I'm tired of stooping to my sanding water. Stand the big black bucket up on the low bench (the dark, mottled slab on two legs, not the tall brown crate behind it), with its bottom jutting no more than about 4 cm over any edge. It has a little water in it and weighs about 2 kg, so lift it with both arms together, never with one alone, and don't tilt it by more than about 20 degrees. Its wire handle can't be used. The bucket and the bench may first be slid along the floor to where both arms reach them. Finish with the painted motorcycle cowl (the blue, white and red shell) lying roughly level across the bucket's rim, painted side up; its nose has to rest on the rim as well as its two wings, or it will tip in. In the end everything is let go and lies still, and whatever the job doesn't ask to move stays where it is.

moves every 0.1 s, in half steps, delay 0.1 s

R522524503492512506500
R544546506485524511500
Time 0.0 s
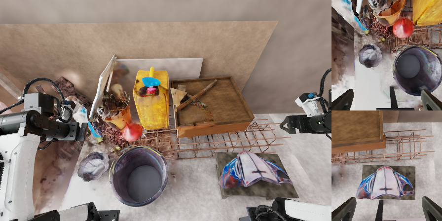C549 R628627336503586550600497499094 L404631332500589545600501499094

R572578509475538521500
R586594512469548527500
R592602512469552533500
R592606512470554537500
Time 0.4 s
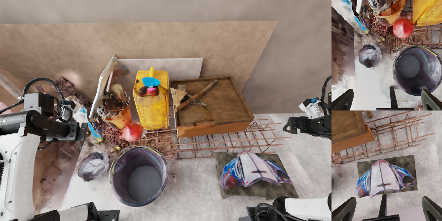C549 R642641336504594534597504476094 L404631332500589545600501499094

R592610506472556537500
R590614504472558537500
R586618502474556535500
R584622500477554533500
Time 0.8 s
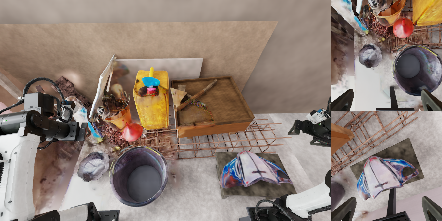C549 R659660337496598517584513447094 L404631332500589545600501499094

R582624498479554529500
R578624495481554529500
R578624493481556527500
R580622492481556527500
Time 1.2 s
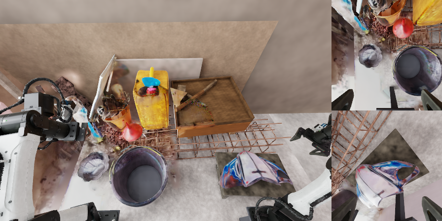C549 R672679336487599507567514427094 L404631332500589545600501499094

R586614492481560527500
R590606492481564529500
R585606484479568531500
R573608473476570537500
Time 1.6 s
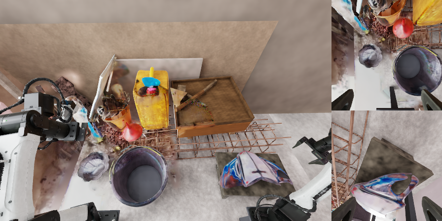C549 R688700334477597502541512410094 L404631332500589545600501499094

R544616462474566541500
R522622457474562543500
R492620460476548541500
R475614467480538535500
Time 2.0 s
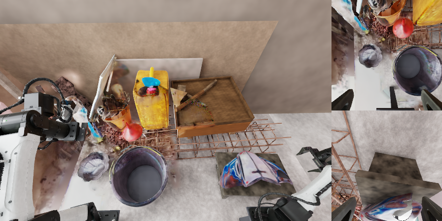C549 R702725330466594503507506400094 L404631332500589545600501499094

R461594476485526529500
R465580486491518522500
R476548495495512514500
R482526497498508510500
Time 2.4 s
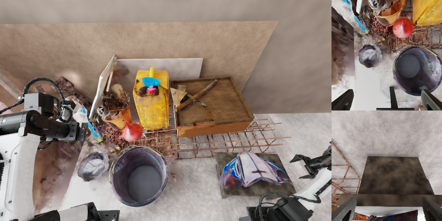C549 R698738327458591500499500400094 L404631332500589545600501499094

R484508495498506510500
R480504493497506512500
R478502491497506512500
R476502491497506514500
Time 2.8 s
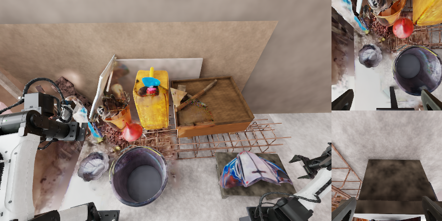C549 R699740328459591502498501400094 L404631332500589545600501499094

R478502491495506514500
R478502489495504512500
R481500487496502510500
R488494491498502506500
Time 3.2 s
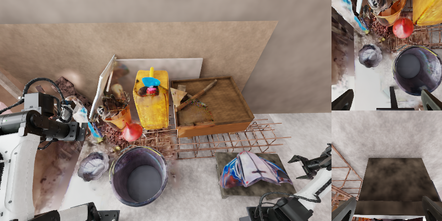C549 R697741328456590502496501400094 L404631332500589545600501499094

R492494494
R492494496
R494496496
R496496498
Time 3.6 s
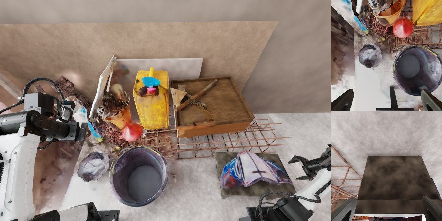C549 R696741327455589502495500400094 L404631332500589545600501499094

R500496500
R502494502
R504494502
R504494502
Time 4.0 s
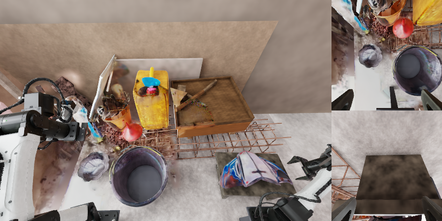C549 R696741326454589502495499400094 L404631332500589545600501499094

R506494502
R506494502
R506494502
R506494502
R504494502
R504494502
R504494502
R506494504
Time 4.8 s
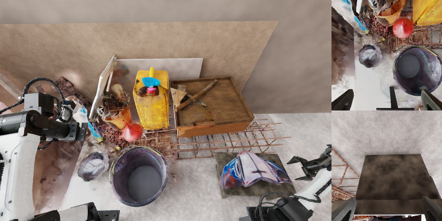C549 R695741326453588501495499400094 L404631332500589545600501499094

R508494504
R508494504
R492504502500498502500
R476512501500496506500
R462514500502496510500
R454512502501496512500
R460508508504498510500
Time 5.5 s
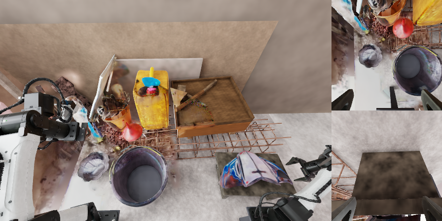C549 R691742324449586500495496400094 L404631332500589545600501499094

R467504515506498506500
R467504519506498502500
R465506518506496502500
R461508516508496502500
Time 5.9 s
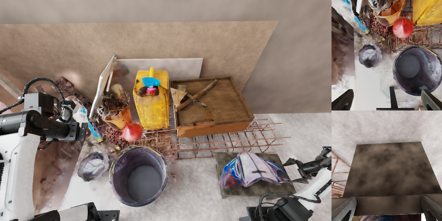C549 R686741323445584500495496400094 L404631332500589545600501499094

R449510516506498504500
R427510513506498510500
R407512512501498518500
R381514511499498526500
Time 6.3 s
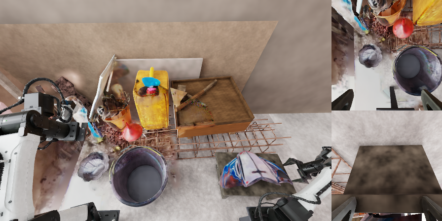C549 R686741323453588503495501400094 L404631332500589545600501499094

R358514508496498534500
R340514507498498540500
R342514507496498546500
R342512507496498554500
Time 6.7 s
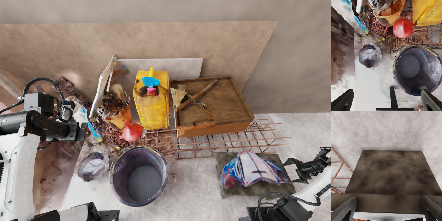C549 R686741323461592504495503400094 L404631332500589545600501499094

R342512507493498558500
R342512507493498560500
R342512507493498560500
R342512507493498560500
R342512507493498560500
R342512507493498560500
R342512507493498560500
R342512507493498560500
R342512507493498560500
R342512507493498560500
R342512507493498560500
R500500500500500500500
hold
R492502500
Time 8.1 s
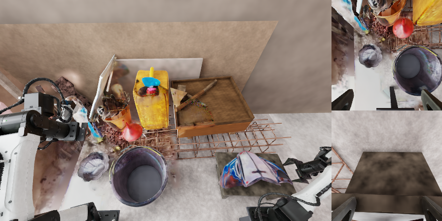C549 R686741323463593505495503400094 L404631332500589545600501499094

R488504499
R488504499
R494520502494498506500
R502536502490498510500
R496556506489498512500
R480586505489498512500
R454598496489498516500
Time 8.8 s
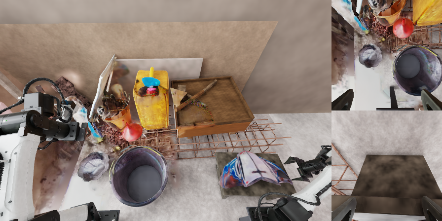C549 R689742325463593505495503400094 L404631332500589545600501499094

R450596498491498516500
R456576504495498512500
R452564504497498512500
R436554501497498514500
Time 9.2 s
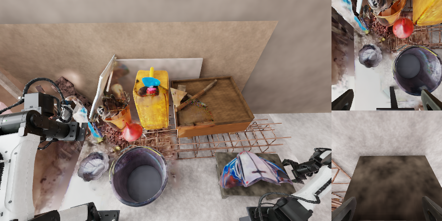C549 R686749325459591502495500400094 L404631332500589545600501499094

R418552496497498516500
R402548492495498518500
R390538489495498522500
R500500500500500500500
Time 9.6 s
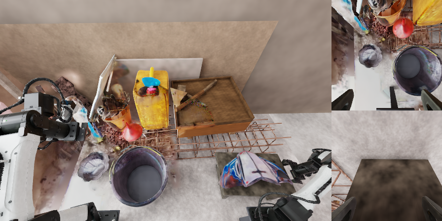C549 R686751325462593504495503400094 L404631332500589545600501499094

R500500500500500500500
R490502498496500508500
R488508499498498506500
R490508500498500506500
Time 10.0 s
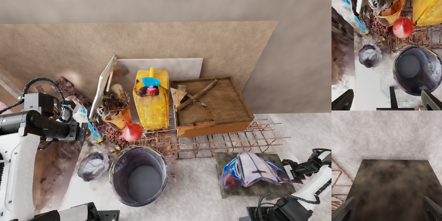C549 R686750326464593505495503400094 L404631332500589545600501499094

R482506497498500508500
R468506497498500510500
R454506494497500512500
R440504491497500516500
R426504491497500518500
R410504488495500524500
R395504485493500528500
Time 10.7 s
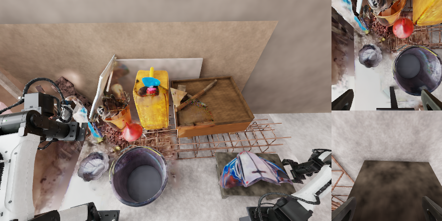C549 R687750326469595508496507400094 L404631332500589545600501499094

R383504485493500534500
R369504482490500538500
R353504479488500544500
R347504479486500547500
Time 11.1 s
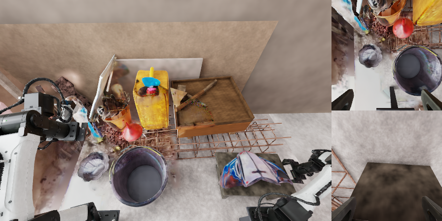C549 R688749326475596511497510401094 L404631332500589545600501499094

R341506477484500551500
R333506475484500555500
R327506474483500557500
R321504474483500559500
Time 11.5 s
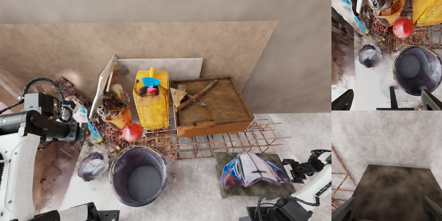C549 R688749326479597511497511401094 L404631332500589545600501499094

R313504474483500561500
R307504471483500563500
R301506471483500565500
R295506471481502569500
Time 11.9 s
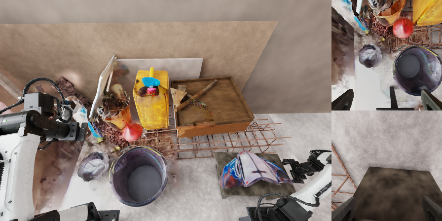C549 R689748326484598512498512401094 L404631332500589545600501499094

R289506469481502573500
R283506468481502575500
R279506468481502577500
R273506466480502579500
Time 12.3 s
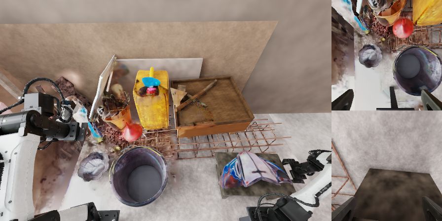C549 R689748327487598513498513401094 L404631332500589545600501499094

R500500500500500500500
R500500500
R492502500
R486504497
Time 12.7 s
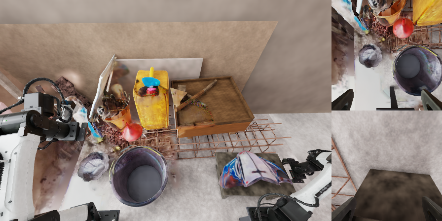C549 R689748327489598513499513401094 L404631332500589545600501499094

R486504497 L534514502502512506500
R486504497 L566530501504524510500
R486504497 L606550499509538516492
R486504497 L618552499517542519492
R488504497 L624554501525546521491
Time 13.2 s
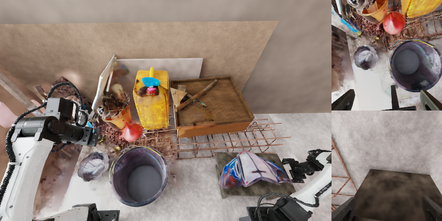C549 R689748327489598513499513401094 L421640330505590543597506476087

R488504497 L626556508529546519495
R488506497 L628560510531546517494
R490506498 L630560510533544515500
R490506498 L630556508537542514493
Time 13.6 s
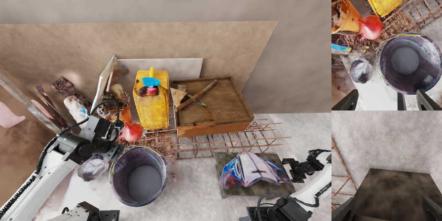C549 R689748327488598513499513401094 L444655327511588546582518445079

R490508498 L634552504538542512495
R490508498 L636550500540540510493
R490508498 L638556498540538510495
R490508498 L639564490540536512493
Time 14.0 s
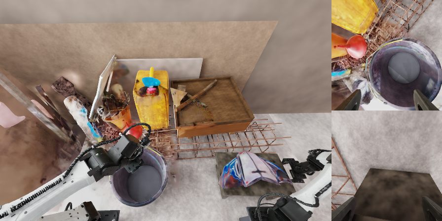C549 R689748327488598513499513401094 L467666322520582553561532427071

R490506498 L639562484540536512495
R490506498 L639558476544534510494
R490508498 L637556470544534508500
R490506498 L634558460546536506500
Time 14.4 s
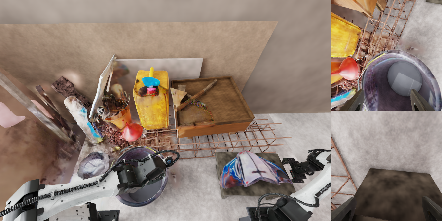C549 R689748327488598513499513401094 L486679315525577558541546421064

R490506498 L632558456546536506500
R492506498 L630560450546536504500
R492506498 L631560446544536504500
R492506498 L633558446544540502500
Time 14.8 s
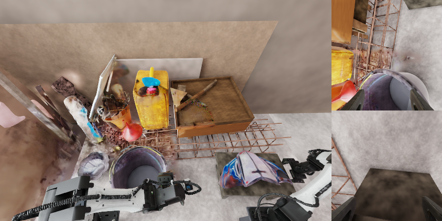C549 R689748327488598513499513401094 L506693303534569563517562423063

R492506498 L641552446542542498500
R492506498 L652546451542546494500
R492506498 L658546451542550494500
R492506498 L660550459544554494500
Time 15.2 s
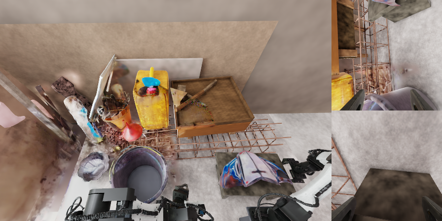C549 R689748327488598513499513401094 L527711292549561563491575435063

R492506498 L662554463546556494500
R492506498 L663558473548558494500
R492506498 L667562477548562494500
R492506498 L657562485544558492500
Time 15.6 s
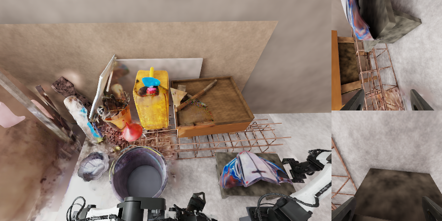C549 R689748327488598513499513401094 L546724288562551560475585454063

R492506498 L646562492542552492500
R492506498 L618554503532536491500
R492506498 L596550510524526493500
R492506498 L558528507514516495500
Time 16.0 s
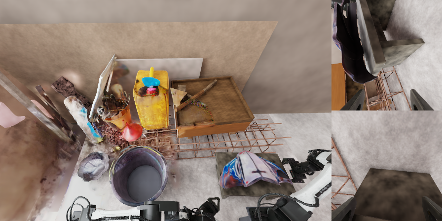C549 R689748327488598513499513401094 L567737287575540552468592476063

R492506498 L532512501508512496500
R492506498 L512502499504508498500
R492506498 L510500500502506496500
R492506498 L510500500500504494500
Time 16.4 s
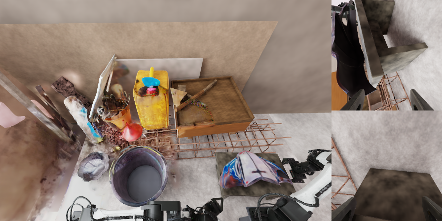C549 R689748327488598513499513401094 L571740287578538550467592482063

R492506498 L510500502500502494500
R492506498 L508502502
R492506498 L504504502
R492506498 L500504502
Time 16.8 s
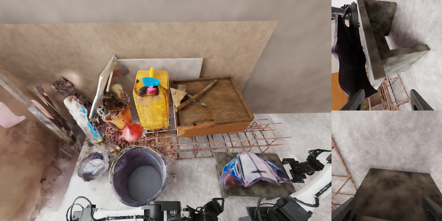C549 R689748327488598513499513401094 L572740287579536550469593482063

R492506498
R492506498
R492506498
R492506498
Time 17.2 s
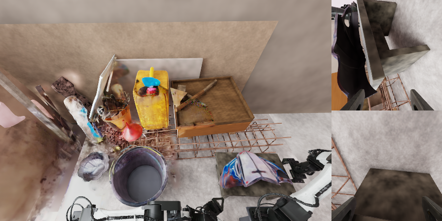C549 R689748327488598513499513401094 L572740287579536550469593482063

R492506500
R492506498
R484508497496500510500 L513496513
R478508495493500516500 L529490525
R474510493491500524500 L540492536
R470512493491500526500 L538502542500500508500
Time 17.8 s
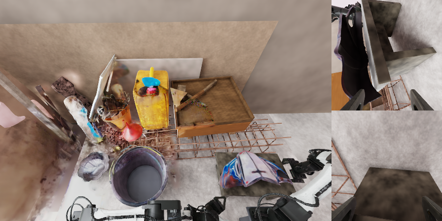C549 R688747327483598511498510401094 L578736290581532550474595482063

R466512491491500530500 L536522538499502512500
R464514488489500530500 L535538530499502516500
R461514486489498532500 L531546521499504518500
R457514484489498534500 L525542531499500516500
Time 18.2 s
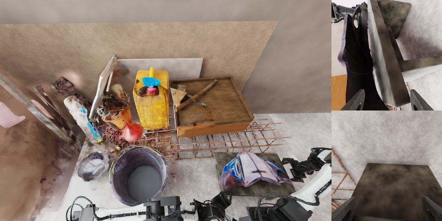C549 R687748327473596507496506400094 L586736294582530549475595482063

R455514484489498534500 L511536527499500516500
R451512482486498535500 L505526518499500514500
R453512482489498530500 L498524504499500514484
R457510482491498524500 L496522502499500512484
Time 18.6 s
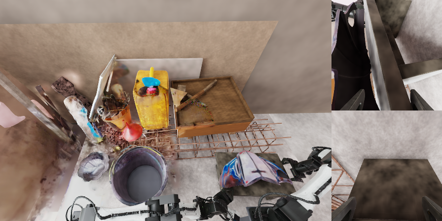C549 R686749327463593503496502400094 L589738298580533549472594482056

R459510482493498518500 L494516502500500510491
R459510484495498518500 L498504504
R459510482495498516500 L498506504500500506500
R459508482495498516500 L498506502500500506500
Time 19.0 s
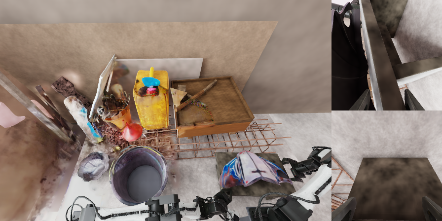C549 R686749327463593503496501400094 L588740298580534549471594482048

R459510484495498516500 L498504500500500506460
R459510482495498518500 L498502498500500504460
R459510482495498518500 L502496500500500500464
R459510482495498516500 L500496500500500502464
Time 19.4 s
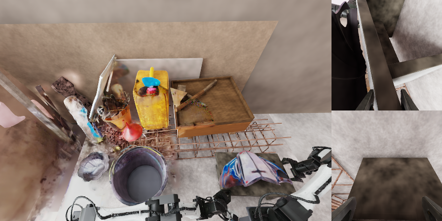C549 R686749327463593503496501400094 L588741298579536549469593482037

R459510482495498516500 L500496500500500502464
R445508482495498522500 L496496500
R433508481495498526500 L492496500
R415508478495498528500 L482496499
R399506476495498528500 L472498497500498504490
R379504477495500530500 L458498496500496508490
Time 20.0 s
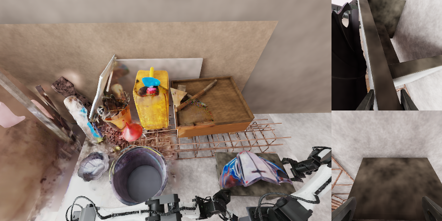C549 R686749327463593503496502400094 L587741298581534548471594482036

R359502474495498532500 L446500494497494512490
R341500475492498536500 L434498493497492512490
R355498480492496536500 L448496496497492512490
R500500500500500500500 L500500500500500500490
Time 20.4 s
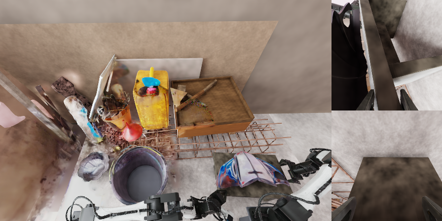C549 R681749325460592504494502400094 L582741297582533548472594483036

R500500500500500500500 L500500500500500500490
R492500498498500508500 L498500498
R492502498500500506500 L496500498
R492502498 L494500498
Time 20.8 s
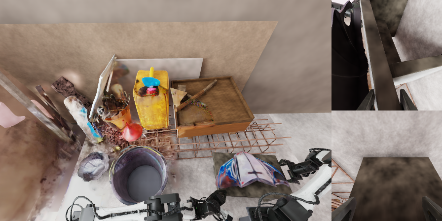C549 R681749325461592504493501400094 L581741297581532549473595484035

R492502498 L492500498
R492502498 L492500498
R498494500499498518500 L492500498
R504484502499498532500 L492500498
R504470502500498540500 L492500498
R504456502502498540500 L492500498
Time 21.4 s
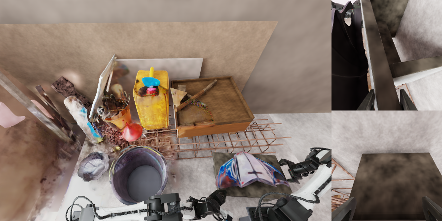C549 R680749326451587502494499400094 L581741297582531548473595484035

R498454498502498534500 L492500498
R494458492503498530500 L492500498
R483472485501498522500 L492500498
R475478483501498520500 L492502498
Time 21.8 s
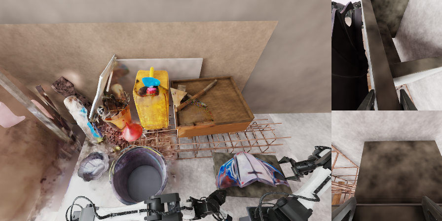C549 R680745328438578504494500400094 L581741297582531548474595484035

R463476480499498516500 L488500497500500506490
R451476476497498516500 L484500497500500508490
R433474473495498516500 L474502497500498510490
R419470474495496516500 L466502496497496512490
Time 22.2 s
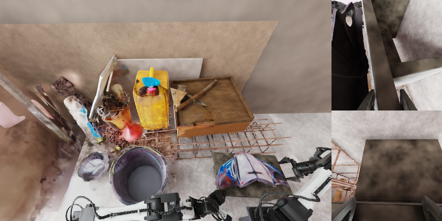C549 R680744327438578507492503400094 L580741297583530547474595484034

R401468476493496520500 L456502494497496514490
R387466477493494524500 L450502494495494514490
R377464481491492526500 L440500495495492516490
R371464484491492528500 L432500497493490516490
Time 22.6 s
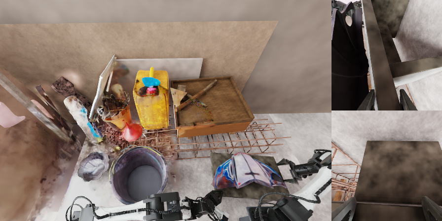C549 R675745325439579509490504401094 L575741297583531546473595484035

R364460486493492530500 L426500497493488516490
R362458488495492532500 L422500501493486516490
R362456490495492532500 L422500503493484516490
R360454490495492534500 L420500506493482518490
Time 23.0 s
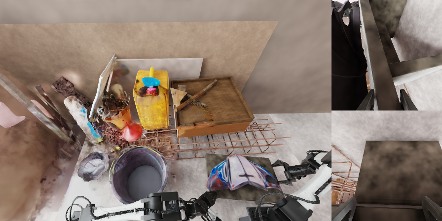C549 R665745323438578508490503400094 L566741295582534545471594483036

R360452490496492534500 L418500508491482516490
R500500500500500500500 L500500500500500500490
R500500500500500500500 L500500500500500500490
R506498498 L510502502
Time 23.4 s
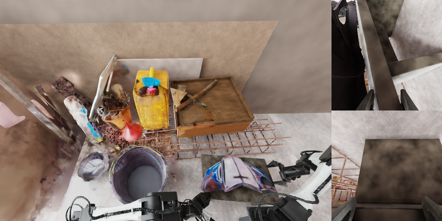C549 R658746323435576507491501400094 L558741294581537546468593482036

R506498498 L506502502
R506498498 L504500502
R506498498 L504500502
R496494498500498506500 L502500502
R486490499499496512500 L498502504502500504490
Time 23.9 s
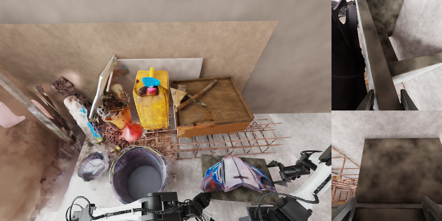C549 R658745323434575506491500400094 L558741294581537546468593482036

R468486499499494514500 L490502504
R452484500501492516500 L482502505500498506490
R432480499501492518500 L472502507500498506490
R414476500501490520500 L460502508498496508490
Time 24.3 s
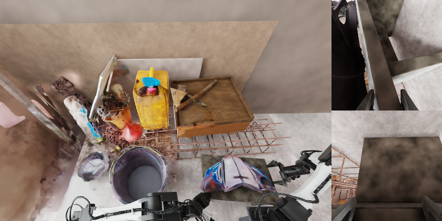C549 R658745323433574506491499400094 L558741294581537546468593482036

R400472502503488522500 L452502510500494508490
R386468503503486526500 L449500512498494510490
R384464501501486526500 L447500514497492512490
R384462497501486526500 L447504516497492514490
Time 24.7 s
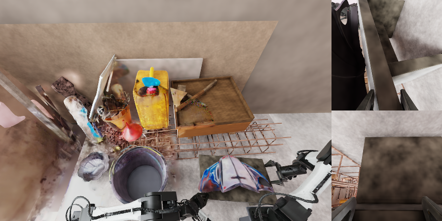C549 R654746324432573506492500400094 L554741293582536544469593481036

R386458493501488526500 L447502518497492516490
R388458491501488526500 L449502518497492516490
R388456487499488526500 L449500520497492516490
R390454487499488526500 L449500520497492516490
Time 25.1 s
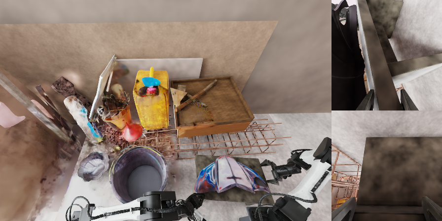C549 R648747325432573506492501400094 L548741293582538544468593480036

R500500500500500500500 L500500500500500500490
R500500500500500500500 L500500500
R504498500
hold
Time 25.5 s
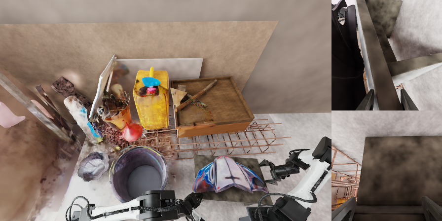C549 R646747325431572506492500400094 L546741293581538544467592480037

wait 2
R492496498500498502500 L498502504502498502490
R482492497500496504500 L494502506504500504490
R468490497500494506500 L486502509504498504490
R454488498500492508500 L477502513502494506490
R438486497500492510500 L463502520502492506490
R426484501502492510500 L451504524502488508490
R414484500502492510500 L437504531500486510490
R404484500501492512500 L430500537500482510490
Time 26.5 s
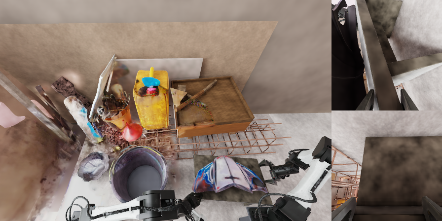C549 R644747325432573506492500400094 L545741293582538544467592480037

R400480498501492514500 L426500537497482512490
R398478493501492514500 L424502537497482514490
R500500500500500500500 L500500500500500500490
R500500500500500500500 L500500500
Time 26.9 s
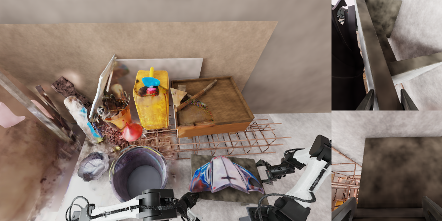C549 R640748325431572505491499400094 L540741294581539543466592480037

R506498500
L502500502
R504500498
R504500498
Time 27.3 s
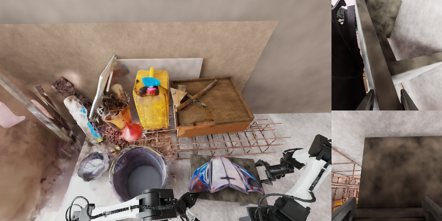C549 R639748325430572504492498400094 L540741294581539543466592480037

R514492497 L496502506500498508490
R526486499 L490502510497496514490
R538472500 L477502513495492518490
R548462500 L465504518491488524490
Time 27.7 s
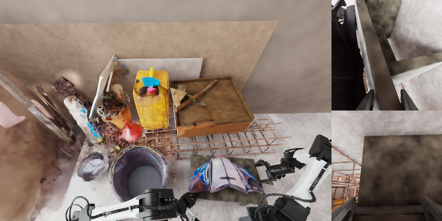C549 R640746325429570504492497400094 L540741294581539543466592480037

R548446500502498494500 L451502522489488528490
R544434504504496490500 L435506523487486531490
R542444510507496484500 L437510521489486528490
R537442516509494480500 L427520513489486530490
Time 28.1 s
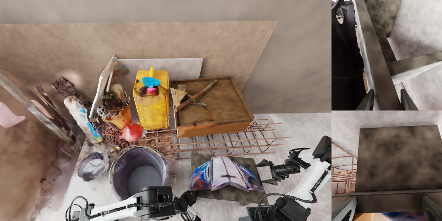C549 R641739323425566503490493401094 L540738296580542542464591478037

R531450513509496480500 L420526504491488530490
R524454509509496482500 L416526502493488532490
R520460507509496482500 L420526502495490532490
R516468507507496482500 L426524503495488530490
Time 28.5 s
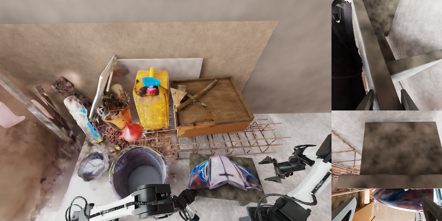C549 R642731324425566503490494401094 L537738296579545542463589475037

R516474507509496482500 L428524503495488528490
R518478507509496482500 L428522503495488528490
R518480509509496482500 L428522503495488528490
R516482511509496482500 L428522503495488528490
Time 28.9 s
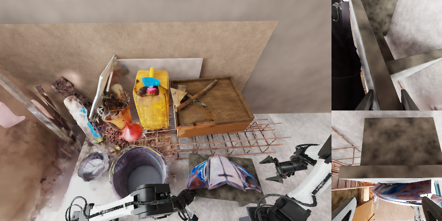C549 R641727323425566503490494401094 L536738296578547541461588474038

R516482511509496482500 L430522503497488526490
R516484511509496480500 L430522505497488526490
R517488513509496480500 L432522505497488526490
R519494513509496480500 L434520505497488524490
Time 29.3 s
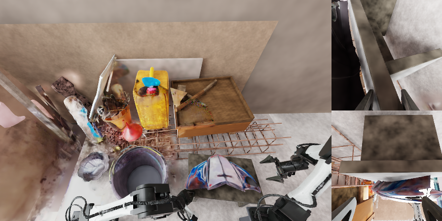C549 R640725322425566503491494401094 L535738296578548541460588473038

R521498513509498482500 L434520505497488524490
R523500513509498482500 L436520505497488524490
R523500513509498482500 L436520505497488524490
R523500513507498482500 L436520505497488524490
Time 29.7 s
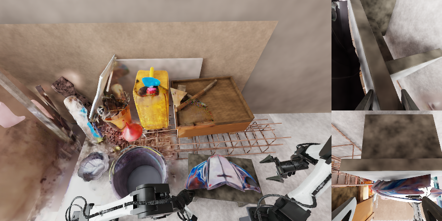C549 R640724323425566503491495401094 L534738296578548541460588473038

R522502511507498482500 L436520505497488524490
R520506511507498484500 L436520505497488524490
R516512507505496486500 L436520505497488524490
R514514505502496490500 L436520505497488524490
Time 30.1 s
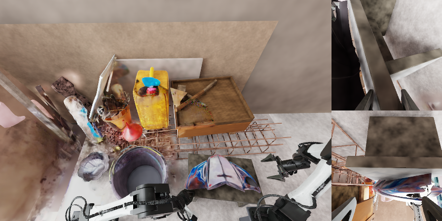C549 R642723324428569505491498400094 L534738296578548541460588473038

R510512502500498494500 L436520505497488524490
R506508500 L436520505497488524490
R504504500 L436520505497488524490
L436520505497488524490
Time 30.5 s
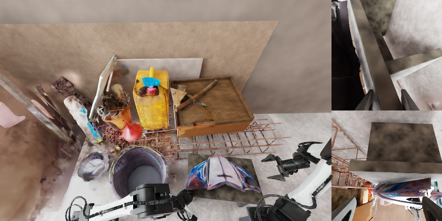C549 R643724324430571505492498400094 L534738296578548541460588473038

L436520505497488524490
L436520505497488524490
R490496496502492496500 L446520502499492520490
R478490489502484490500 L458522498501494518490
R459480478503472484500 L470522493503496514490
R449468474505464478500 L480524489505500512490
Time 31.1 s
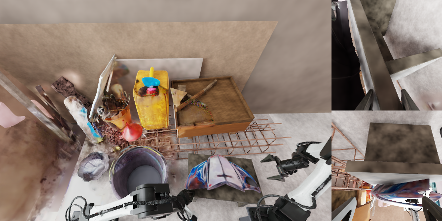C549 R640724322432573500497497400094 L534738296578548541460588473038

R441456471505454474500 L484524489506500510490
R435452469505448472500 L489526487508502508490
R428446463503442470495 L488524491506500508514
R424444459501440472495 L488520493504500510510
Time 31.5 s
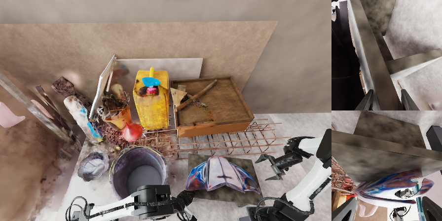C549 R628715318444582485523498403092 L534740294578547542460588476038

R424442453499440472500 L490514498502500510529
R424438447495442474500 L496502500504500502519
R423436433489444473500 L498498498504500500511
R427434423485446473500 L498496494
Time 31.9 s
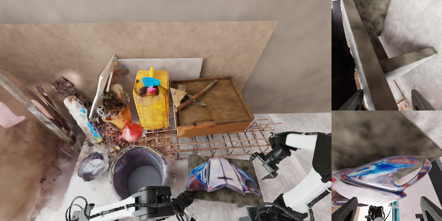C549 R616707315462589476551498414089 L533742293576551541455586476067

R436440417485448473500 L489490469
R446442414485450473500 L480484447
R458450414487450473494 L472460417
R468454418489448471494 L468432403
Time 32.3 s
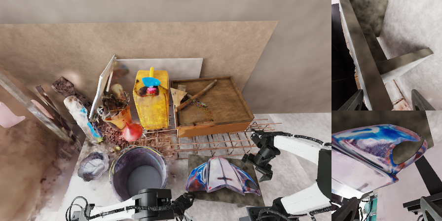C549 R602697306486593468578490438087 L530744287575553540452585479067

R477464425491448472500 L479374429498492492500
R483472433495448472500 L488332463497488488500
R490480446499446474500 L467328521483470485500
R492486456501446474500 L437354563468456489500
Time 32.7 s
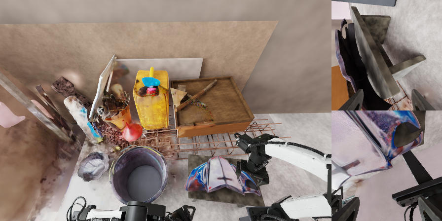C549 R594693297506594467592482465084 L530721275579548538457588478067

R494494466505444476500 L400412582452444494500
R493498474507444476500 L382452587444438498500
R491506482509444476500 L373480574440436495500
R491510486509442476500 L369490564436436493500
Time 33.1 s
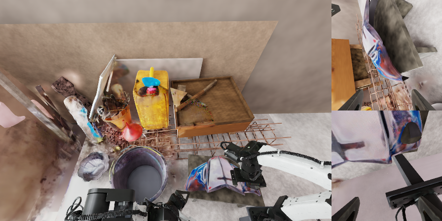C549 R590692292523594477597475495084 L517706289570553548473582449067

R486520491509442476500 L367496556436434491500
R482526497511440476500 L366500552436432489500
R476532501515438479500 L364512544436432489500
R470536505517438479500 L358522540436434491500
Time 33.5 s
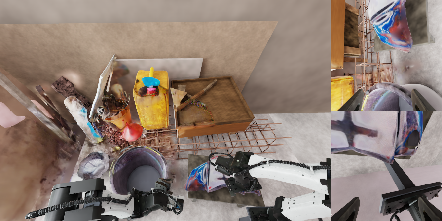C549 R587695289539592490591464523084 L499702301556563555501565424067

R468540505519438479500 L352532534434434495500
R466544504521440477500 L353534526434434495500
R466544504527442475500 L353536514436434495500
R468544505531444473500 L352540503436436495500
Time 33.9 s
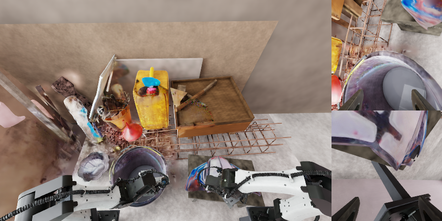C549 R582701286550586511574451547084 L478702311540574554534543416067

R472538507537452474500 L350542493436436495500
R474532509545458474500 L352540485436436493500
R477520513553466476500 L361536472438436491500
R483512513561472479500 L369534464440436489500
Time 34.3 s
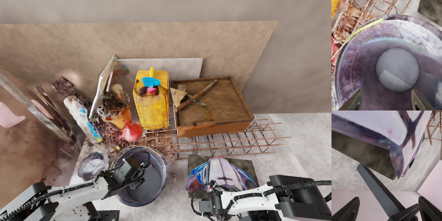C549 R580708284556573538550433554084 L455705317524586546566520427067

R489502518567478483500 L382528457442436487500
R497492522571482483500 L390522455445436486500
R503480526573484485500 L404510456447436484500
R505474528575484485500 L415498464449436480500
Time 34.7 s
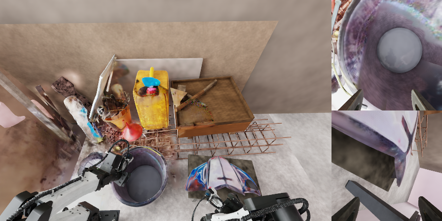C549 R578711284555557561542418539084 L436709315514594532587504451067

R503476530573482489500 L425490469451436476500
R501480532568480491500 L430494463449436474500
R504496536556482492500 L442504455451440472500
R508510538544486494500 L456510454453444470500
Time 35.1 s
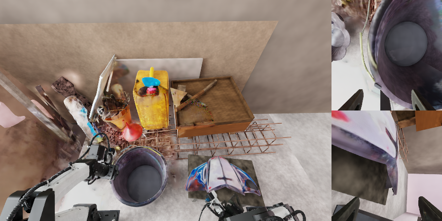C549 R578713287551532580539409512084 L419707315513598517599488492067

R507506530530488493500 L480530457463454470500
R503496520520492493500 L498546464469464475500
R497488514512494495500 L513536473481478479500
R498488510508496492500 L517520483491486486500
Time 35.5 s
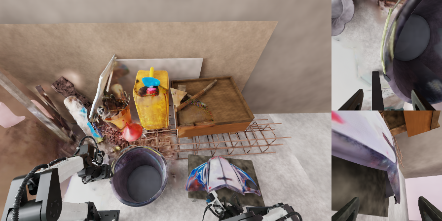C549 R579715290548524585540408503084 L414713311520598504597479514067

R502488510507496488500 L517506489496492490500
R504488508507496488500 L515504485496494492500
R506486508505496488500 L515504481494496492500
R506488506505498488500 L515504479494496492500
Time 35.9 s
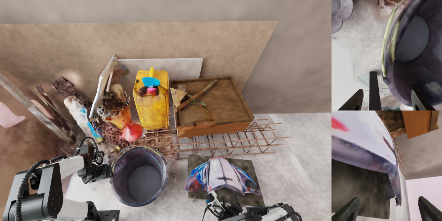C549 R578715290546522586539408502084 L414713312521597506596478516067

R506490504502500492500 L513504479494496492500
R506494502502500494500 L511504482494496494500
R502496500 L506500490
L502498494
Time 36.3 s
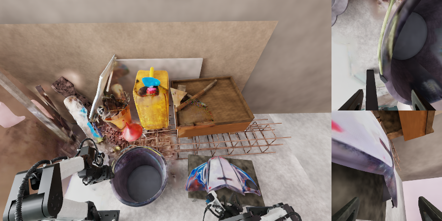C549 R579713291546519587536407501084 L416714311524597505595475518067

L500498494
L500500494
L500500494
L500500494
L500500496
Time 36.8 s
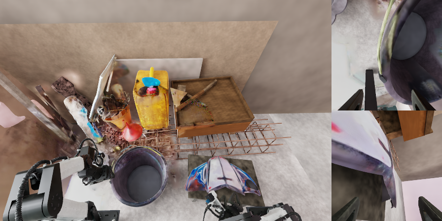C549 R579713291546519587535406501084 L416714310525597505595475519067

hold
hold
hold
hold
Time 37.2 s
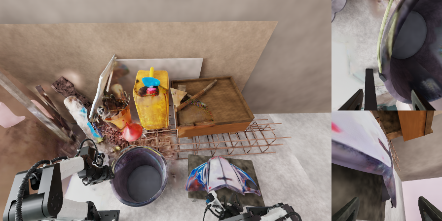C549 R579713291546519587535406501084 L416714310525597504595475519067

R507504516498502502500
R515504533
R524506551498504502500
R527510559
R523514559496496506500
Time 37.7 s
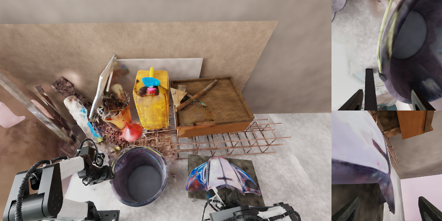C549 R583713297552517584533406498084 L416714310525597504595475519067

R518516555496492508500
R506514544497490512500
R500512538497490514500
R491510526499490514460
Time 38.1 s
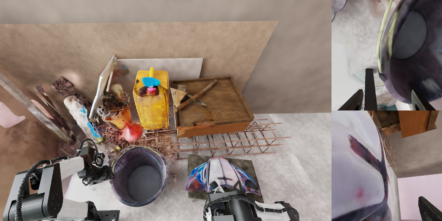C549 R588714304553516583530405499084 L416714310525597504595475519067

R485506515499492516460
R482504507499492514478
R484504505499494514500
R486502503499494514500
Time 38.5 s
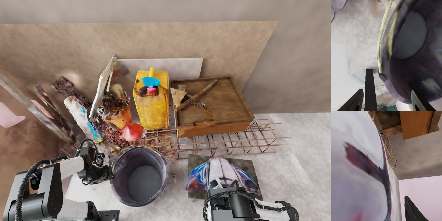C549 R589715306551516584531405500044 L416714310525597504595475519067

R486502503499496514500
R488502501499496512500
R492498504496496502485
R498494504494496494485
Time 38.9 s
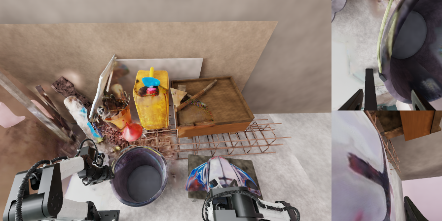C549 R587715306549519585536407501040 L416714310525597504595475519067

R500484506493496486464
R500478508493496484471
R496482506494498494483
R490482504494498496483
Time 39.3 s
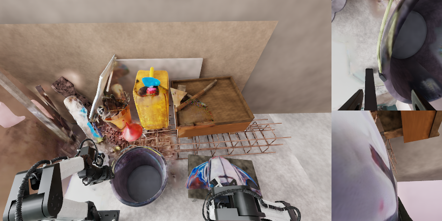C549 R588712307549519585528404506018 L416714310525597504595475519067

R492466504498498498483
R498448502
R502428502
R504414502500500490490
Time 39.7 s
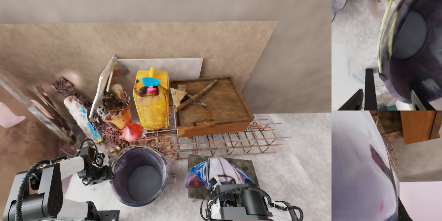C549 R586710307548523585531405507018 L416714310525597504595475519067

R508414502501500486490
R512420501501500482490
R514440501501500480490
R512458501501500482490
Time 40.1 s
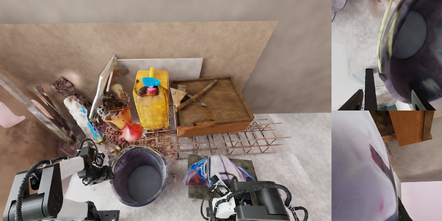C549 R585700307547524585534406508018 L416714310525597504595475519067

R512470501501500482490
R508474500501500486490
R508476502501500486490
R506476502501500488490
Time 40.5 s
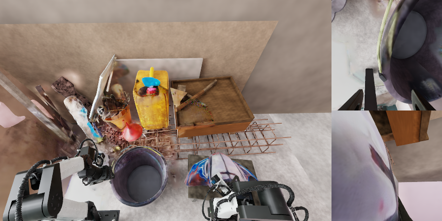C549 R586699307548522585531405508018 L416714310525597504595475519067

R506478502502500490490
R504482500502498492490
R502488500
R500494502
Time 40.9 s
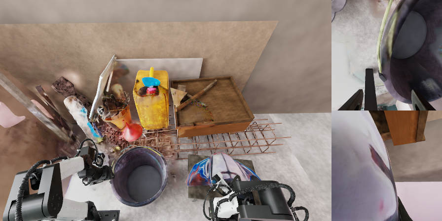C549 R588696307549520585525404508018 L416714310525597504595475519067

R498496502
hold
hold
hold
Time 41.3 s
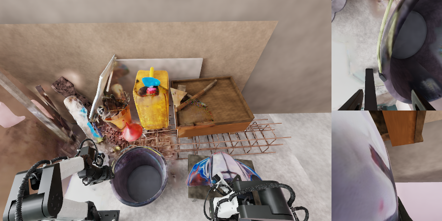C549 R587696307548519585525403507018 L416714310525597504595475519067

hold
hold
R496482506496498502490
R491462514492496502490
R489460524488490501490
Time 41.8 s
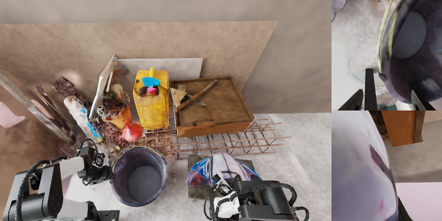C549 R587694308548520585527404507018 L416714310525597504595475519067

R491466530484486497490
R493480534486480491490
R484492535488478495490
R474492537496474500490
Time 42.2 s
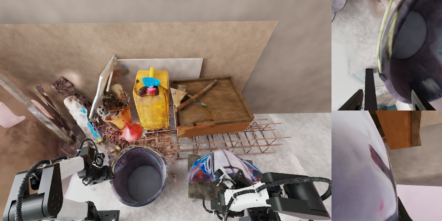C549 R588687311544526586528405515018 L416714310525597504595475519067

R468486539502472502490
R466470539510472504490
R466454539518472507490
R466426535528474509490
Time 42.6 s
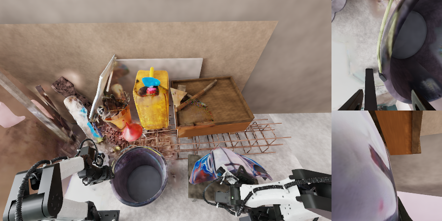C549 R590683316535529589524405521018 L416714310525597504595475519067

R469404531534476509490
R469380525536482510490
R473366521536486510490
R477360521532494505490
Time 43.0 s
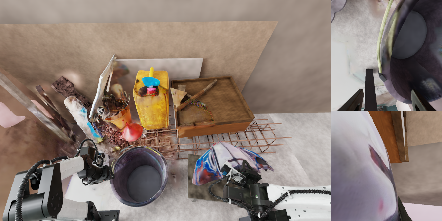C549 R590669318524521595525404515018 L416714310525597504595475519067

R481358521528498505490
R485362525524504507490
R483356529521508513490
R480356539523512519490
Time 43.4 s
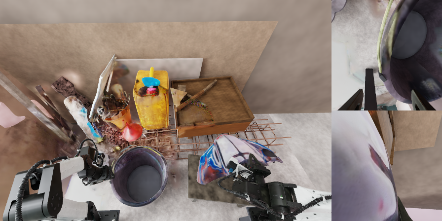C549 R592657319522516596519402511018 L416714310525597504595475519067

R482360543523514523490
R484372549525516527490
R484372555527518531490
R483374561530518535490
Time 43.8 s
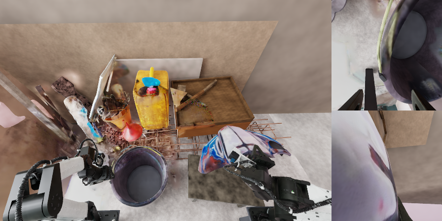C549 R594646324530511595515401507018 L416714310525597504595475519067

R483374565532516537490
R483376575534514538490
R484372581538512536490
R485362603541508534490
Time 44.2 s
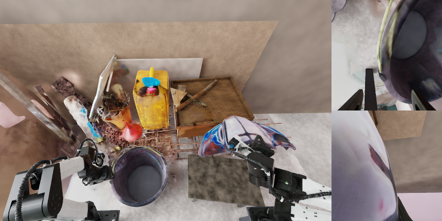C549 R597638332542507590513401501017 L416714310525597504595475519067

R485354621545504530490
R478352643543496526490
R465356653541488520490
R455374660533478517490
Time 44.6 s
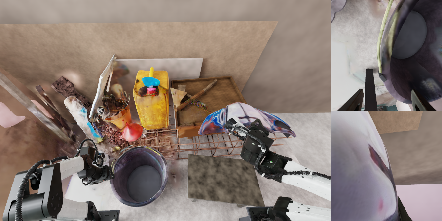C549 R599631350553504585511401498017 L416714310525597504595475519067

R451392664529472515490
R451420666521466517490
R453448666513464517490
R455482654509464518490
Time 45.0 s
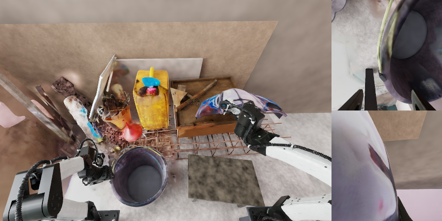C549 R597627375550508586509401504017 L416714310525597504595475519067

R458504642507466522490
R461518608515470523490
R462516584523474525490
R465496559533480525490
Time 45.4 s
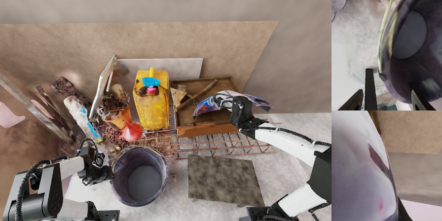C549 R597641389543522588511402519017 L416714310525597504595475519067

R466490543537482522490
R466498539533484517490
R466506537527484515490
R466508539521484513490
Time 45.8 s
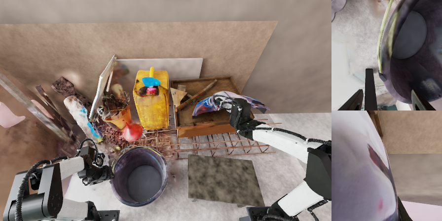C549 R597643390542518589515402513017 L416714310525597504595475519067

R468514537516484511490
R468516535512484509490
R469518533510484506490
R469518533510484506490
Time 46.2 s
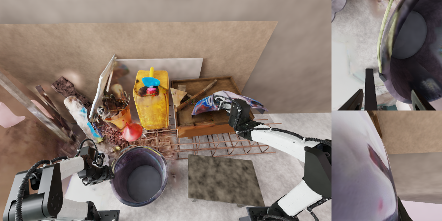C549 R597643391543518589517402512017 L416714310525597504595475519067

R469516533510484506490
R469516533510484504490
R469516533508482504490
R467516533508482504490
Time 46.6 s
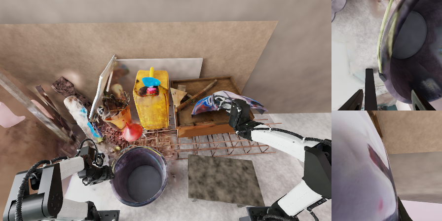C549 R597644391543518589518402511017 L416714310525597504595475519067

R467516533508482504490
R469514531508484502490
R473508525506484502490
R475506519504484500490
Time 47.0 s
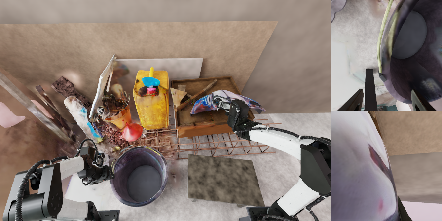C549 R596645392542517589519402509017 L416714310525597504595475519067

R475504517504486500490
R475506517504486500490
R477504515504486500490
R479502511502488500490
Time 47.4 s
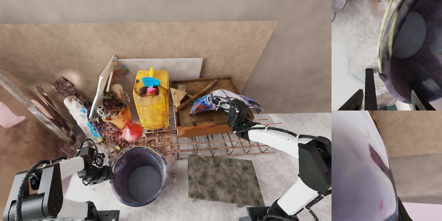C549 R595645394540516590520402508017 L416714310525597504595475519067

R486500505500492498490
R490498504500494498490
R490498502
R492498502
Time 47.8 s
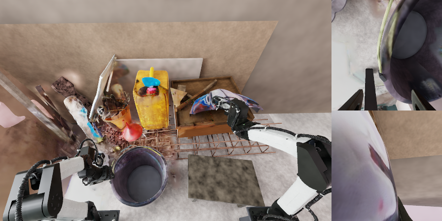C549 R595646395538515591520402508017 L416714310525597504595475519067

R492498500
R492498500
R494498500
R494498498
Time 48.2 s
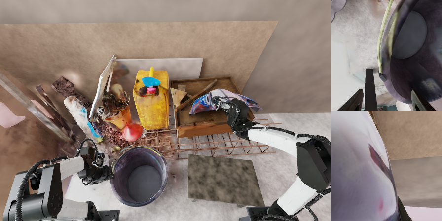C549 R594646395536515592520402508017 L416714310525597504595475519067

R496498498
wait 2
R511496488498508498526
R525494481496516498526
R525492481500516506540
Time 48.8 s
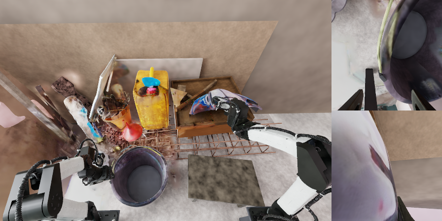C549 R594646395536515592520402509041 L416714310525597504595475519067

R523488481503518512529
R523482483507518520524
R523478483509518524510
R510472460507516520500
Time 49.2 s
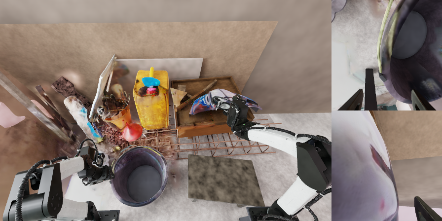C549 R594647395537517592523403508074 L416714310525597504595475519067

R499464438507516516500
R488460399507514512500
R491454376510514510500
R515462351512510507500
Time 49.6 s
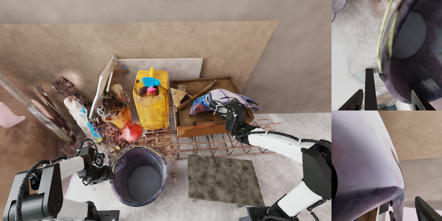C549 R586648383533521592522404514074 L416714310525597504595475519067

R537468341514508507500
R532496355509502516500
R511516378505498528500
R470538419494504548500
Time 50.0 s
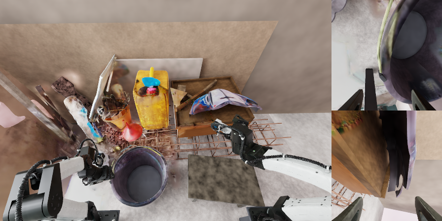C549 R585654361525525594516404522074 L416714310525597504595475519067

R438556449483510561500
R417556470477520571500
R403552482473530573500
R393544481473540573491
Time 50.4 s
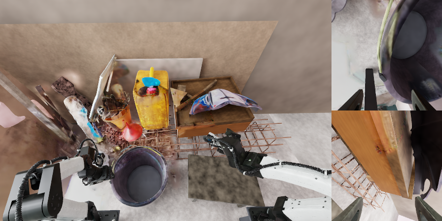C549 R570671350513548587531415542074 L416714310525597504595475519067

R389542475471546571491
R387546469471548563495
R385546467469548557500
R381544469470544553500 L502500494498496500500
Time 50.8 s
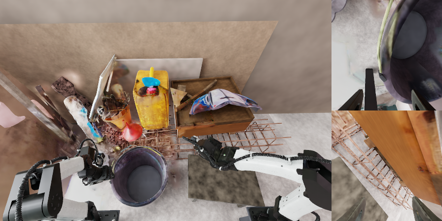C549 R551683345509567574550433554066 L416714310525597504595475519067

R377542471470542551500 L505502488496494500500
R373540474468542551500 L507506480494488498500
R365540480464542550500 L509508472490482498500
R361540484458546552500 L514512465488478495500
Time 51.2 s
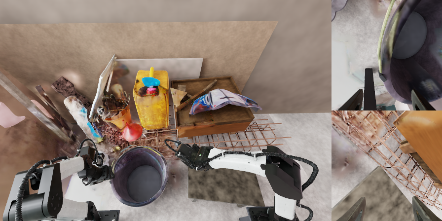C549 R526698337501584554568460561066 L416714310525597504594475522067

R358542488452548554500 L516514455484476495500
R370546492450548552500 L518514455484476493500
R382552495450546546500 L518512457486476493500
R414554506460542534500 L518510461488478495500
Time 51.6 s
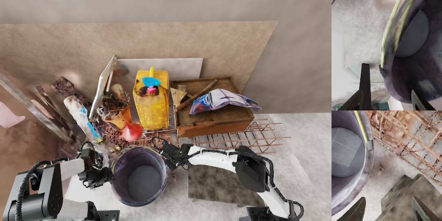C549 R503711332487595529581493558066 L417716306526597500591476534067

R437552519473538527500 L518508463490480494500
R469522525485532517500 L515506473492486496500
R483492531497528514500 L513506477494490496500
R486466541505526512500 L513504481496494496500
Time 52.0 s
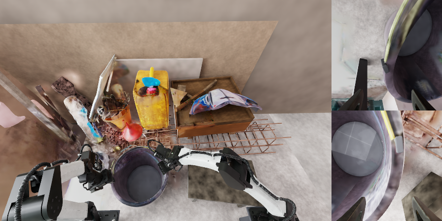C549 R497723328484597516584505554066 L418716303526597499588476541067

R486458547509524512500 L511504480496496496500
R488458548510524510500 L511504480498498496500
R488458550510522510500 L511504480
R492464544510520508500 L511504484
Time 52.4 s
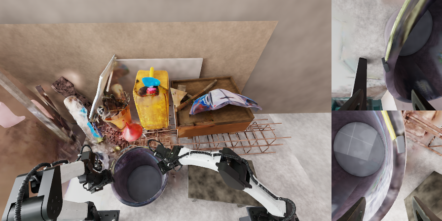C549 R496722329482597516585508551066 L418716302526596499588477542067

R501478530506516504500 L508502494
R505490516506510500500 L506500500
R502490506504506498500 L504500502
R500490502 L504500502
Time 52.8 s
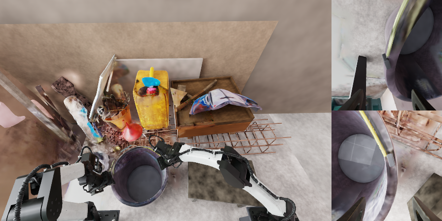C549 R495719333480596519589509545066 L419717301527596498587476543067

R498490500
R498494498
hold
hold
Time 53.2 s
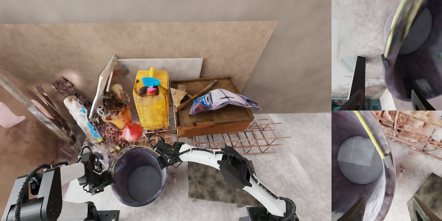C549 R495719334481596520590508543066 L419717301528596499587475543067

hold
hold
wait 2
R494518506 L506520502
R490538510 L510540504
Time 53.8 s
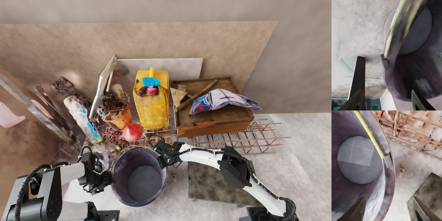C549 R495718334481596520590508543066 L419717301528596499587475542067

R485564513 L516560503
R490594510 L518570503
R498604506498498496500 L516564509
R496592508 L511556515506496500500
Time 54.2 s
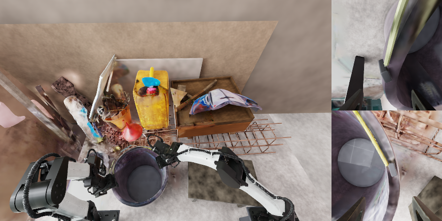C549 R494725335483597520590507543066 L423726298528596495588477542067

R491558512 L505534518508496500500
R489536512 L501518518506496500500
R489526512502498504488 L499510514506496500488
R491526512502498504488 L500508506502498500488
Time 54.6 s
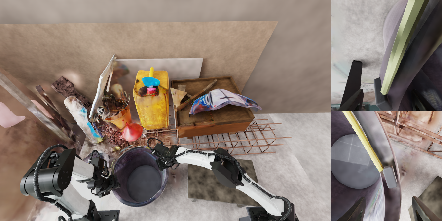C549 R493729335483597520590507543061 L423730301528596499587475543062

R494528510502498502460 L500508498498500500460
R498532506500498500460 L500508494496500500460
R502530504500498500462 L500506494496500500460
R492524500498496504478 L500504494498502500476
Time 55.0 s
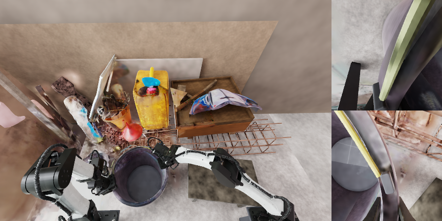C549 R494730337483596521591506542023 L423730301528596500586475544024

R492524500498494504478 L500504496498502500477
R492524500498494504478 L500504496498502500477
R492524500498494504490 L500504496
R492524500498494504490 L500504496
R492524500498494504490 L500504496
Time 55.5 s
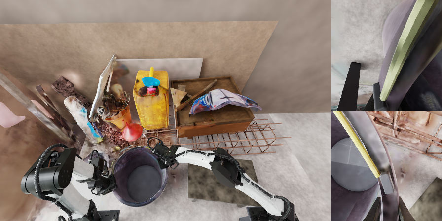C549 R494730337483596521591506542023 L423730301528596500586475545024

R492524500498494504490 L500504496
R492524500500494504490 L500504496
R492524500500494504490 L500504496
R492524500498494504490 L500504496
R492524500498494504490 L500504496
R496496500498494504490 L500486496
R502466502498494504490 L500466498
R504444500498494504490 L504444496
R506424498500494504490 L504424494
R512392499502492502490 L512408495500508498490
R522362503508494498490 L520396499502510494490
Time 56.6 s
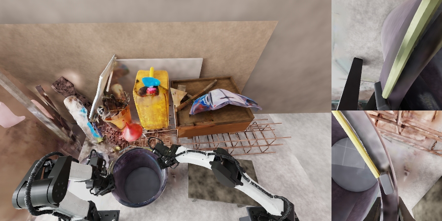C549 R492729334480597515590513541022 L422724299524597498585480548024

R534332505512494497490 L532378501502512492490
R542314506514494495490 L540366504504512490490
R552304500514494497490 L548356498502512490490
R556298494516494497490 L554350490502512490490
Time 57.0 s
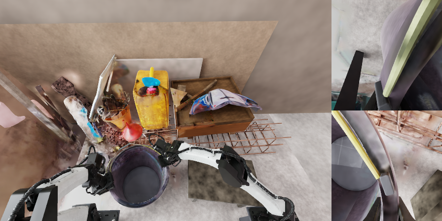C549 R496715333481597514590512541022 L425709298523597499586480548024

R565298489516494499490 L565348483500510490490
R571298485516494499490 L571350475500510490490
R583306486516494501490 L581356474500508492490
R589314484518494503490 L587360472502508492490
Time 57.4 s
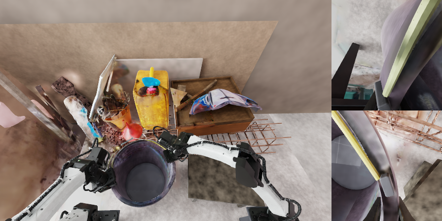C549 R506696331484598513591510540022 L435691296524597498586480547024

R599328486518494505490 L599372474504508492490
R607340489520494507490 L607380481508506492490
R614362493520494509490 L617400487510506492490
R620380497520492511490 L626416498512506493490
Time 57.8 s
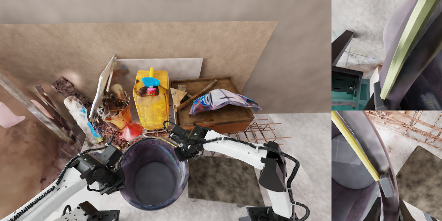C549 R519682326486598512591508541022 L449679291524597494586481547024

R628400506520492511490 L634436506512504493490
R630414510520492511490 L636446512514504491490
R629422518521492513490 L637454518516504491490
R627428522521492515490 L635456522516504493490
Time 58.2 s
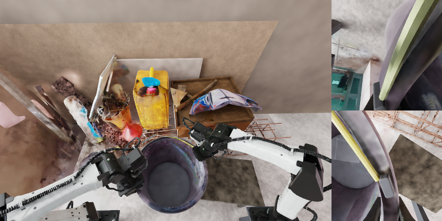C549 R543676324489599511591506541022 L472674289525597492587482546024

R623432525521492517490 L633460526516504493490
R619434529523492517490 L629462526514504495490
R611438531523492517490 L621464525514502495490
R605440531523492517490 L615464525512502495490
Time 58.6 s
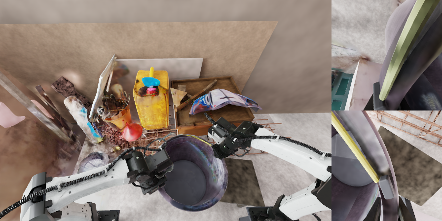C549 R565675326489599510591506540022 L494675291525597495587480546023

R597444528523492517490 L607464523510502494490
R591446526523492517490 L603464521510504494490
R585450524521492517490 L595464518508504494490
R579452524521492517490 L587464516508504496490
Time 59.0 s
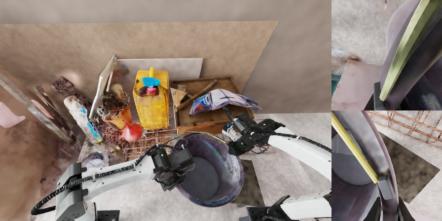C549 R581674329489599511591506541022 L510676294525597496586479546023

R567458523521492517490 L575468515508504496490
R559462521521492517490 L567470513508504498490
R547468518521492517490 L556474510508504500490
R539474518521490517490 L548480510508506500490
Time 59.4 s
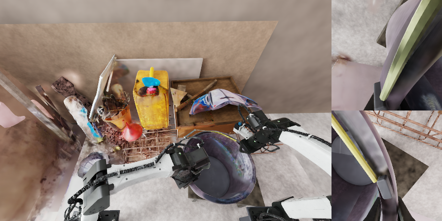C549 R596676332488599510592507540022 L526679297527596496586478546023

R525482517523490515490 L534486507508506500490
R513486519525490517490 L524492507508506500490
R503490520525488515490 L514500507508506500490
R501496522525488513490 L512510509508508500490
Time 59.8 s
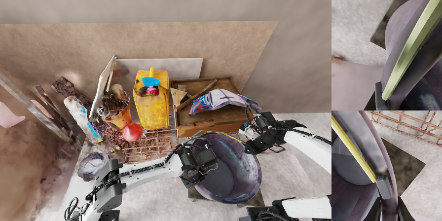C549 R602679331486599509592510538022 L531680297528596497585477548023

R497496524526488509490 L508518508508510502490
R493500526526488507490 L504524508508510502490
R491498526526488507490 L502524508508510504490
R491498526524486505490 L500526508508510504490
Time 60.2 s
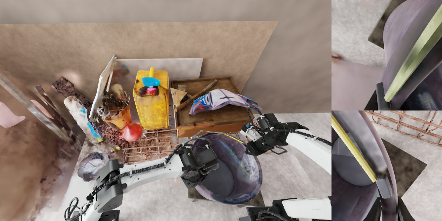C549 R603680331484598511592511538022 L531680297528596497584477548023

R491498526522486505490 L500526508508510504490
R493498526522486505490 L500526508508510504490
R491498526522486505490 L500526508508510504490
R491498526522486505490 L500526508508510506490
R491498526522486505490 L500526508508510506490
R491498526522486505490 L500526508508510504490
R495500514510494502531 L500514500504506502530
R500500500500500500531 L500504494500502502530
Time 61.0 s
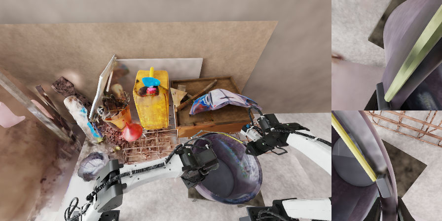C549 R603680331483598512592511538026 L531680297528596497584476548026

R506470498500502500525 L492474496500502502525
R513440489 L484440499
R520410503502514506500 L460408502
R526402505503522512500 L438384505
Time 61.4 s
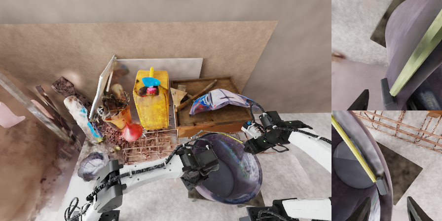C549 R604672336483597518592509538051 L531678296527596495585478548051

R515420521507538522528 L396384505
R500438534510550534528 L365388514506500496500
R482446547514558547515 L337418517
R473444563520562553500 L329448516
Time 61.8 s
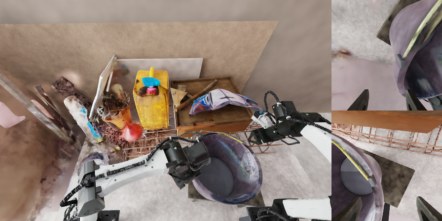C549 R608662341480594527597515519079 L514662296530595496583476550051

R460426578525562557500 L342474507504506502500
R450412586529562561500 L356486502504508502500
R432394583529560567500 L378492495504508500500
R419384576527558571500 L396494491504510500500
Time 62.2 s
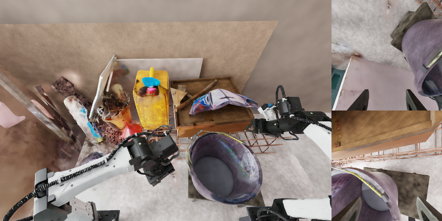C549 R604654352471585545593536491079 L491661297529596496583477551051

R409376570527556573500 L434494493504508500500
R411370568529554575500 L462492496504508500500
R427372563529552573500 L482492499504508500500
R439370559529550569500 L484492501504506500500
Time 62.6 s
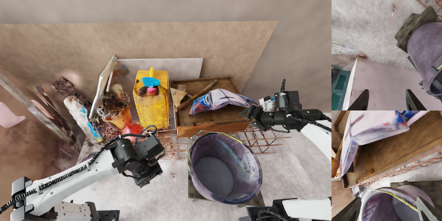C549 R593644361463573558577559474079 L484661296529596496584477549051

R452372552529542561500 L484492501
R458376546530538555500 L486492503
R475398533526526539500 L486492501
R485420519521518527500 L490494502
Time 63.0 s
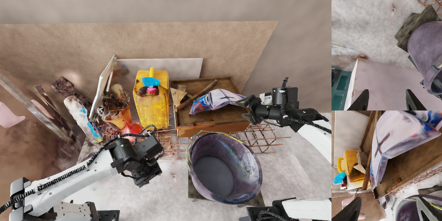C549 R586634368459559570553577465079 L483660296529596496585476548051

R494436510519510517500 L492498502
R494444504518506511500 L496500502
R492448502518502509500
R492450500518502507500
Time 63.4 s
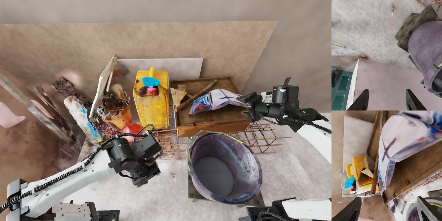C549 R585631370460555573546581464079 L482659296529596496585476547051

R492454498516500507500
R494462496512500505500
R498478498506500502500
R498494500
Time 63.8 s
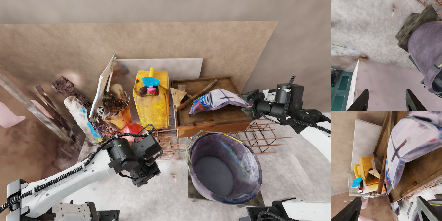C549 R585625370459549577543585469079 L482659296529596496585476547051

hold
R500506500
R500506500
R500506500
R500506500
R500506500
R500506500
R500506500
R500506500
R500506500
R500506500
R500506500
R500506500
R500506500
R500504500
R498520510504498502500
R495534522510496506500
R493556530518494511500
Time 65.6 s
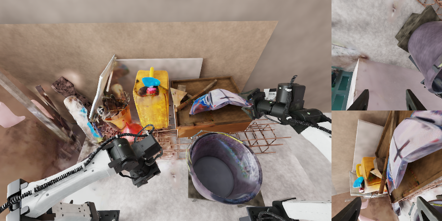C549 R584625371459548578543585470079 L482660296529596497585476547051

R491572534523492513500
R482570539529488517500
R478558547537488520500
R467540567531490517500
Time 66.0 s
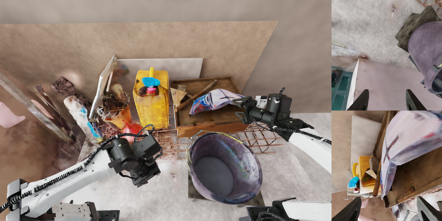C549 R582640375454540579541589478079 L482660296529596497585476547051

R458530580523494513500
R454510580518494509500
R455496574516496509500
R461478562518498507500
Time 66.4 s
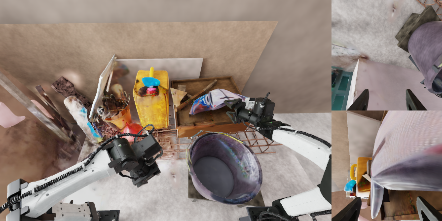C549 R576649386451536579539591482079 L482660296529596497585476547051

R470478551516500507500
R485486533510502504463
R495492522508502504463
R499492514506502504481
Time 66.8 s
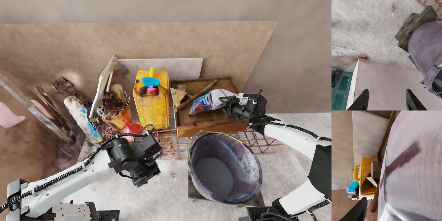C549 R572648391449532580538592487053 L482660296529596497585476547051

R500492510506502504500
R502494510504502504500
R502494510504502504500
R502492510502504508485
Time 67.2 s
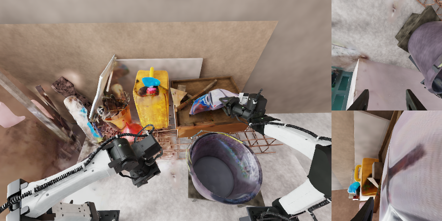C549 R572647392449531580537592488043 L482660296529596497585476547051

R502488510497504512485
R502482510493506514464
R502476510493506516471
R504482506492504510482
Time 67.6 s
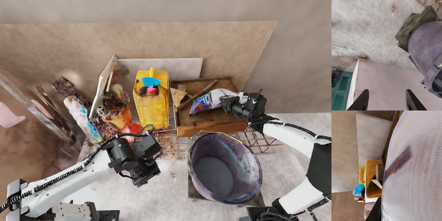C549 R572644394449528581530594486019 L482660296529596497585476547051

R504486502492504508482
R504462502496502506482
R504444500
R504424498
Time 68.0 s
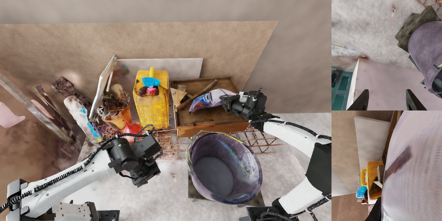C549 R572643394450532581527594480019 L482660296529596497585476547051

R504404498
R504402496508500500490
R504406494508500500490
R504430490508500500490
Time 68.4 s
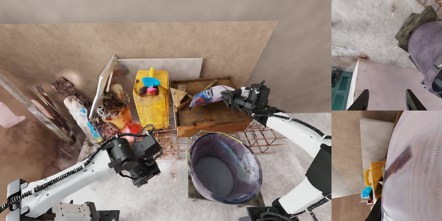C549 R571636395450532580526594478019 L482660296529596497585476547051

R504448490508500500490
R504456490508500500490
R504454490510500500490
R504450492512500501490
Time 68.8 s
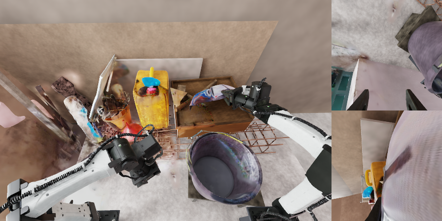C549 R571634395450535580526593476019 L482660296529596497585476547051

R504446494514500501490
R504446494514500501490
R504450492514498501490
R504460492512498501490
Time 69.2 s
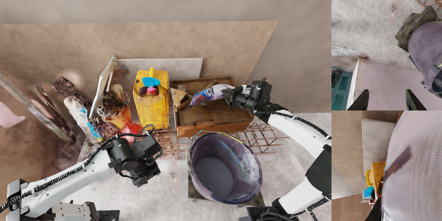C549 R571633395450534580526594477019 L482660296529596497585476547051

R502468492510498500490
R500480496506498500490
R498492500
hold
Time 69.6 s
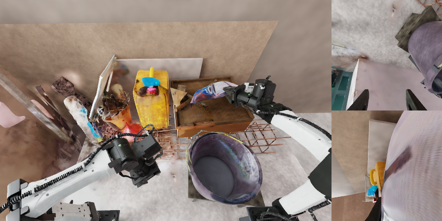C549 R572628394450530581526595480019 L482660296529596497585476547051

hold
hold
R489480477504500498490
R480460453508500498490
R468452408512502499490
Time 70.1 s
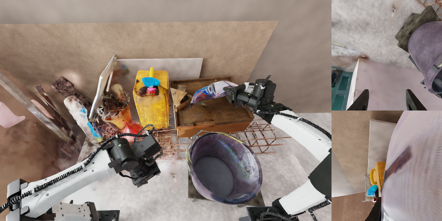C549 R571626393450529582526595482019 L482660296529596497585476547051

R456460372512502499490
R451496350506504498490
R452520356504508500490
R462542362500514500490
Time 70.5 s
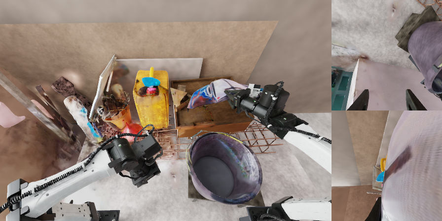C549 R563614371447520582526596493019 L482660296529596497585476547051

R468548366498518502490
R478548367496520504490
R486546367496522506490
R500564374494524504490
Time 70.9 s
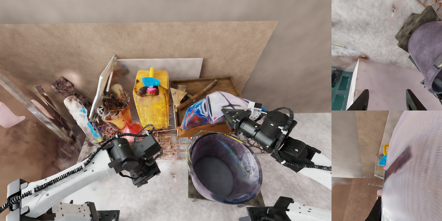C549 R552615341444514582524597499019 L482660296529596497585476547051

R511584382490526502490
R522616415488528497490
R527634443490528494490
R529636479490528492490
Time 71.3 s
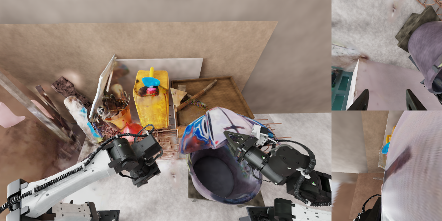C549 R550620321444512582520598500019 L482660296529596497585476547051

R526622499492524492490
R522582507494518496490
R516554509496514498490
R510538504496510498490
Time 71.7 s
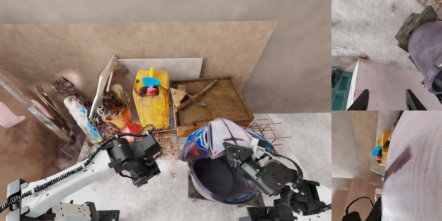C549 R554632319451514586521598497019 L482660296529596497585476547051

R506540504494508496490
R506548502492506492490
R504552502492506492490
R504548502492504490490
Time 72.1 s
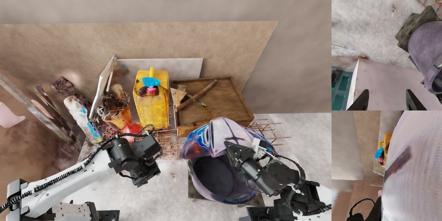C549 R554633320452513587519598496019 L482660296529596497585476547051

R502536502494504492490
R500520502496502494490
R498516502498502494490
R498516500498500494490
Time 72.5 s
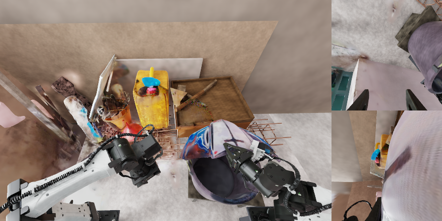C549 R555636320454515588521598494019 L482660296529596497585476547051

R498512500
R500506500
hold
hold
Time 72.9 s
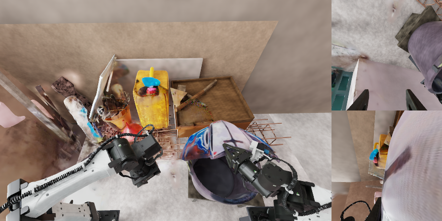C549 R554637320454516587522597494019 L482660296529596497585476547051

R500518498496498498490
R500534496492494498490
R500552494490494498490
R498562494490494498490
R498556494492494502490
R496544498496494506490
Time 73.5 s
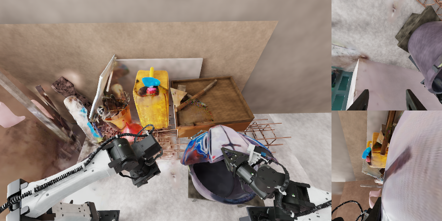C549 R555648319454523586528595489019 L482660296529596497585476547051

R494524500500496510490
R490512500501496512490
R492506502502496508490
R492502500500496506490
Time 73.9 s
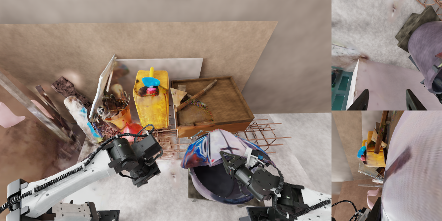C549 R555652318453522586525596489019 L482660296529596497585476547051

R494500500
R494500500
R494498500
R494498500
R494498500
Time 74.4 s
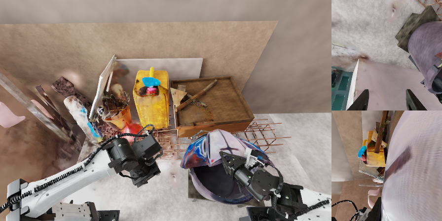C549 R555653318452522585525596489019 L482660296529596497585476547051

hold
hold
hold
hold
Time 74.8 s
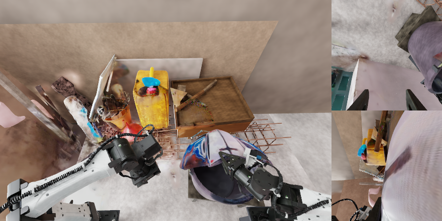C549 R554653318451522584524596489019 L482660296529596497585476547051

hold
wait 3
R502496502502500500524
R502496502502500500524
R502494500504500494540
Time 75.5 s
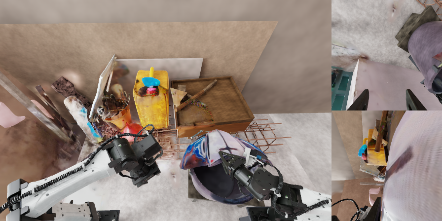C549 R554652319451521585522597489032 L482660296529596497585476547051

R502504498505498482529
R502504498507496476524
R502498498509496472510
R511494478507496476500
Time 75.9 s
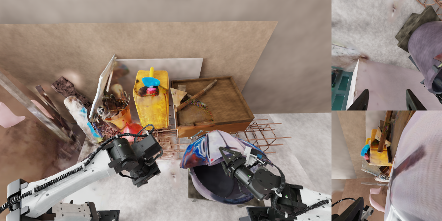C549 R554650319451519585525597493073 L482660296529596497585476547051

R520490459503498482500
R535476435501500486500
R545472426499502484500
R555454438497508484500
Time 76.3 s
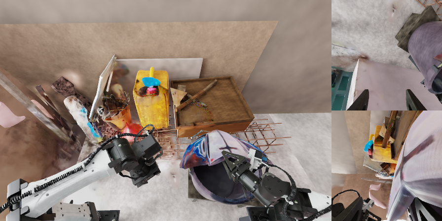C549 R555644310446516583526597499075 L482660296529596497585476547051

R558442455497512482500
R555444476497514478500
R551452488499514476500
R542486498499512476500
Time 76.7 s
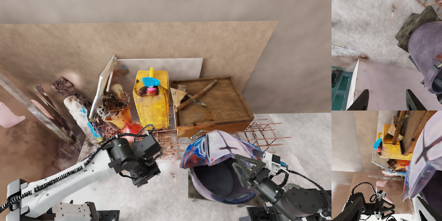C549 R559631303446515583522597498075 L482660296529596497585476547051

R532512499499510474500
R522528501499506474500
R518524501501504478500
R514518499501504482500
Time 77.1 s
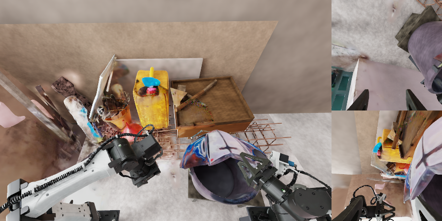C549 R562629303449517584525597496075 L482660296529596497585476547051

R514516499501504484500
R512514499501502484500
R510512500501502486500
R508512500501502488500
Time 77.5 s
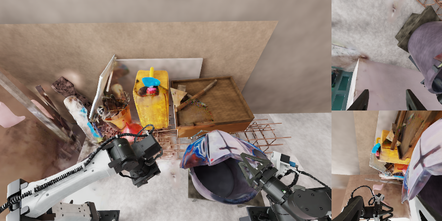C549 R563629303450518585529596496075 L482660296529596497585476547051

R506512500500500490500
R502510500500500494500
R502504500
hold
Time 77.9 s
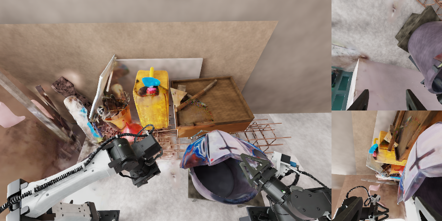C549 R564631303452520585532594496075 L482660296529596497585476547051

hold
hold
hold
hold
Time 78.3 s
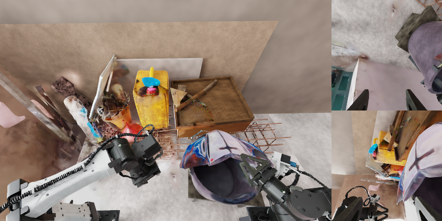C549 R564631303452520585533594496075 L482660296529596497585476547051

hold
hold
hold
hold
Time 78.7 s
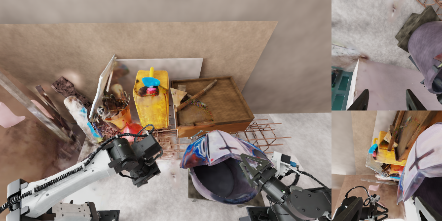C549 R564631303452520585533594496075 L482659296529596497585476547051

hold
hold
hold
hold
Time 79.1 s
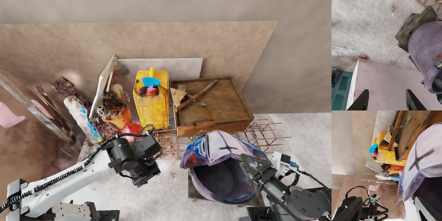C549 R564631303452520585533594496075 L482659296529596497585476547051

hold
hold
hold
hold
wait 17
done
